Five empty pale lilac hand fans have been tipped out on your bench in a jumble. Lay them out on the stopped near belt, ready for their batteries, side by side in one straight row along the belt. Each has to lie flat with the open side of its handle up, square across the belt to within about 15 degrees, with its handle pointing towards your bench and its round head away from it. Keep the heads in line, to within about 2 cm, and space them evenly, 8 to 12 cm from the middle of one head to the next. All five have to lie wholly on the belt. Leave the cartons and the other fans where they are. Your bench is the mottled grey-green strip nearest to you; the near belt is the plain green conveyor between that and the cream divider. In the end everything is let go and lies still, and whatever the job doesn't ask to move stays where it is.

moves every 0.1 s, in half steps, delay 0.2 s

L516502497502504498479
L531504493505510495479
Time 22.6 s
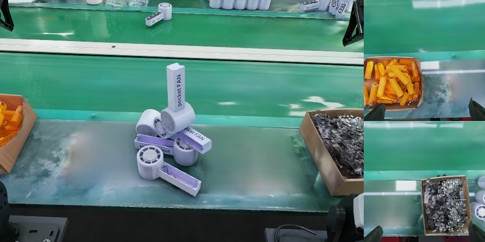C545 R588560366502589546600498499092 L409561371500589546600502497092

L559504486511518490490
L580498481518524487500
L576492481516522487500
L578494479516522485500
L582500482515522483500
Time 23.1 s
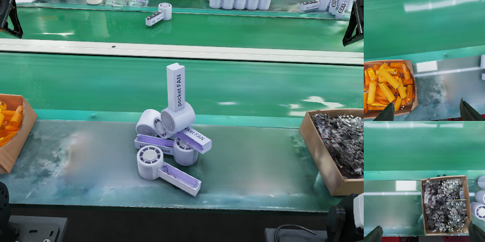C545 R588560366502589546600498499092 L419564368509587549599499485071

L586502480513522482500
L587500477513524480500
L587500477515524479500
L585502476513524482500
L587502473511522482500
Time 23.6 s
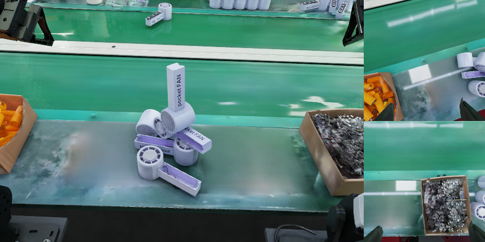C545 R588560366502589546600498499092 L436565366525580555594494467071

L587502475511522480500
L581504476511522482500
L579504475511522482500
L583504474511522482500
L579504475510522484500
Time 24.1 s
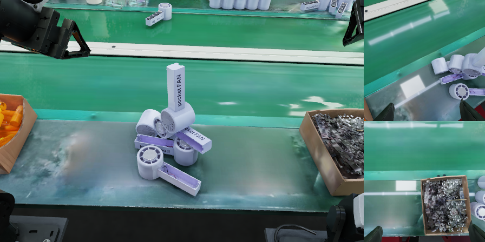C545 R588560366502589546600498499092 L454567362543571556585489448071

L577506475510520484500
L577506477510520484500
L571504476510518486500
L564508485508516488500
L558510494507512491500
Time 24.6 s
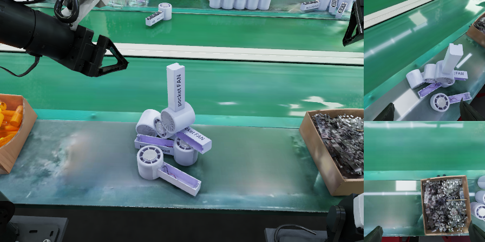C545 R588560366502589546600498499092 L473569357561561551572486432071

L553516499505510493500
L536516500502506498500
L527516504
L524510508502500498500
L522510511
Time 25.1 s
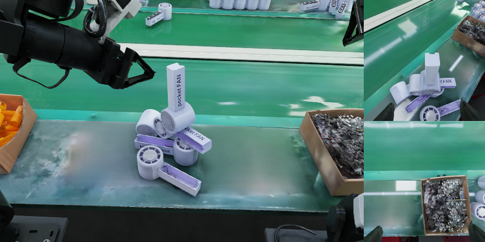C545 R588560366502589546600498499092 L483571356567556548565486425071

L518512509
L515510508
L511506506
L511506506
L512506508
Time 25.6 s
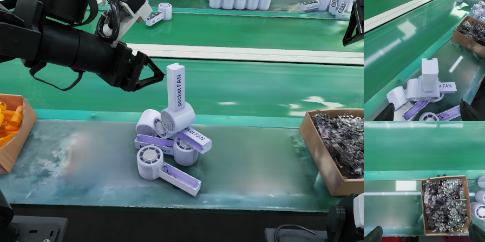C545 R588560366502589546600498499092 L487574358568555548565486425071

L513508508
L509506505
L507502503
hold
hold
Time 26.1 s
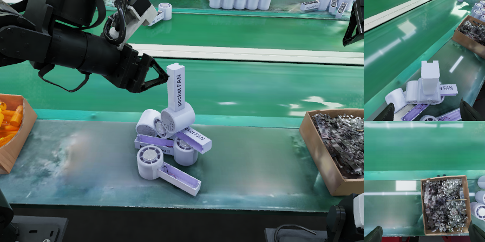C545 R588560366502589546600498499092 L488575359568556548565486425071

L502498502
L502496502
hold
hold
R488504504499500506480 L518500509501500496500
R479506508496502513480 L533502517501500494500
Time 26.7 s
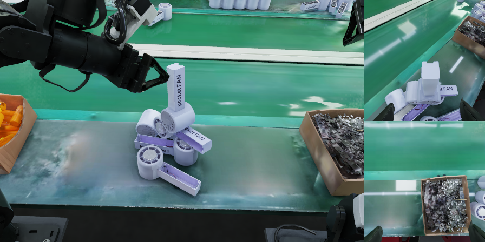C545 R588560366502589546600498499092 L488575359568555548565486425071

R456512515492504524490 L547516527
R433518523488504536500 L552524532500498498500
R417514528487506545500 L548520531
R410508531488510551500 L539514528
R404502532488512553500 L528504522
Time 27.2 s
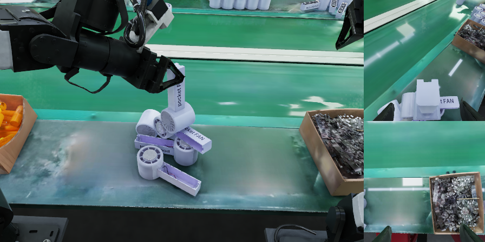C545 R581565368492592538599510497072 L497580365569554548564485425071

R402500533487512555500 L523496518
R402498533485512553500 L516486512503500495460
R402498534481514554500 L512478508503500495460
R402496534478514552500 L509474507503500495460
R402496534476514551500 L509474507503500495474
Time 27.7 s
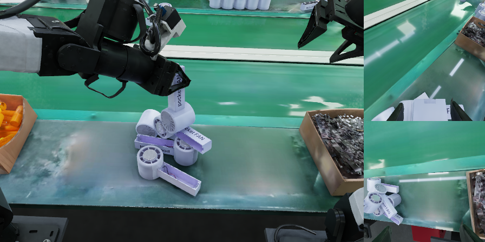C545 R565571373467591527592537487072 L500584367568555548565485425032

R404494534476514549500 L507474507503500493481
R404494534473514547500 L507474507503500493481
R404494534471514545500 L509474507503500495481
R404492534469514544500 L507474507503500495490
R406492534466514542500 L507474507503500495490
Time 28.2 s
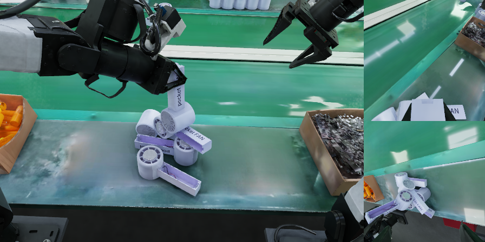C545 R548576379446583511578555470072 L500584367568555548565485425026

R408492534464514540500 L507474507503500495490
R408492534464512540500 L507456507503500495490
R408492534462512539500 L509440507503500495490
R410492531460512537500 L503424520511504494490
R410492531459510535500 L499416531519510495490
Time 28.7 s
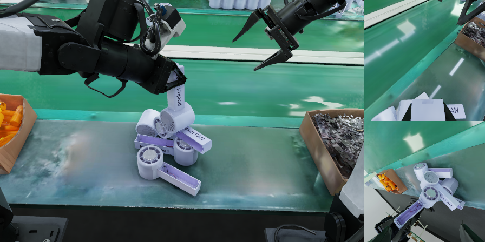C545 R533580384430572496563558449072 L500583367568556548565485426026

R412492529457510532500 L487446543530518499490
R413492527454510530500 L477476555539526502490
R415492524452508530500 L472498551545530505490
R417492524450508529500 L466526540543532513490
R420494517456508526500 L470532525537532514490
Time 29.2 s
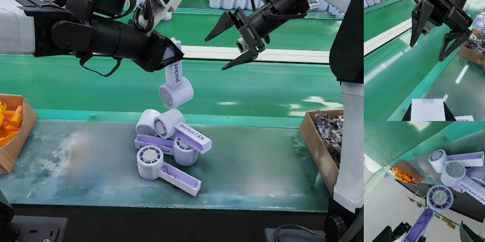C545 R517584390420557482551550430072 L497574377572545553560497420026

R425496511461508521500 L477520518535528513490
R438488502468506517500 L483510509528524508490
R448486503478504514500 L489504506523520506490
R456490501484504511500 L490502504517516505490
R462492500487502508500 L490500504515514504490
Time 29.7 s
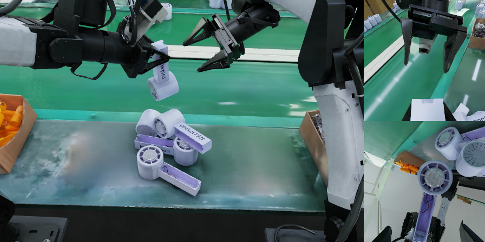C545 R506587391415545472545534417072 L492579382576540552550516415026

R465494498487502506500 L492498503512512502490
R469498497487502506500 L493498505512510502490
R476498500491502506500 L494498503508508501490
R477502496488500504500 L494500503508506501490
R477504494488500504500 L493498505508506501490
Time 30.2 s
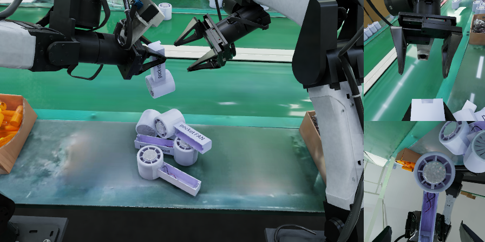C545 R501586391414543472544531416072 L490580382578538550545522414026

R472506492488500504500 L491498506508506501490
R477504494489500506500 L493498505508506501490
R483504493489500506500 L496498503506506501490
R487500496493500505500 L498496500504506501490
R488500498493498505500 L496496503
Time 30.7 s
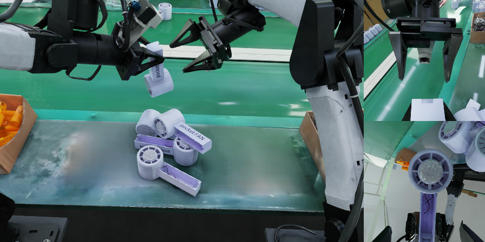C545 R499587390415543471543528414072 L490581383578537550544524414026

R488498498495498505500 L496494503
R488496500497498507500 L496494503
R488492500499498506500 L496494503
R488490500499498508500 L496494503
R488490500499498508500 L496494503
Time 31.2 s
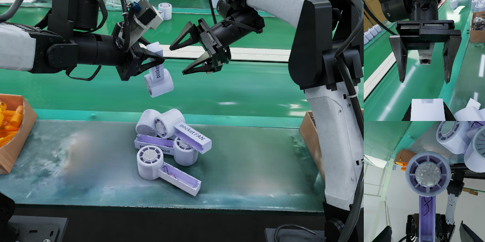C545 R499588390415543470543526414072 L490581383578537550543525413026

R488490500499498508500 L498494502
R488490500499498506500 L500494500
R488490500499498506500 L502494500
R488492500499498506500 L500494502
R490492500 L500496502
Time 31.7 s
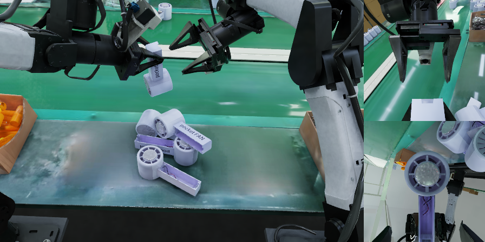C545 R499588390415542470543525414072 L489581383579537549542526413026

R490492500 L500494502
R490492500 L500494502
R492492499 L500494502
R492492499 L500494502
R492492499 L500494502
R492492499 L500494502
R492492499 L500494502
R492494499 L500494502
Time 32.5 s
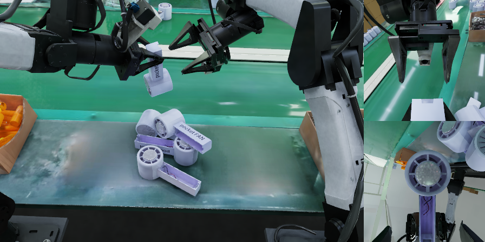C545 R498588390414541469543525413072 L489581383579537549542526413026

R494496499 L500494502
R496498501 L500494502
L500494502
L500494502
L500494502
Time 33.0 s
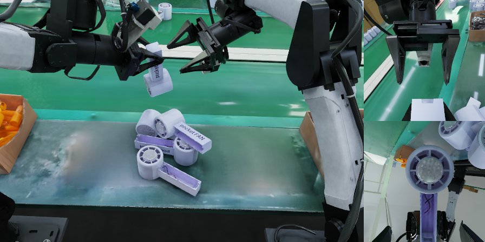C545 R497587390414540469543526414072 L489581383579537549542526413026

L500496502
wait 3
R486496490504500499500
R474492480506498499500
R458492464
R450482456501500496500
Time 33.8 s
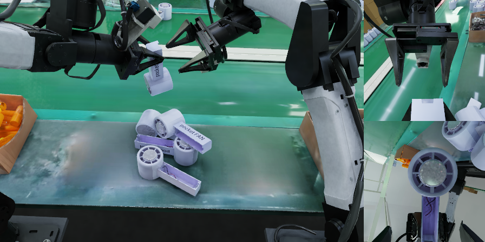C545 R496588391414540469544528415072 L489580383579536549542526413026

R455478461
R466482465499504494500
R482490477497506492500
R491494483497506492500
R500490490499506494460
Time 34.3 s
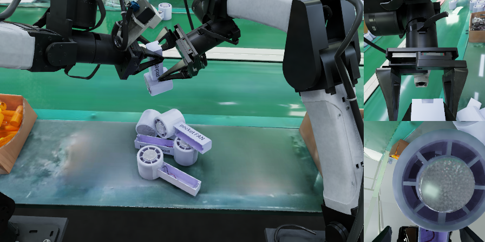C545 R484591384414539467546531417072 L489580383579536549542526413026

R505482493501506496460
R509478492501506496460
R509476492503504495474
R509476494506504497482 L502502498
R509476494506504497482
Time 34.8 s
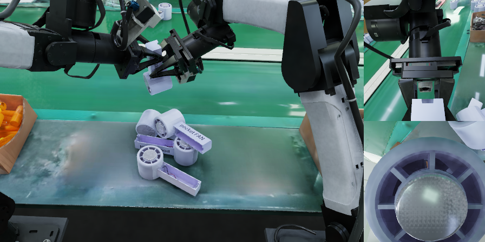C545 R482592384415540467546527416026 L489580383579536550542526413026

R509476494506504497482
R509476494506504497490 L502500498500500498532
R509476494506504497490 L502502498500500498532
R507476495506504499490 L502502498500500500522
R506480497 L502504498
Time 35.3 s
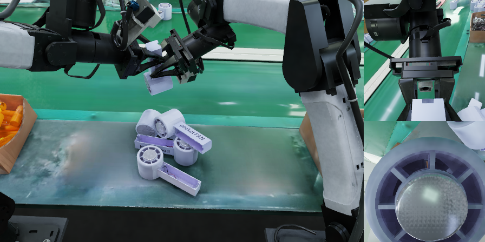C545 R483592383415541468546527415026 L489580383579536550542526413056

R504492499 L501504496
L501504496
R509504505504498497490 L486498488
R516508512509498494490 L472492478
R529512526523496490490 L461486472
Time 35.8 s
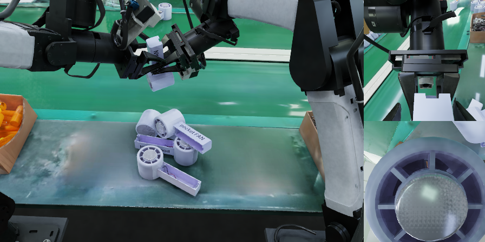C545 R484589383415542469545529416026 L489580383579536550542526413056

R535514543536494488490 L460482466
R546524555546494484490 L462494464
R557540563549494480490 L458504464
R566550566549492476490 L462508468
R563548564550490473490 L470510468
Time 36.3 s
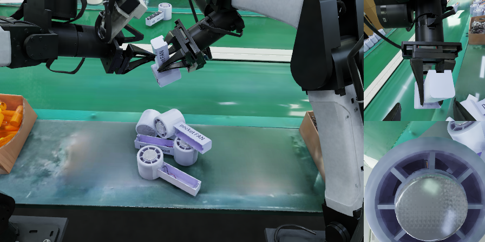C545 R489590386420554475550539423026 L482574380579535551544526414056

R562548567550486471490 L475516470496504503500
R563554564545484468490 L475520470494504503500
R566552566545484468490 L477520471494504503500
R568558566543482466490 L481518473
R569558563540482463490 L484518474
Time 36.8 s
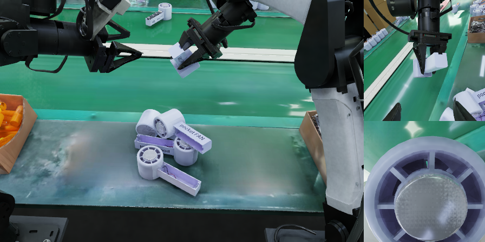C545 R500593395431572489562550440026 L476571377579534551544527414056

R570558565540480461490 L484520476
R571556563538478459490 L488522480
R573558563534478458490 L493524483
R578558564531478456490 L495526485
R578558564531476454490 L496528487
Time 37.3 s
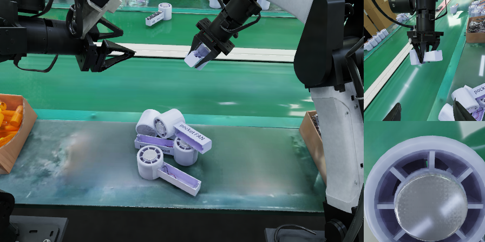C545 R510598404446584502577549459026 L474569375579534551544527414056

R579556562529476453490 L496528487
R579554562526474451490 L496528487
R581554562522474450490 L496528487
R581556562520474450490 L496528487
R583558561518474448490 L496520490
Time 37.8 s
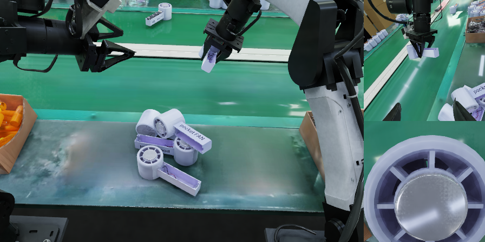C545 R522603414470594514593533481026 L474570375579534550543527414056

R585556559516474449490 L499510494
R575570550513478453490 L499504496
R565578540510482460490 L499504496
R556584529505486467490 L499504496
R546568511496492474490 L500504498
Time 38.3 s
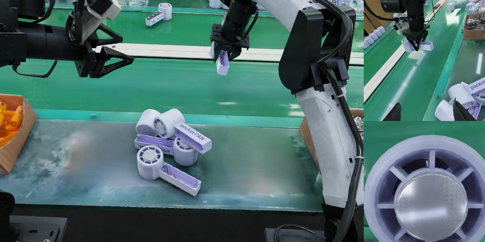C545 R531610424490596525599511498026 L474572374579536550543526413056

R538554510497496482490 L500504498
R530554511498498488490 L500504498
R529560505496498490490 L500504498
R529552501496500490490
R527540504496500490490
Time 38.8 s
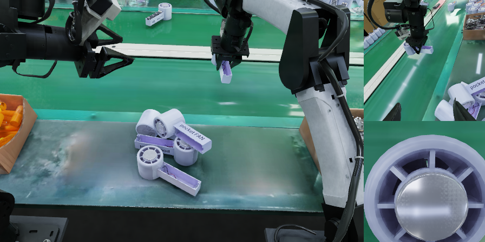C545 R534619425496597525600503502026 L474573373579536549542526413056

R525526506499500492490
R524524508501500494490
R523530506499500494490
R525530502497500492490
R523522506499502494490
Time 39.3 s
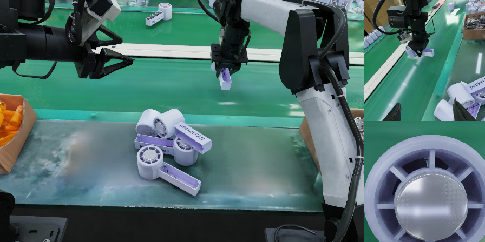C545 R534624425497597524600502503026 L473573373579536549542526413056

R523520506499502494490
R523518504499502494490
R523516504499502494490
R523516504499502494490
R523514506499502494490
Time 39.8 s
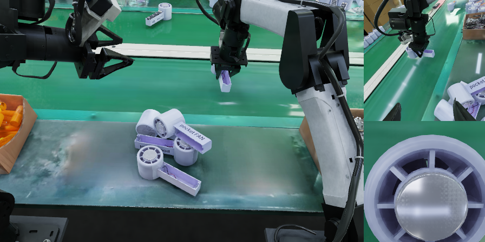C545 R534625425497597524600502503026 L473573373579536549542525413056

R523512506499502494490
R523512506499502494490
R523512506499502494490
R523512506499502494490
R523512506499502494490
R519512507
R513512504
R504512501
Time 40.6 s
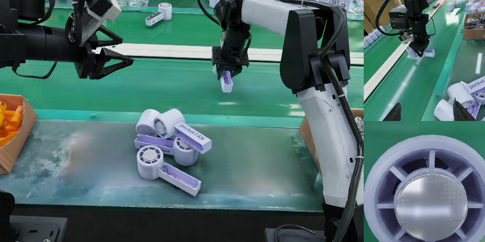C545 R537625425499597524600501502026 L473573373579536549542525413056

R500512500
R500512500
R500512500
R500512500
R500512500
R500512500
R500512500
R500512500
R498510500
R500506500
hold
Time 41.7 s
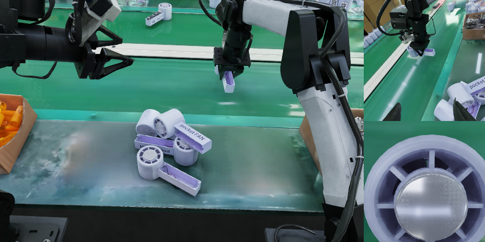C545 R537626425500597524600500502026 L473573373579536549542525413056

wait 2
R498512502 L484496501
R500524502502498498490 L470490501
R502540500501498496490 L462484502
R505556491497498492490 L466476502506502497500
R504556487495498493490 L468468501508504497500
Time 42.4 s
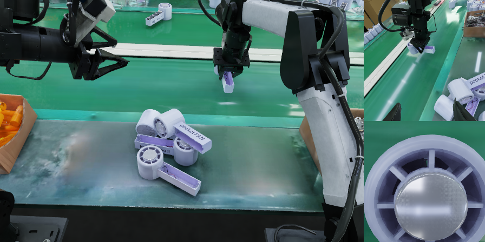C545 R537628427500596526600499502026 L469574373578538550544523413056

R502550489495498495490 L468464501508506497500
R500544488495498495490 L474462502510506498500
R498538488495498495490 L480456503512506498500
R498528490497500496533 L484460503512506498500
R498522490498500498533 L482460503512506498500
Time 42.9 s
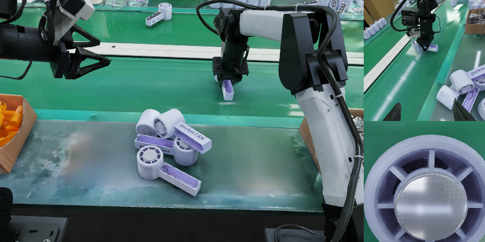C545 R538634427503597525600496503026 L461574373578539549545521413056

R498520488496500499522 L482462503512504498500
R498516486 L485462505512504498500
R496496487 L487464504510504498500
R495478485 L488464504510504498500
R488452476496496499500 L495466505510504498500
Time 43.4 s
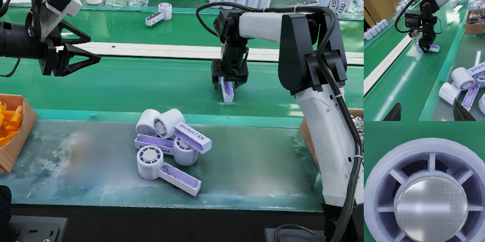C545 R539635427503597525600496503057 L457572373578537549544522413056

R476422478500492502500 L499470504508504499500
R472408478505490503500 L501474506506504499500
R453396471509482507500 L501476508506502501500
R439392460510476509500 L501476508506502501500
R434402442506472509500 L501478508506500499500
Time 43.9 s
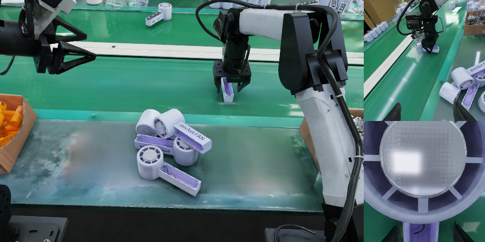C545 R539631420506598518600493506057 L456570373579536549543523413056

R448434444499478508500 L502478510506500499500
R451450437495478507534 L501480508
R449456427493476505534 L501480508
R442448418491472508516 L502480510
R445446436497476509500 L501480508
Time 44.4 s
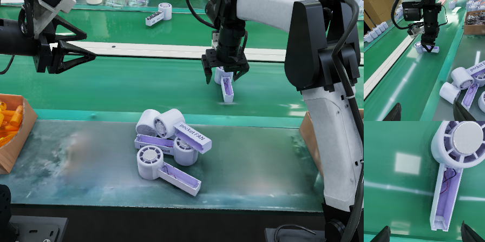C545 R531620412502598518598494519091 L456570373579537549543523413056

R447442436498478511500 L501480508
R449446427495476509500 L501480508
R443444416491472510500 L502480510
R450452431493478509500 L501480508
R448450434495478509500 L501480508
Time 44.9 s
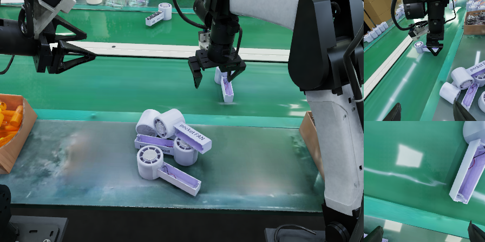C545 R522613401499599515594496534091 L456570373579537549543523413056

R449450427493476509500 L501480508
R444442418493472509500 L501480508
R450446433498478511500 L501480508
R451442435498478512500 L501486508
R452442429496476511500 L501494504
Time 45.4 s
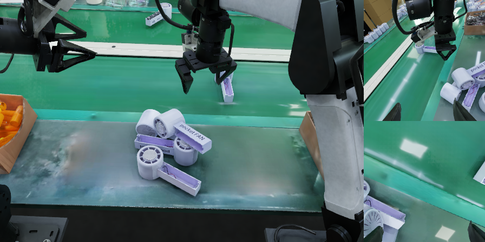C545 R514607389496599509588499547091 L456568373579536549543525413056

R444438420494474511500
R447442440498478512500
R446440442500478514500
R452444443500480514500
R451446439498480514500
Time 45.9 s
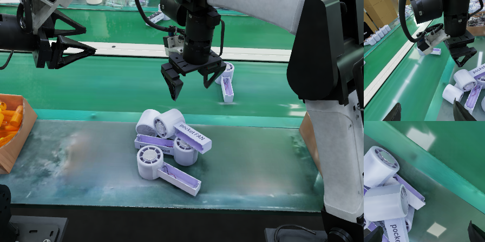C545 R506603379495600504581502558091 L456568374579535550543526413056

R457448448500482514500
R467464461500488514500
R473478470500492512500
R479488471500494510500
R479496471500494510500
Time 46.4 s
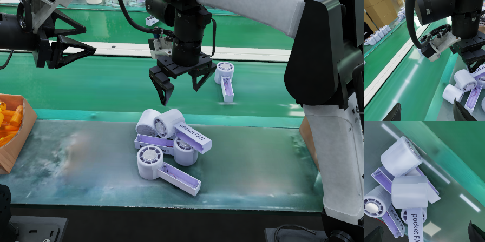C545 R501600372493600501576505565091 L456568374579535550543525413056

R483498470497494509500
R487492472497494509500
R488490476499496508500
R488494476499496508500
R488494476499496508500
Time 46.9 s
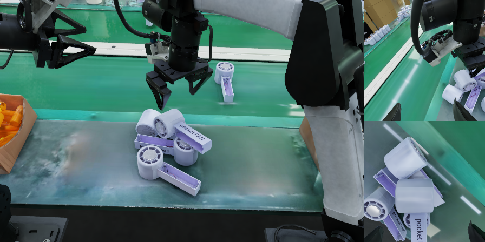C545 R499604371492600501575505566091 L456568374579535550543525413056

R490490475499496508500
R490484477499496508500
R488480478499496508500
R488478478499496508500
R488478478499496508500
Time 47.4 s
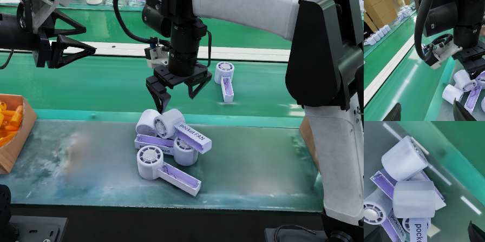C545 R499606371492600501575505566091 L456568374579535550543525413056

R488478480499496508500
R488478480499496508500
R488478480499496508500
R488478480499496508500
R488478480499496508500
R491480481499496508500
R496488487
R499498492
R499504496
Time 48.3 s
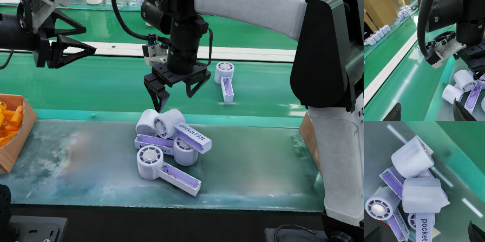C545 R498602369489599501573508567091 L456568374579535550543525413056

R500504498
R500504498
R500504498
R500504498
R500504498
R500504498
R500504498
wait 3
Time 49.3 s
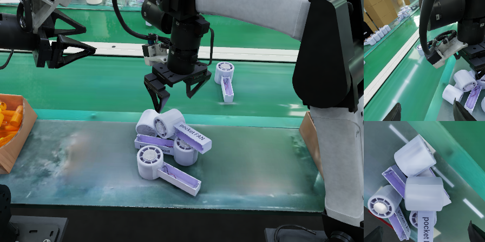C545 R498603369488599500573508567091 L456568374579535550543525413056

R498516500500500498500
R496532499
R493556497499502496500
R493572497497502492500
R495576497497502492500 L498502500496496499515
R498580500497504492500 L496502501493492495515
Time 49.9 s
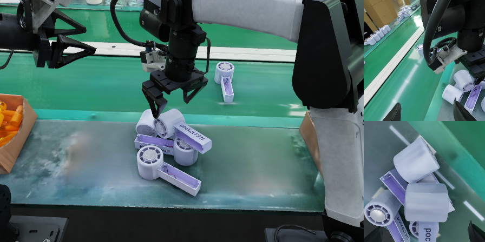C545 R496609368487599501572508569091 L456568374579535550543525413056

R504582499494506491500 L492502499484484488507
R506578499494506489500 L486506500477478486500
R506566499494504489500 L483512497468470481500
R508558499494504491500 L482520499464466480500
R508546501494504491460 L484528499460462478500
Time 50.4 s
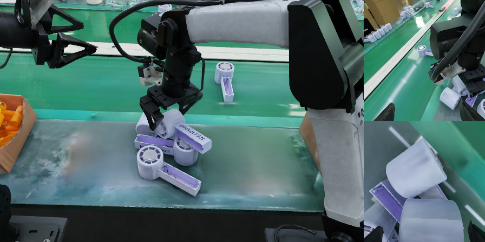C545 R494618368487599502572509569091 L455565374578533552550515415070

R508538499494504491460 L486532500458462477500
R508534501494504491467 L492536499456460477500
R508532501494504491481 L498536500456460477500
R508532501494504491481 L504538499456458477500
R508532501494504491481 L504538501458458477500
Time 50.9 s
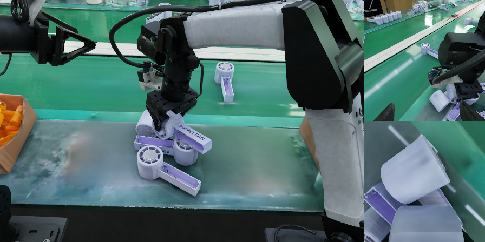C545 R494620368487599502572508569057 L454567373573535559565492425070

R508532501494504491490 L509542503458456477500
R508532501494504491490 L511544504458454477500
R506514501495504493490 L517548505456454477500
R506496501495504493490 L519548505458452479500
R505470517494510503490 L523550506458452479500
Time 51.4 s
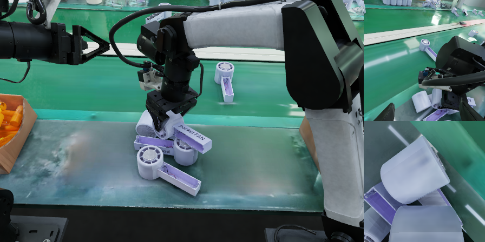C545 R494620368487599501572508569057 L461571371566540563575463445070

R502444534494516513490 L526554510458450479500
R491440556495522529490 L532558511458448481500
R490450577494528539490 L536558510458448481500
R493464578491530542490 L540556510460448480500
R486466575489530544490 L544546511462446480500
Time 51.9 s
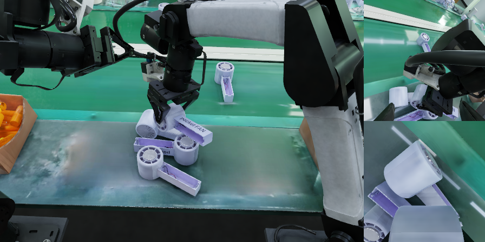C545 R495615371483599497576515563057 L472576369561547564577444469070

R482466572487530547490 L549534512468448479500
R482464572488530549490 L551524516472448478500
R484462572488530549490 L546524519476452480500
R485460569487528547490 L540524522481458481500
R486464549490520536490 L520516521490466488500
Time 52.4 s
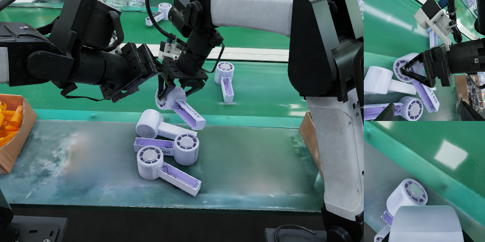C545 R495612387456590498580540544057 L488588368550559563573432506070

R487466545491518534490 L513516520494474491500
R485466543493516532490 L512516522499480494500
R491468542493514530490 L510516521499484496500
R496472537494514523490 L505520517500486500500
R494470536497512521490 L503514516502490500500
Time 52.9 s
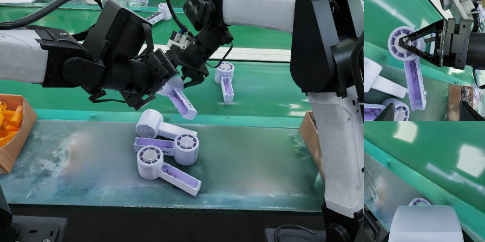C545 R493610395441581499576556531057 L493593370546561564567428520070

R493468532499510520490 L503512516502490502500
R495472529499508518490 L500514514502492502500
R500476524498506514490 L498510512503492504500
R500480524498506512490 L498510512505494503500
R500478524500506512490 L498512514505494503500
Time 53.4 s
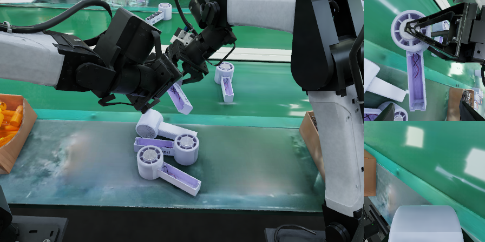C545 R492608398435576501573563526057 L495595372546561564565428522070

R498476527502506514490 L496514515505494503500
R500474524502504512490 L491512510503494506500
R501478520502502510490 L489510508503494506500
R501480518501502508490 L489508506503494506500
R501478518503502508490 L489510506503494506500
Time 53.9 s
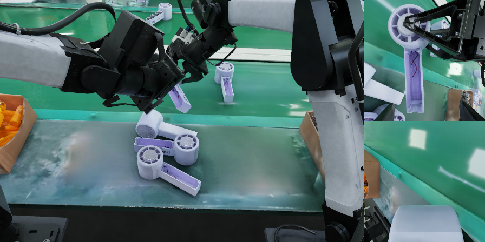C545 R492608399433574501572565524057 L496596373546560565565427522070

R501478518503502508490 L489508506503494506500
R501476518503502508490 L487508508503494506500
R501476518503502508490 L489510508503494506500
R501476518503502508490 L489510506503494506500
R501476518503502508490 L489508506503494506500
R501476518503502508490 L489508508503494506500
R502480514503502506490 L489508506503494506500
R501490508 L489508508503494506500
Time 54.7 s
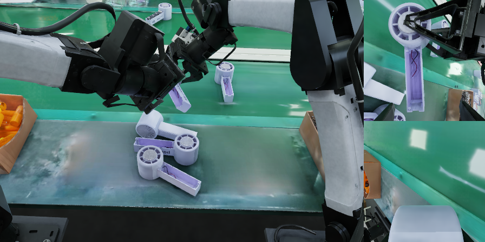C545 R492607401432573502571566523057 L496596373546560565565427522070

R500496502 L489508508503494506500
R498496500 L489508508503494506500
R498496500 L489508506503494506500
R500496502 L489506506503494506500
R500496502 L489506506503494504500
R498496502 L491506506503494504500
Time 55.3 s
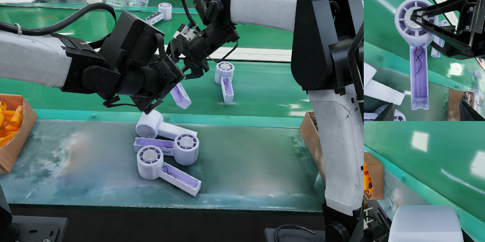C545 R492606401431572502571567523057 L496597373546561565565427522070

R498496502 L491506506503496504500
L491506506503496504500
R500496502 L490506504503496504500
L490506504
L490506504
L490506504
L490506504
L490514516502494500500
L492522526503494495500
L492542538501494496500
L489562546497494496500
L497568543
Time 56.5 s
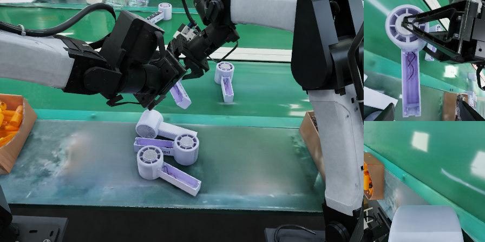C545 R493606401431572502571567523057 L498595378547555569560423520070

L506564536494500503500
L511552527494502503500
L512540524
L510520523
L510506521
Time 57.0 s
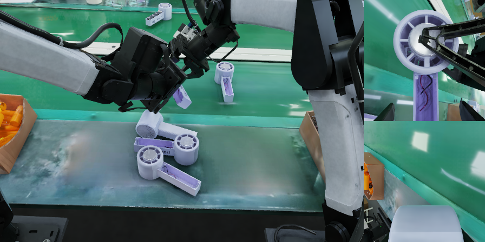C545 R492606401431572502571567523057 L499607385545556569559423524070

L507496515502502500460
L504494512502502500460
L502496510502502500460
L501498508500502500475
L499502506500502502480
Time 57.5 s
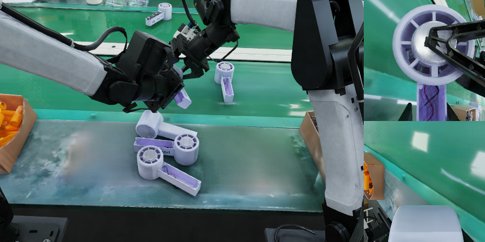C545 R492606401431572502570567523057 L500608387546556569559423523027

L499500506500502502481
L499502506500502502481
R500498500500500500535 L499502506
R498498500500500500535 L499500506
R500500500500500500523 L499500506
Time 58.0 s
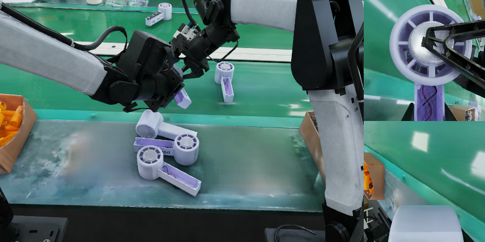C545 R492606401431572502570567523067 L500608387546556569559423523026

R500504498 L499498506
R502506498 L499496506
R502506498 L499498506
R515492495 L489498518501502506490
R528478495 L478500528502504514490
R547460492 L465502544502504522490
R559438490 L460500553505506528490
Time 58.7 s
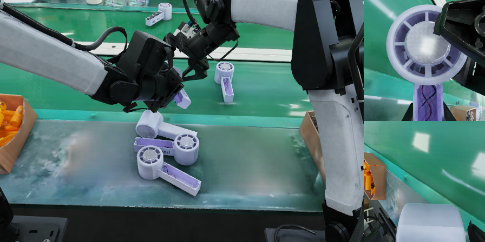C545 R494605402430572502570568522090 L499609388544558569561424524026

R559424488508496501500 L462498553507508529490
R547426464520488499500 L456498554505512532490
R538442439527480493500 L450498555504512536490
R535466415526478488500 L449498557504512536490
R527498408526476484481 L446496556504514534490
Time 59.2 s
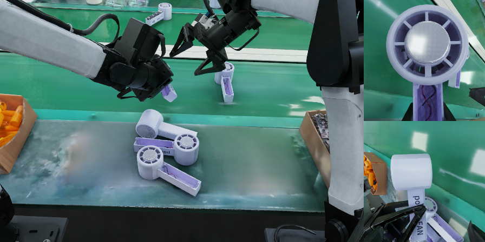C545 R504595399431572503570567525090 L489611398533566568574438524026

R523524405525478480481 L442498554502516534490
R516536400525476478491 L438498553500516535490
R511536397524476476500 L436498551500518535490
R514534400526476475500 L433498548498518535490
R516534402526478475500 L433498546498520535490
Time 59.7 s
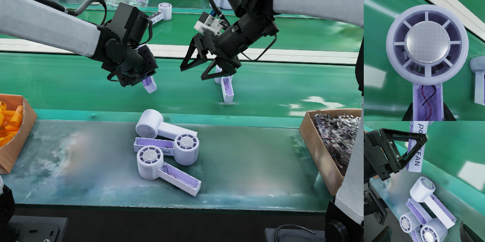C545 R508595382435576507570556544072 L476612408521573564587456521026

R518536402526478475500 L430496544495520533490
R520538403526478473500 L428496540493520534490
R523540405524478474500 L425496539493520532490
R523542407526480473500 L425496535493522530490
R523542407526480473500 L426496531492522528490
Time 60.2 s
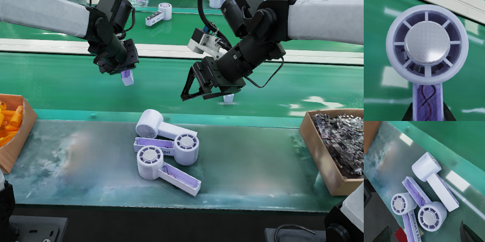C545 R509597363441580511567540563072 L460613416510581558596477516026

R525542407526482473500 L427498526492522526490
R528542410526482473500 L437506523491520522490
R528544414526484473500 L444516519491518518490
R529546418526484473500 L452522516490518516490
R528552424526486475500 L462528512492516513490
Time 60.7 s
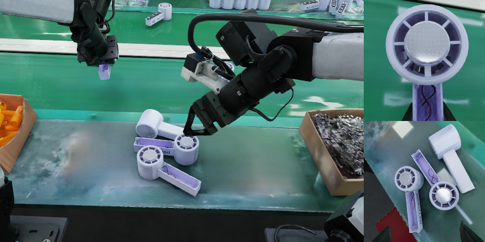C545 R510601344447583517559522578072 L445614420502586552599493509026

R528556435524490476500 L469528509496512511490
R528554447523494478500 L477526508497510507490
R527546469515500481500 L485520507499508504490
R524548488512504484500 L488524502496506503490
R520550497508506487500 L492530499
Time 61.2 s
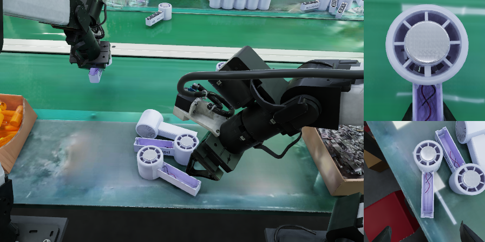C545 R510606330451585521549506587072 L440619422499587549600499503026

R519556493506504487500 L491532497
R519556493504504485500 L491532493
R521556490501502484500 L490532489
R521548492502502486500 L492530489
R521548494502502486500 L492530491
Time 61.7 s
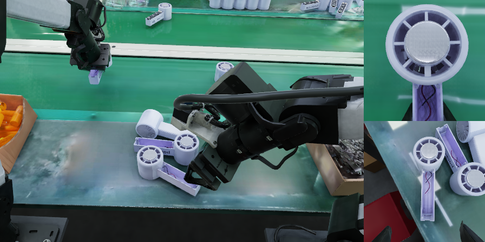C545 R509610330451584525549503587072 L440621423499587550600500502026

R519548495502504488500 L492532491
R519552495500502486500 L492534491
R521548492500502486500 L492532489494502501490
R523542494500502486500 L492526489
R523536492500502488500 L492520491
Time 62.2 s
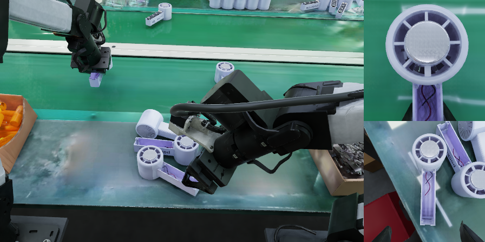C545 R508612331452584525549502587072 L440624423499587550600500502026

R523536492500502488500 L492518491
R523536492500502488500 L492518491
R525536492500502488500 L492518491
R523534492500502488500 L492518491
R523534492500502488500 L492518491
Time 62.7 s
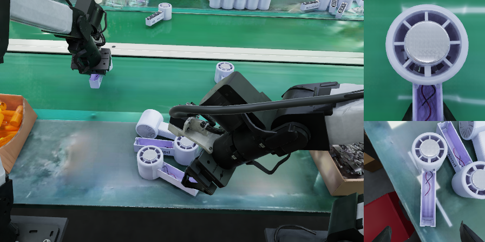C545 R508613331452584525549502587072 L440624423499587549600500502026

R523534492500502488500 L493514493
R523534492500502488500 L495510497
R523534492500502488500 L500504498
R519526495500502490500
R512514498501502494500
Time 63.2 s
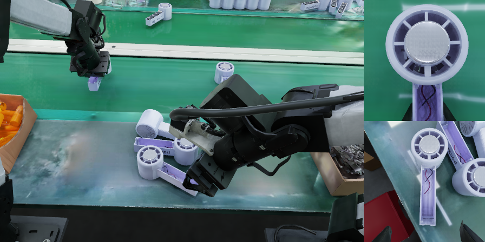C545 R510615330454585525549501587072 L438626422499588548600500501026

R506506501
R504506499
R504506497
R504506497
R504504497
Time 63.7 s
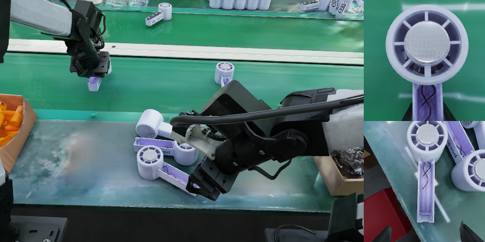C545 R511616330456586526550500587072 L439626422499588548600500501026

R504504499
R504504499
R504504499
R504504499
R504504499
R504504499
R504504497
R504504497
R504504497
R502502498
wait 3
R492516503500502498500 L498514500
R485532509 L498526500502502500490
R476552514502504498500 L498538498
R474562516 L497544494498504500490
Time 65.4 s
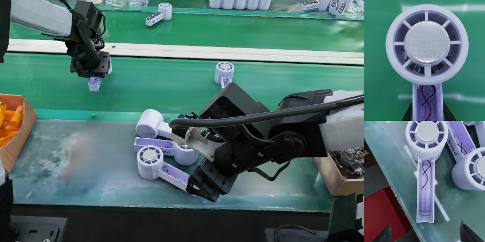C545 R510619331457586526550499586072 L439627423500587550600500501026

R478558516 L497536496
R484550513 L495526497
R488534510 L496514499498502500532
R491524510 L496506501498500500532
R495512507500502498460 L496506499498500500522
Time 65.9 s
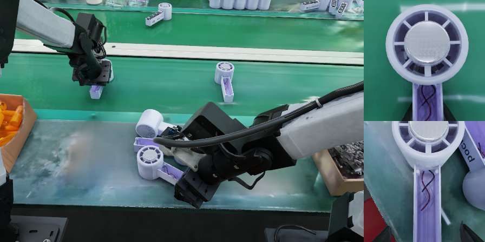C545 R505630333458587527551498586072 L439633422500587549600500499034

R497506505500502500460 L498506498
R497500505500502500460 L496506499
R497496505500500502474 L496506499
R497496505500500502482 L498506498
R495496505500500502482 L498506498
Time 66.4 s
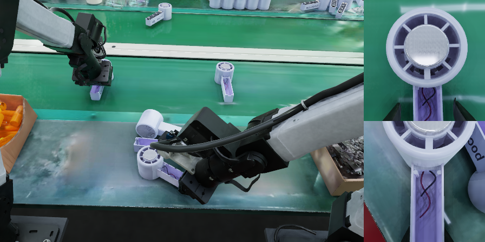C545 R505632333459587527552498586026 L439633422500587549600500499056

R497496505500500502482 L498508498
R497496505 L497490496
R495496505 L497472492
R497496505 L501444484495494497500
R497496505 L507412483497490494500
R497496505 L514394498505488491500
R497496505 L527388504508476485500
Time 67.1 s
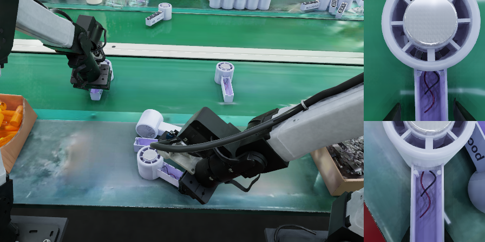C545 R505632333459587527552498586026 L437634416498592540600502499056

R497496505 L537406490499468480500
R495496505 L544428474492460477526
R494496503 L550434473492456475526
R490478500 L548432474491454473512
R485460496 L548430474491452473500
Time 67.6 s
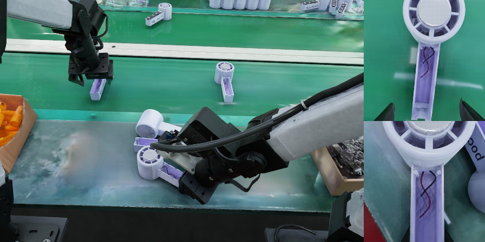C545 R505632333459587527552498586026 L441624410499595530599496517082

R484434511502506502490 L547432476492454475500
R480410524503512506490 L547436476494458477500
R471404535506514511490 L542442483496464478500
R471402558509518517490 L538444484497466480500
R482410572508522513490 L536444482495468481500
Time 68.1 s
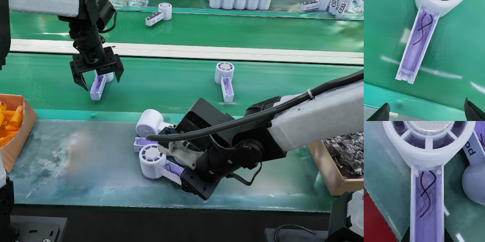C545 R505626334465590525554498584026 L448620403503598519590490542082

R494414584508528511490 L537444480495468481500
R491428566508522511490 L533450489499476484500
R493436568506522509490 L532450487498476486500
R500442573503524506490 L533448480495476485500
R498436587505528505490 L537448478495472483500
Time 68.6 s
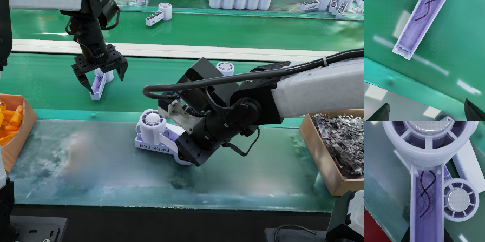C545 R505614345466588531564498577026 L451617399507599511581488557082

R495446568505522507490 L532452485498478486500
R497450569505522507490 L532448483498476486500
R503454579503526504490 L534446482497476484500
R506450594505532503490 L537446476493472483500
R502456573507524505490 L532448483498478486500
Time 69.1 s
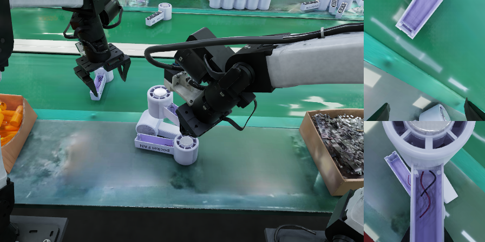C545 R506608358470589536575499566026 L455615394511599504572489568082

R504462574507524505490 L532446483498476486500
R506466582505528503490 L533444478495474485500
R508466598505534503490 L534442474493472483500
R507470576505526503490 L531446481497478484500
R509474576507526505490 L531448481497478484500
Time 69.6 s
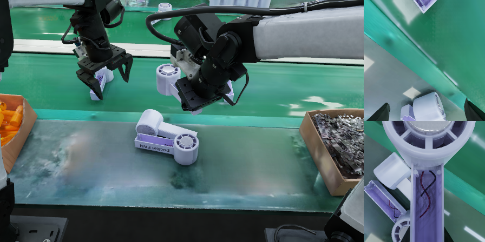C545 R507604373477589540585498552026 L459612390517598498561491579082

R510480584505530503490 L532448474495476485500
R512484599505534503490 L535448468491472483500
R511484577505528503490 L530454471494478487500
R512490575507528503490 L527458469490478488500
R511494581507530503490 L529460465488476488500
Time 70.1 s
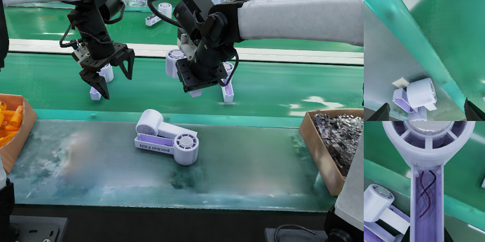C545 R508604386483589543592499539026 L463609387524597497550490586082

R514500597506534501490 L530460461486474486500
R514498575504528501490 L527462465490478488500
R516504570504526501490 L524470464490480488500
R513506577507528503490 L526478463488480490500
R515516591507532503490 L530482463488480488500
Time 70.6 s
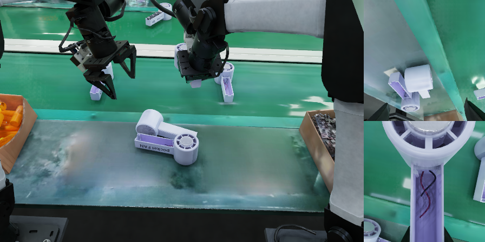C545 R510609400491589545597499522026 L467606383531595493538494592082

R515512568506526501490 L526480471492484491500
R515522554506522499490 L523484478495486493500
R510522549506518501490 L521488482497490492500
R509524551508516501490 L521494480497492494500
R510516545508514501490 L517490481497494494500
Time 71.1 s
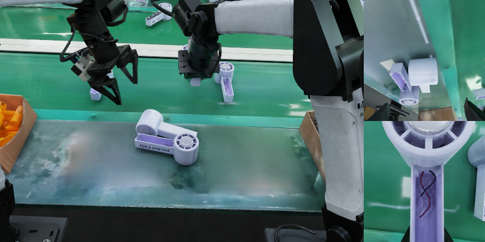C545 R511616410497589545600498510026 L470607379535593490530499595082

R508510535508512501490 L517490483499494496500
R505504532509510503490 L516490485501496496500
R505504530509508503490 L516490485
R506508525508506501490 L514486486
R510512521506506501490 L514484486
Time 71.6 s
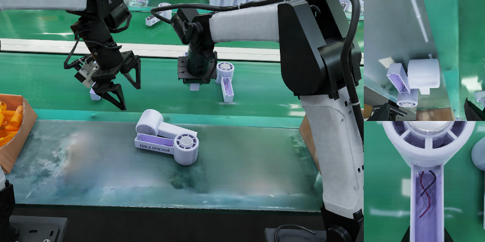C545 R511622413499589546600499505026 L472610378536593490528500596082

R512512514504506499490 L512484486499496496500
R516520510502506498490 L512486488
R515524508499506496490 L512488488
R515528508499506496490 L514490488
R515522508499506496490 L512488486
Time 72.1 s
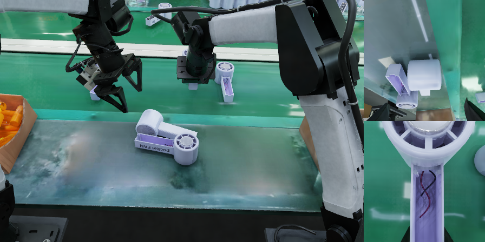C545 R511624415497588548600501505026 L472611378537592490527500596082

R515516508 L510484488
R513508508 L508484488
R513508508 L509482490
R513508508 L508482488
R513508508 L508482488
R513508508 L509482490
R513508508 L511482490
R513506506 L511482490
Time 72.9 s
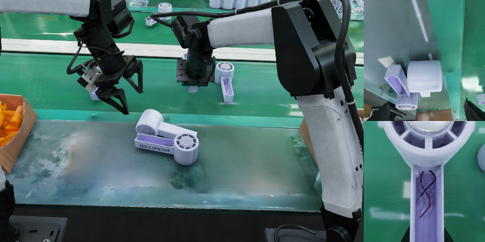C545 R511626415498588548600500504026 L473612378537592490527500596082

R509502505 L509482490
R505500503 L509482490
L509482490
L509482490
L509482490
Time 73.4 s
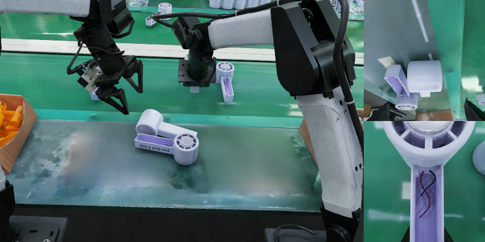C545 R513626416500588548600499502026 L473612378537592490527500596082

L509482490
L509482490
L509482490
L505486493
L501492496
L499498496
L499498496
L499498496
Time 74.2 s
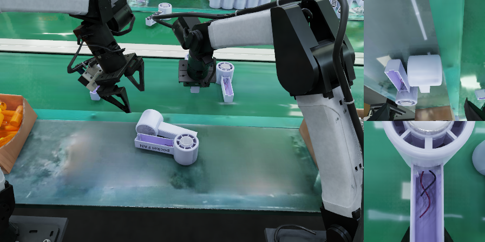C545 R513626416500588548600499502026 L474610377538592491526499596082

L499498496
L499498496
hold
R500510500 L501498496502506500467
R502520498498498498490 L501498496504512499467
R505534493495498497490 L505498493510526498484
R509544490493498493490 L505498491514538498500
R507542491493498493490 L506498489518548497500
R507536491495498495490 L504498487520554497500
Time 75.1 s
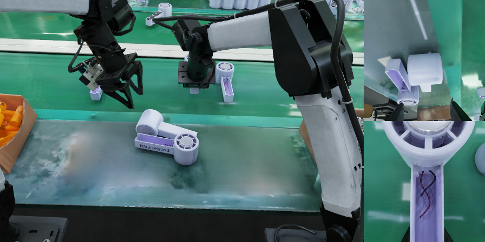C545 R513630417500588548600498502026 L475610376538592491533496594049

R505526493495498497490 L504498487520556499500
R505520493495498497490 L504498487520558499500
R503514495497498496533 L504498489522560498500
R503508495497496496533 L503496491524560496500
R503508495497496496522 L503494493524560498500
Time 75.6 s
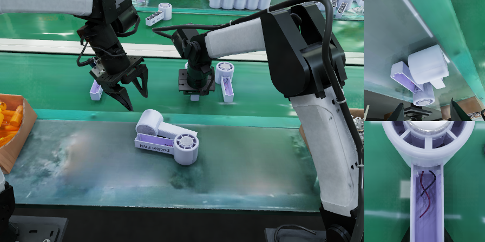C545 R513634416502589546600497502035 L476610374537592488561486578049

R501510494 L503494493524560498500
R503490491 L503494493524560498500
R502470488 L504494497526560498500
R508446485 L502492498526560498500
R511416490 L502492498526560498500
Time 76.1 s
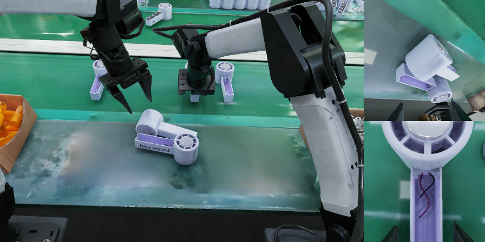C545 R514635415503589545600496502057 L478610371536592486582476552049

R514394500507496503500 L502490500526560498500
R516378510512496508500 L502490500528560497500
R520382513513496508500 L504490501528560497500
R526400508512496508500 L504490501528560497500
R527416502509494507500 L502490502528560497500
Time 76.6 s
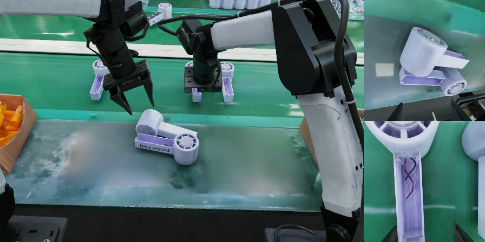C545 R520627413506591542600493501057 L479609368534593484593469518049

R530428495505492505500 L502490502528558497500
R524442488501492504500 L502490500528558497500
R519452483498492502500 L502492500526560500500
R515456481499492504500 L502494498526560500500
R515456481501490504500 L500496498526560500500
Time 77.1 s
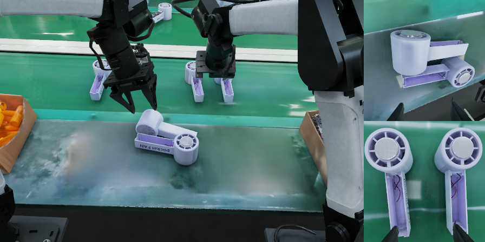C545 R526618415506589545600494499057 L481608367532594486592466482049

R515454483501492504500 L500494500526560498500
R513454484501492504500 L500494498526560498500
R510458484499492504500 L502496498526560500500
R507460483499492504500 L501498496524560500500
R502464486501492506500 L499500494524560500500
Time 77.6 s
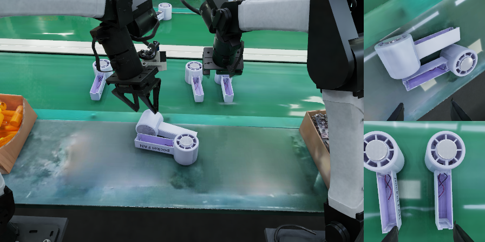C545 R530615414506589545600494499057 L482607365530594487579468448049

R498464486501492506500 L497500494524560500500
R494466487501492506500 L499500494524560500500
R494468487501492506500 L501500496524560500500
R494468487501492506500 L501500496524560500500
R494468487501492504500 L502500498524558498500
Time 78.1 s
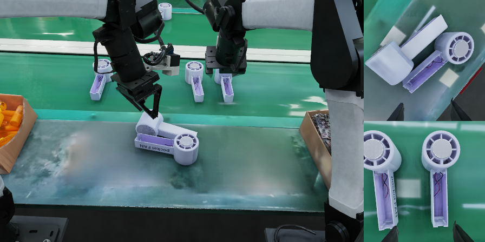C545 R531615414506589544600494500057 L484607363528595488556474421049

R494468487503492504500 L502500498526558498500
R494468487503494506500 L502498500526560498500
R494468487501494504500 L504498499526560498500
R494466489503494506500 L504500499524560498500
R494466489503494506500 L504500497524560498500
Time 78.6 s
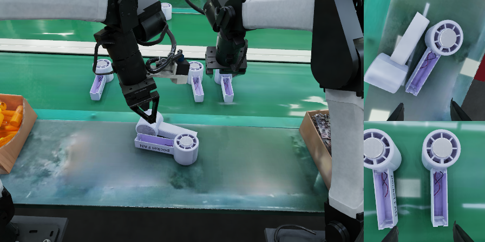C545 R532615414506590544600494500057 L485606361527596490526483405049

R494466489503494506500 L504500499524560498500
R492466489503494506500 L508504499524556498500
R492466489503494506500 L508512501524554498500
R494466489503494506500 L508524501518540499500
R492466489503494506500 L507530503512528502500
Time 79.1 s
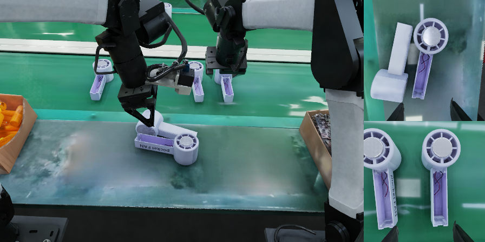C545 R532615414506590544600493500057 L486606359527596492496493400049

R494466489503494506500 L507530503509518503500
R494466489503494506500 L505528505507512503500
R492466489503494506500 L503530504505510503500
R492466489503494506500 L501526506503508504500
R492466489503494506500 L503526504503506504500
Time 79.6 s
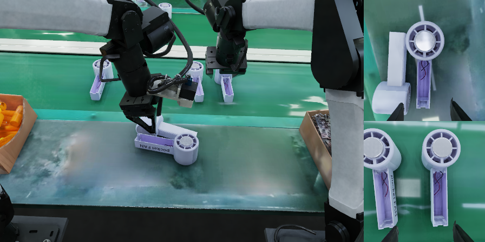C545 R532615414506590544600494500057 L488610358528596495482500402049

R494466489503494506500 L505528505503506504500
R492466489503494506500 L503532504501504504500
R494472491503494504500 L501528506501504504500
R494482491500494502500 L499526504499504506500
R494486491498494502500 L501522504499504506500
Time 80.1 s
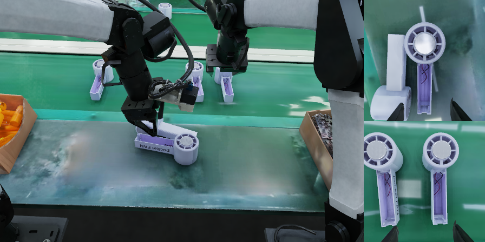C545 R531612414505589545600495500057 L489612358529596495481501402049

R494486491498494502500 L501522506499504506500
R494484491498494502500 L499522506499504506500
R494484491 L499522506499504506500
R495484493 L499522506501504506500
R495484493 L499522506501504506500
R495484493 L499522506499504506500
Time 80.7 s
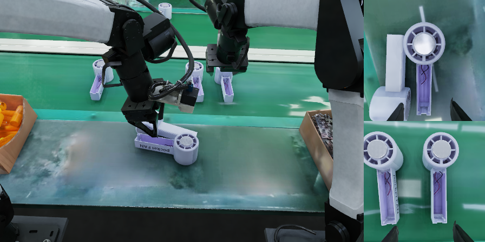C545 R531613413505589545600494501057 L489613358528596495481501402049

R495484493 L499522506
R495484493 L499520506
R495484493 L499520506
R495484495 L499522506
R495484497 L499520506
R498490498 L499520506
R498496500 L499522506
L499522506
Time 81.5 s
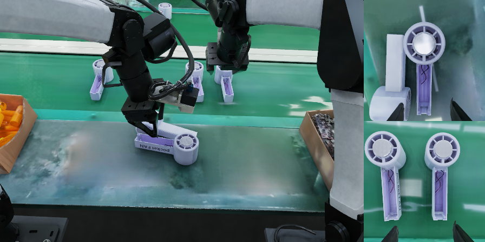C545 R531611413503589545600495503057 L489613358528596495481501402049

L499520506
L499520506
L499522506
L499520506
L499522506
L499522506
L499520506
L499520506
L499522506
L503536508499502506500
L506550509497502509500
L509576507496502511500
L509594505494502515500
L508596501494502513500
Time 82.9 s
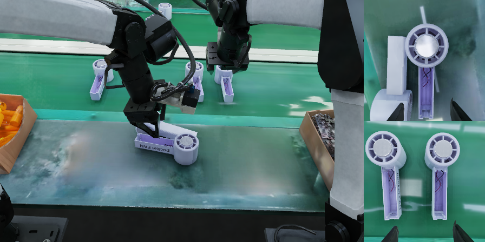C545 R531611412503589545600495503057 L491616359528596496480502402049

L508590499496500511500
L506576499497500509500
L504568499497500509500
L500556500497500509500
L498548498497498509500
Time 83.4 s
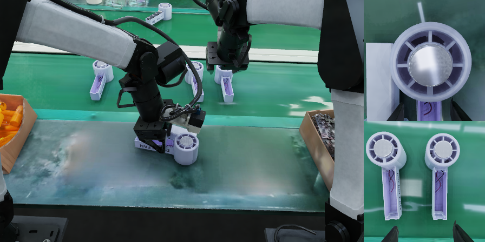C545 R531610413503589545600495503057 L494629359526596494479500402049

L496538501497498507460
L494532501497500507460
L494530501497500507479
L494528501497500507481
L494528501497500507481
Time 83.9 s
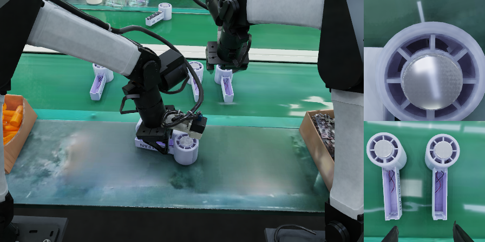C545 R531610413503589545600496503057 L494632358525597494479500402026

L494528501497500507481
L489510498497500507490
L485492494497500507490
L478464504499490506490
L472436515499482504490
L482426527504480499490
R503498493500494500534 L492416560511468492490
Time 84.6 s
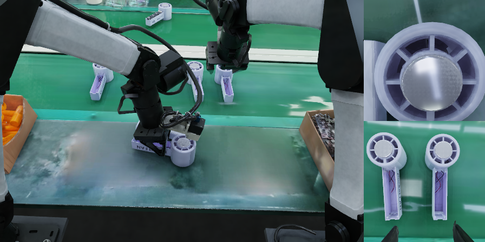C545 R531610413503589545600496503057 L490631355519598490482493402026

R504494485500488500534 L491414579513458492490
R504494485500488500515 L491432568509464494490
R511486470500478498500 L487432571510460496490
R517482459498468498500 L484428572508456497490
R518488464498474498500 L488440565509464494490
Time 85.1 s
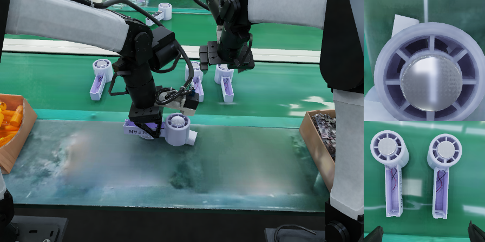C545 R531609412501589545600495508091 L488621363521598495499495400026

R514486461498466498500 L485442569509460494490
R510490452495458497500 L479444570506454497490
R502490441495450497500 L476438585508446497490
R496486438495444497500 L473446592508442499490
R483490434495442495500 L470462588504442501490
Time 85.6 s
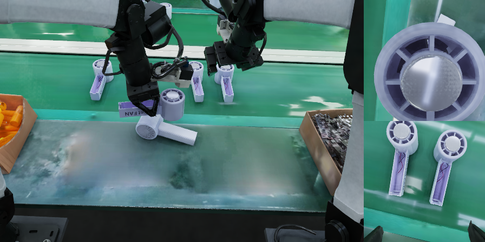C545 R532604404491590543595495530091 L484609375523597504528497404026

R474498431493442495500 L468474586500442502490
R462504429493442495500 L468480586500440502490
R450508429491440495500 L466482587502440502490
R433508426493440497500 L465486585502440502490
R425510427493440497500 L463492585502440502490
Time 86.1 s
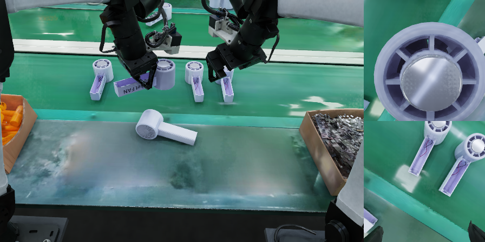C545 R528600394480591536580494560091 L479603389520597512559498419026

R446508446496458499500 L472496563502456502490
R445508450496460499500 L471500560503458504490
R438508454496460499500 L472500561503458504490
R438508456496462499500 L472500563505460503490
R427508462496462501500 L464508567505456503490
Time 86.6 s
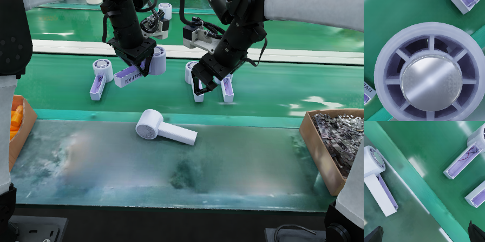C545 R516601384472592526559495581091 L476603399516597516579497439026

R423518462494464499500 L461512571503450504490
R438524470493472497500 L467510560503460504490
R440530469493474497500 L466516564503456504490
R443532473493474497500 L463520569503452504490
R435536472493472497500 L459528582505444503490
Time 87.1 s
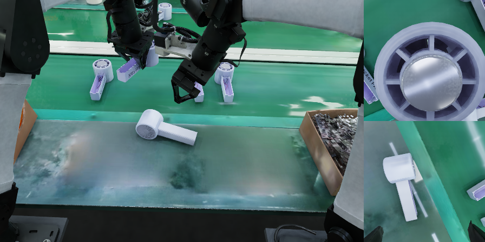C545 R503600378467592520541495591091 L472606409510598519592498460026

R436542470493472497500 L453536583503440504490
R452544478493480497500 L455550572503446504490
R467542485494488499500 L461556559505456503490
R475538494496492499500 L467552548505466503490
R481530497498494500500 L473534535505476503490
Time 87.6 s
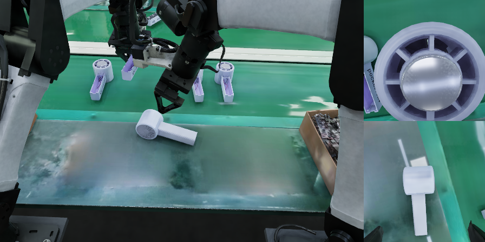C545 R493605374467593514529496596091 L468614420504598521599498490026

R481532495496494499500 L476534524503484506490
R483532495496494499500 L477534522505488505490
R483534495496494499500 L476542516501492506490
R483532495 L475540510499492506490
R485528494 L476532514501494506490
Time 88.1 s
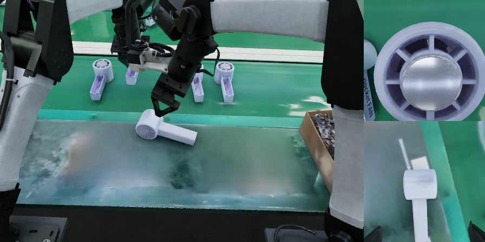C545 R492607375467593513528496596091 L467620423503597523600498498026

R487528492 L476528512501494506490
R487534492496496499500 L475528510499494506490
R487536492496496499500 L475528510499494506490
R488540490496496499500 L476530512501494506490
R490540489493496497500 L476530512501494506490
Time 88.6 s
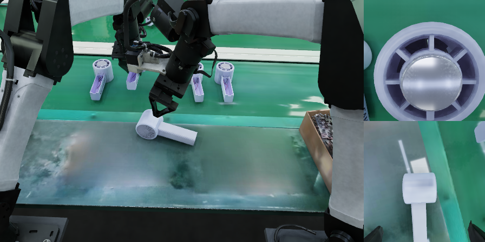C545 R490608376465593515527495596091 L467623423503597523600498499026

R494540487493496495500 L475524510499496508490
R497540484491496495500 L476516512501496506490
R497536484493496495500 L476514512501496506490
R497534484493496495500 L476514512501496506490
R498534486493496495500 L476514512501496506490
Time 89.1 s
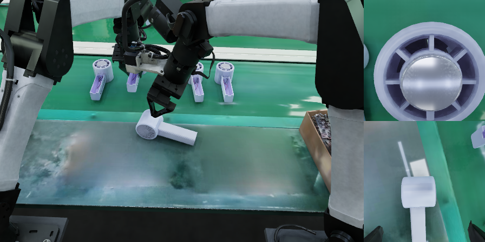C545 R489608376465592515527495596091 L467625423502597523600498499026

R498534486493496497500 L476514512501496506490
R498534486493498497500 L476514512501496506490
R498534486493496495500 L476514512501496506490
R498534486493496495500 L476514512501496506490
R498534486493498495500 L479514510499496506490
R498534486493498495500 L487512504
R498534486493496495500 L496508503
R500534486493496495500
R500534486493498495500 L501494504
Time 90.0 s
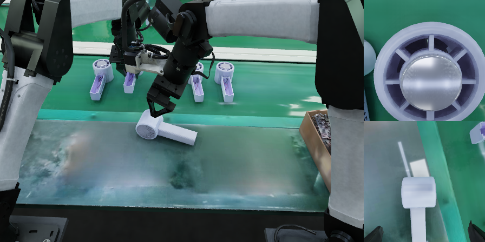C545 R489608376465592515527495596091 L464627425500597522600500501026

R500534486493498495500 L501494504
R500534486493498495500 L501494504
R500534486493496495500 L503494504
R498534486493496495500 L503494504
R500532486493498495500 L503494504
R500528488493498497500 L503494504
R500526488493498497500 L503494504
R500526488493498497500 L503494504
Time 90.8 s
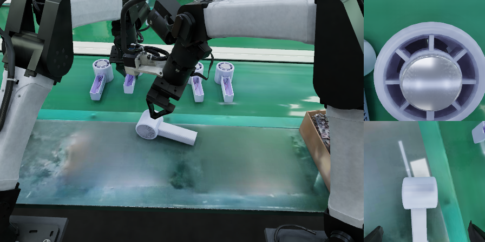C545 R489609376465593514527495596091 L464627425499597522600500501026

R500526488493498497500 L503492504
R500526488493498497500 L503492504
R500526488493498497500 L503492504
R502524489495498497500 L503492504
R501518492 L503492504
R499508496 L503492504
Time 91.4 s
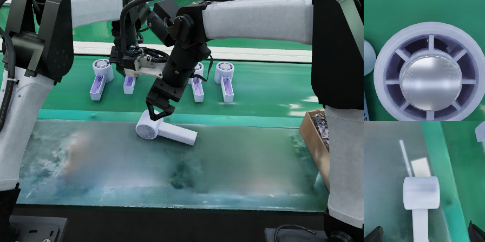C545 R489612375466593512526497597091 L464628424499597522600501501026

L503492504
L503492504
L503492504
L503494504
L502496502
hold
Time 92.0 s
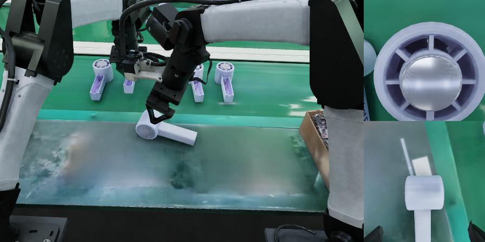C545 R489613374466593512526497597091 L464627425499597523600500501026

hold
R496514501498502500500 L502510500
R492528501 L500522500498500500490
R486552500496504499500 L500534500
R482566499493506497500 L500544498494500503490
R480568501493506497500 L499542494492500503490
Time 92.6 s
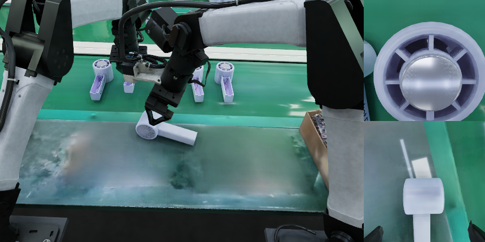C545 R487616375466593512525496597091 L464628425499597523600500501026

R482562503495506497500 L497536492494500503490
R487548504 L499520496496500501532
R489540506 L499510496498500500532
R493528505 L500508498500500500522
R497522505 L500508498
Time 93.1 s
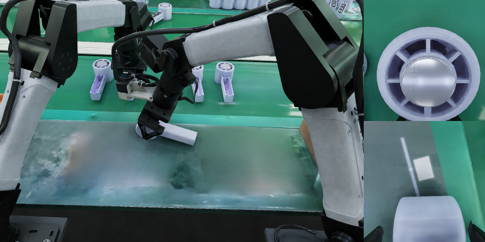C545 R483629375466594510526499597091 L464633425498598521600502501056

R499512504500504498460 L499496496
R501506504500504498460 L499482494
R503502504500504498468 L500466490500502502500
R503500504500504500481 L503452491502504502500
R503500504500504500481 L503440491507506503500
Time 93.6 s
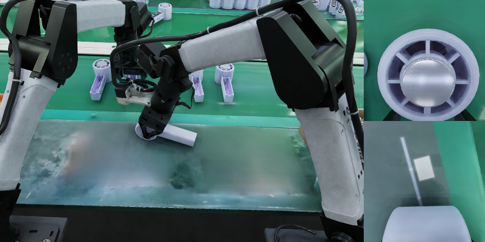C545 R482632375467594510526499596057 L463632424497598519600502501056

R503502504500504500481 L507426493511510502500
R503502504 L507422491513512504500
R503502504 L509416490515514504500
R503482504 L510428486513514504500
R505464503 L509448480509514505500
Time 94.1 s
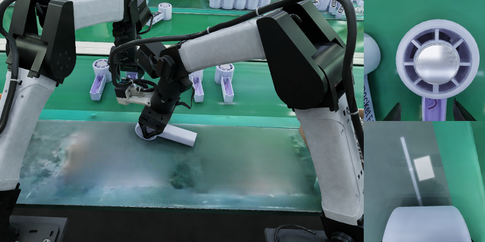C545 R482632375467594510526499596057 L462626424495598521600506500056

R521440507498514498490 L506466475505514507500
R535416513496524499490 L504472475505514507500
R525416518501522504490 L507472483507512505500
R534416533504532510490 L510464486509512503500
R552416542504542510490 L510462484509512503500
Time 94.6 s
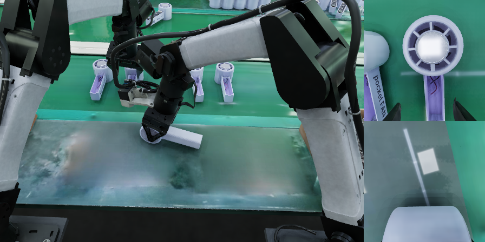C545 R486631372473596504530504595057 L462623421492597523599510494056

R573422538499552506490 L509462482509512503500
R584436531494556503490 L509462482509512505500
R583448525492556501490 L509462480511514506515
R581452523492556501490 L509462478511516506515
R577450524492556501490 L508460472512520508507
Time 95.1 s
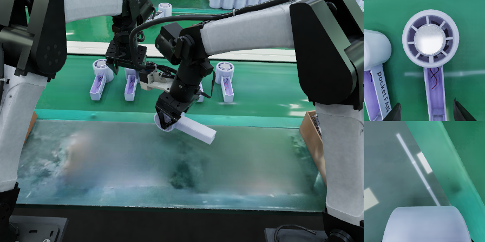C545 R498624376474596507556509583057 L462621419489596526599513490064

R575448522494556501490 L508458472514522510500
R571450523494556501490 L507456468514524514500
R568454521494558499490 L506456464515526516500
R564456522494558499490 L506456461517530517500
R562458522494558499490 L505456459517532519500
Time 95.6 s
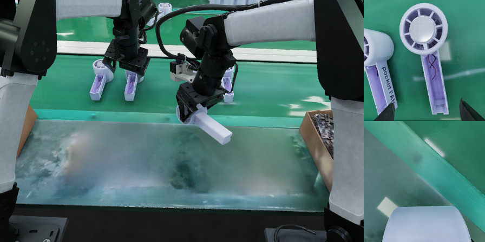C545 R511621379478597505580515559057 L462618415486594533596521480070

R559458523494556499490 L506454450518536525500
R555456525494556499490 L509452446521540529500
R549454528496558499490 L513452441521542531500
R542454534498558500490 L514452441521542531500
R537454538500558500490 L515456443522542533500
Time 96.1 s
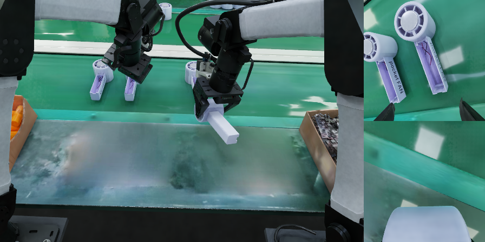C545 R522621379483599499595517527057 L465613407482587546585537463070

R535458539498558498490 L515458443522542533500
R533464537496558499490 L519462442522542535500
R528472536495558497490 L523462441522542533500
R528482532491558495490 L525464441522540535500
R524486533491558495490 L527466441522540535500
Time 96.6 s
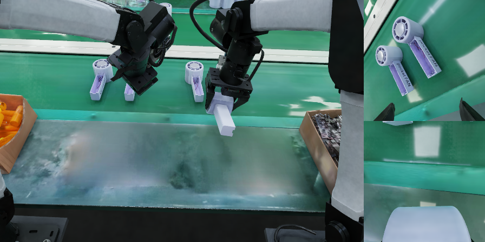C545 R527618382484599499598516494057 L470607396482576562564557449070

R520486535491558495490 L531468442524540535500
R518486534491558495490 L533470442522540533500
R513486532491558495490 L535472441522538535500
R511488533491558497490 L537472441522538535500
R509488531491556497490 L541474440524538535500
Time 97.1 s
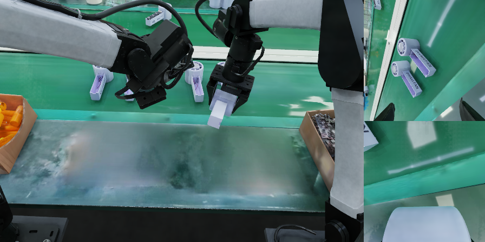C545 R529620385486599493592510461057 L480603386488564576536574444070

R507486529491552497490 L543474440524538535500
R504484526494546499490 L545476442522538535500
R504484526496540499490 L547478441522538535500
R508482521498532500490 L551478443522538533500
R508482521500526500490 L553482441522536535500
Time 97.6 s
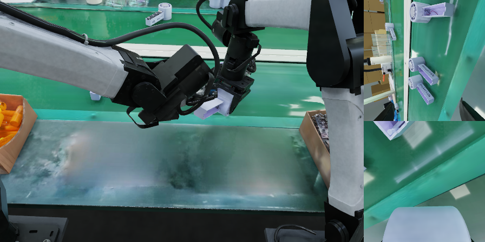C545 R529621387486598489578504437057 L493599375499551586507586450070

R509482519502518500490 L532490458517526528500
R509480519502512500490 L534498458515524530500
R509480517504508501490 L541506455515528532500
R509480517504506501490 L536508460513524528500
R509480517504506501490 L535516466513524528500
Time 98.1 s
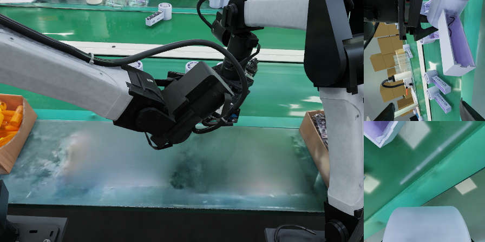C545 R529621387486598489572502431057 L505595367511540591486591461070

R509480517504506501490 L534520474512522526500
R509482517504506501490 L528524475511520527500
R509482519504506501490 L516534485506514525500
R511482516504506499490 L506536499503510520500
R511480518504506499490 L503538504502508514500
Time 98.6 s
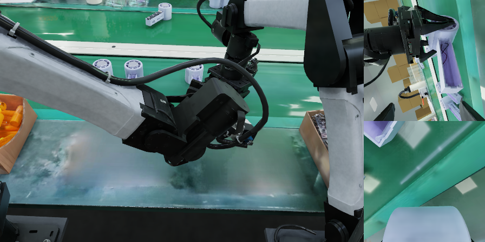C545 R528621387486598488572502431057 L514595363519535592472592471070

R511482518504506499490 L501536504500506512500
R511482518506504501490 L499536504500506512500
R511482516504504501490 L497532505497504509500
R511482516504504499490 L495530505497504507500
R511482514504504499490 L493530507497504507500
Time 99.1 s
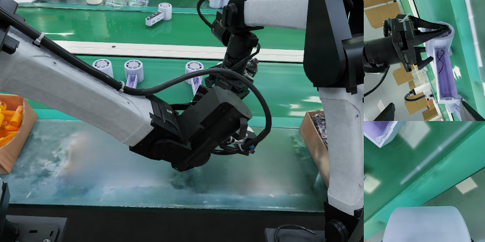C545 R529621388485598488572502430057 L516598364520533592467591474070

R509482517506504499490 L495532509497504505500
R509482517506504499490 L493532505497504507500
R511482516504504499490 L492530501495504507500
R511480514504504499490 L493526497497504507500
R509482517506504499490 L493522497497504505500
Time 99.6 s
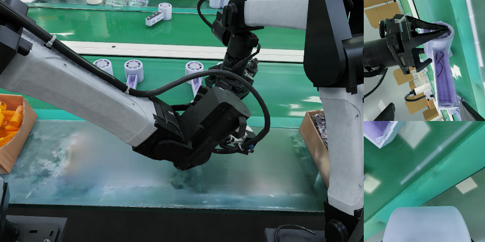C545 R529621388485598488572502430057 L516600366520533592467591474070

R509482517506504499490 L491522497497504505500
R511482516504504499490 L491520497497504505500
R511480516504504499490 L491520497497504505500
R509480517506504499490 L491520497496504503500
R509480517506504501490 L491520497496504503500
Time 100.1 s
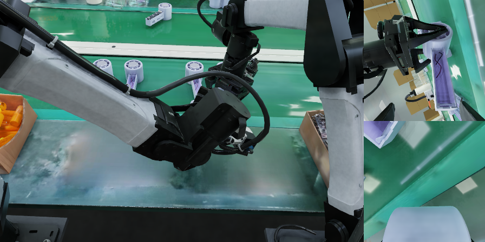C545 R529621388485598488572502430057 L516600366520533592466591475070

R511480516504504499490 L491520497496504503500
R511482514504504499490 L493520497496504503500
R509480517506504499490 L491520497497504505500
R509482517506504501490 L491520497497502505500
R511482516504504499490 L491518497497502505500
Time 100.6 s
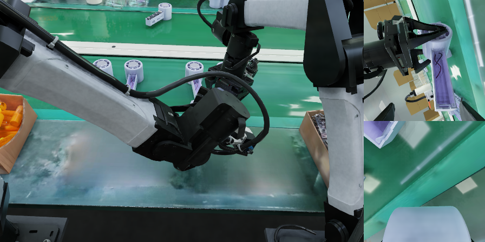C545 R529621388485598488572502430057 L516601366520533592466591475070

R511480514504504499490 L491518497
R509482517506504501490 L491518497
R509480517506504501490 L491518497
R511482514504504499490 L491518497
R511482514504504499490 L493518497
R511482514504504499490 L496512499
R509482517506504499490 L498506498
R509480517506504501490 L498506498
R511480516504504499490 L498506498
R511480514504504499490 L498504500
R509480517506504501490 L498504500
R509482517506504501490 L498504500
R505492507502502500490 L502512514499500494500
R502502498500500500490 L509518527500500488500
L511528545500500488500
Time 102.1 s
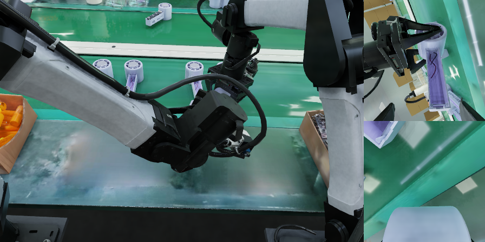C545 R529621388486598488572502430057 L516602366520534592466590474070

R504500499 L515534554501502492500
R507494503 L515532552
R507494503 L516524546
R507494503 L519508531
R507494503 L526492524
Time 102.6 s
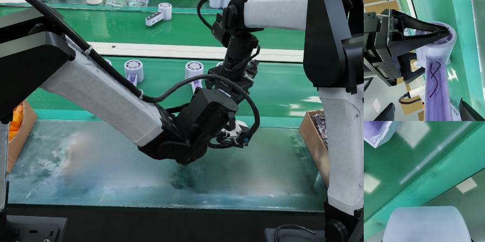C545 R529622387485598488572502430057 L516609376520533592473592473070

R507494505 L527482516503504493460
R505494505 L524480510503504493460
R505494503 L519480507503502493460
R505494505 L517480505503502493475
R505492503 L517478505503502493482
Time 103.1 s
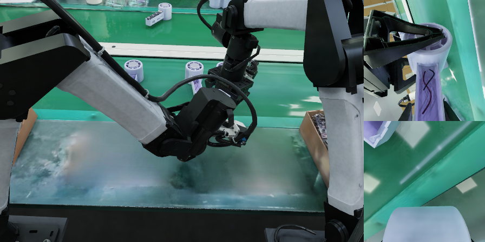C545 R529622387485598488572502430057 L517612379521534592470591473026

R505492503 L517478505503502493482
R505492505 L517478505503502493482
R505492503502502500535 L517478505503502493490
R505492503502502500535 L517478505503502493490
R505492503502502500523 L515478506503502493490
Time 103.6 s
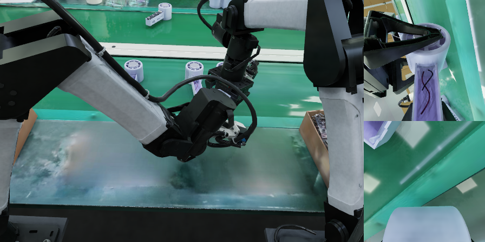C545 R529622387485598488572502430067 L517612379521534592470591473026

R505492503 L509484505
R505492503 L503492504
R505492503 L500492502
R505474505 L498510500
R507456507 L496528499501498496490
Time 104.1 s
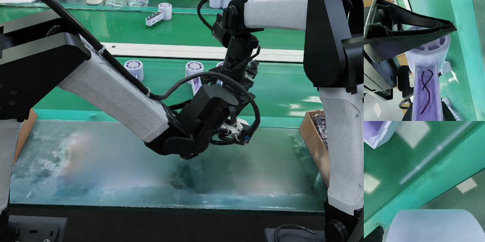C545 R529622387485598488571502430090 L519610380523533591471592474026

R515428508 L487534504498492490490
R523408514509500503500 L473536509494488487490
R529406515511500502500 L467526511493486483490
R541406505515498504500 L466512518492482475490
R552408493517496505500 L467502520491480471490
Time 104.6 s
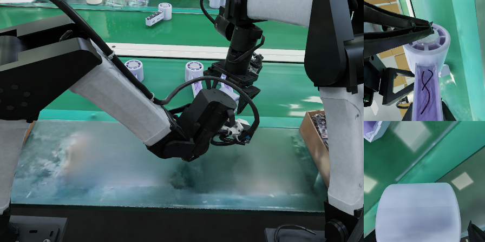C545 R532614386487598483570497429090 L519612382522531592479594473026

R560414482515496504500 L461498523491478471490
R568422468512496502500 L455486534490472465490
R566438459508496501500 L463474531491472457490
R549460465504494499500 L475466522496478462490
R547460468506494499500 L482452525499478456490
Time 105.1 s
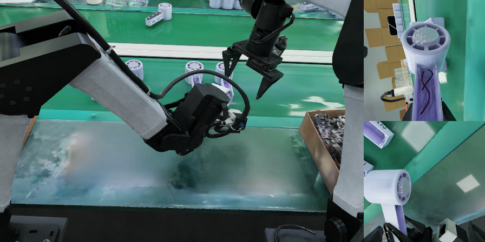C545 R542600382483598490569505428091 L513615386516536592495593465026

R550458461506494499500 L481444530498476452490
R553456455506494497500 L475442535497472446490
R550456459508494499500 L472438539496470440490
R544462460508494499500 L474438539496470438490
R542470461506494497500 L476440536495472436490
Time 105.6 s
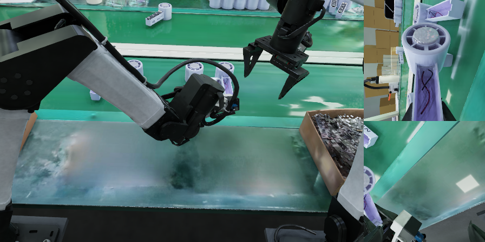C545 R550594376482598493570507429091 L508614393510537592520590462026

R537474464504496497500 L478444536497472436490
R531478468504496497500 L479446534498472438490
R530480471504496497500 L479450534498472438490
R530482471503496495500 L477452534498472438490
R526482471503496495500 L476456536496470440490
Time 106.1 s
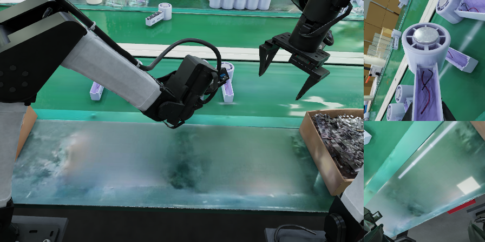C545 R556590370482598494570509429091 L503611401504540592553577464026

R524482474503496495500 L476458536496470440490
R524484476503496495500 L480460536498470438490
R525486478503496495500 L479468534498472440490
R519490483501496496500 L477478534496472442490
R514492488 L477484534495472444490
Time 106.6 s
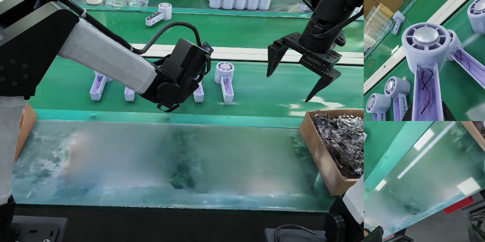C545 R559588366482598496570509429091 L497609408500544590579555473026

R512494490 L478492536495472444490
R512494490 L480500536493472444490
R512494490 L479512534491472447490
R512494490 L479522532489472449490
R512494490 L482540527490476455490
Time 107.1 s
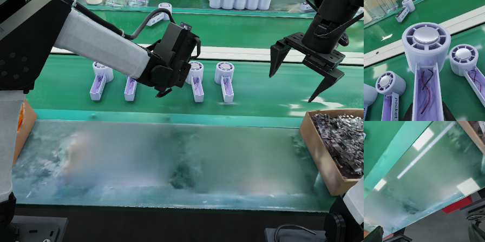C545 R559587366482598496570510429091 L492608416499547588596526487026

R509494494 L487548520494480463490
R506496497 L492550513495484472490
R504498497 L497546505497490480490
L498540500498494488490
L495536497499496494490
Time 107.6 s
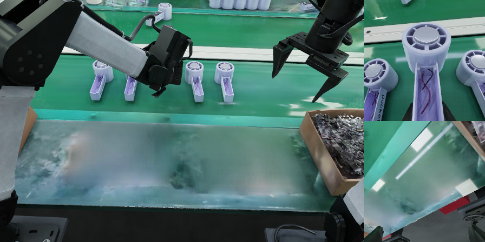C545 R560587365484599496571509430091 L489616421499551586600506498026

L491538493498496498490
L486542490496496501490
L486538490494496501490
L486538490494496501490
L486536490496496501490
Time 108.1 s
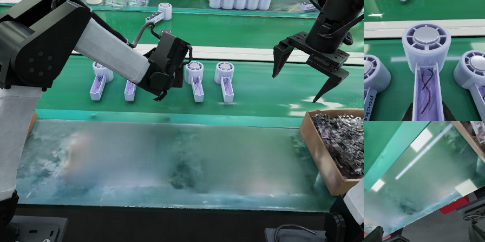C545 R561587365484599496571509430091 L490620422501550586600501499026

L486536490
L486534488496496503490
L486530488494496503490
L486524488496496503490
L488520490
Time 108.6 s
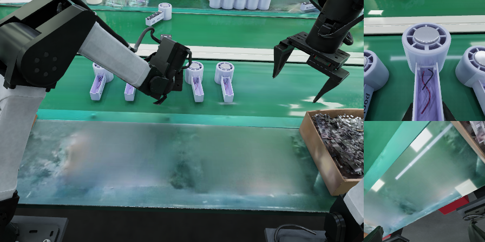C545 R561587365484599496571508430091 L490623422501551586600501499026

L488520490
L486520490
L486520490
L486520490
L486520490
L488520490
L488516492
L491510495
L493506495
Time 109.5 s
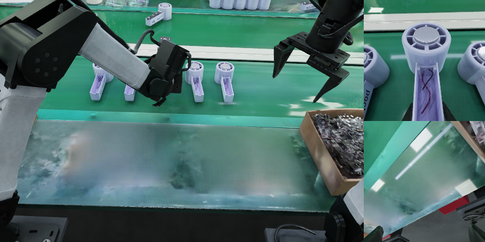C545 R561587364484599496571508430091 L489624421500552586600501499026

L493506495
L493504495
L493504497
L493504497
L493504497
L493504497
L493504497
L493504497
L493502497
L496500499
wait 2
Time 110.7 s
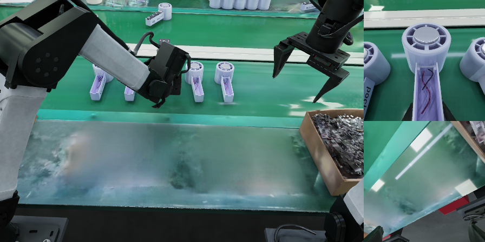C545 R561587364484599496571508430091 L489625420500552585600501500026

hold
L498510500
L498520500504498499490
L498534500
L498546498503498504490
L497544496
L499536496503500504490
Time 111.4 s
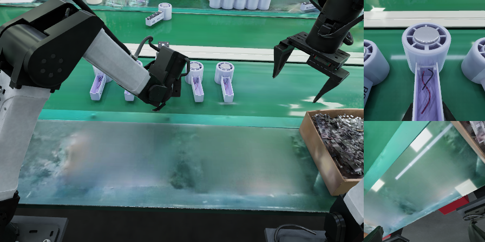C545 R561587364484599496571508430091 L488629421499549587600500501026

L501524496
L504518497503500504490
L504512497503500504532
L503508495501502504532
L505506493499502504522
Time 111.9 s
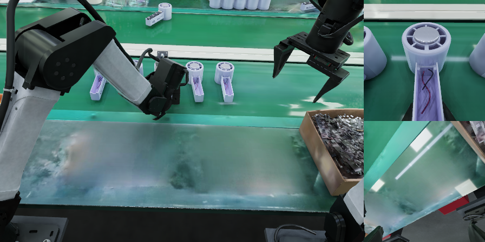C545 R561587364484599496571508430091 L488634422498547588600499503034

L505508493
L505508493
L507508493
L506492489
L507476483496504503500
L508444474
L509404470
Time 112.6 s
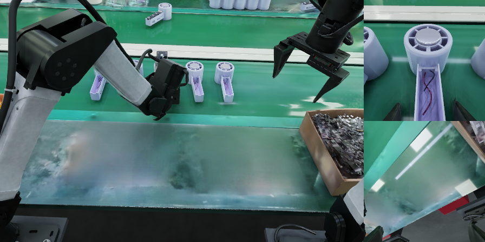C545 R561587364484599496571508430091 L487634421496548588600501504056

L518366473507504495500
L522356472511504492500
L519382470507504495500
L514406473505504495500
L513428480503504495500
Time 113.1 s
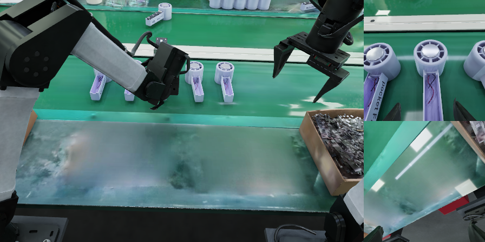C545 R561587364484599496571508430091 L486618416496549587600503503056

L513436484503504495500
L516446487505502495500
L519452491505504495500
L519456493505504495500
L517456495505504493500
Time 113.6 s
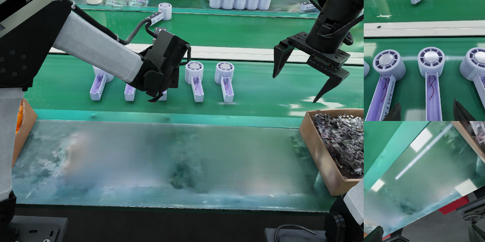C545 R561587364484599496571508430091 L486614414495549587600504504056

L517454495505504493500
L517456495505504493500
L517454495507504493500
L520454497507504493500
L517454495507504493500
L517454495507504493500
L517454495507504493500
L517454495507504493500
L517454495507504493500
L516462497505504495500
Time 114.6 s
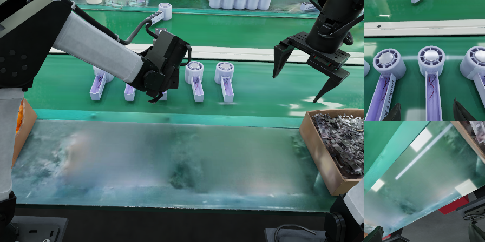C545 R561587364484599496571508430091 L486613414495549587600504504056

L512478498
L506492501
L506494501
L506494501
L507494503
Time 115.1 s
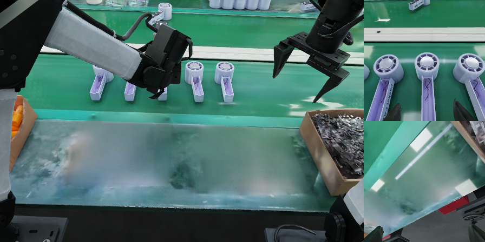C545 R561587364484599496571508430091 L487609413497547588600501503056

L505494503
L505494503
L505494503
L505494503
L507494503
L504496501
L504498501
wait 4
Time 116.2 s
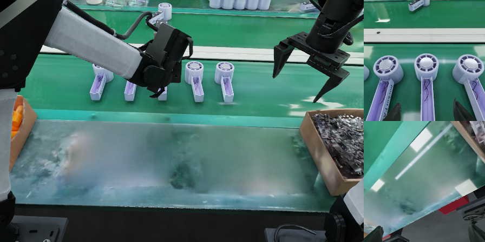C545 R561587364484599496571508430091 L488608414497547588600501503056

hold
hold
hold
hold
hold
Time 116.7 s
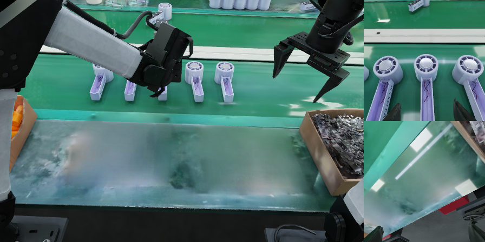C545 R561587364484599496571508430091 L488608414497547588600501503056

hold
hold
hold
hold
hold
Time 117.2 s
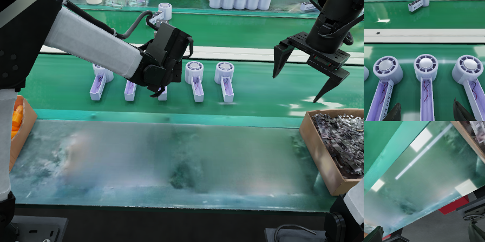C545 R561587364484599496571508430091 L488608414497547588600501502056

done
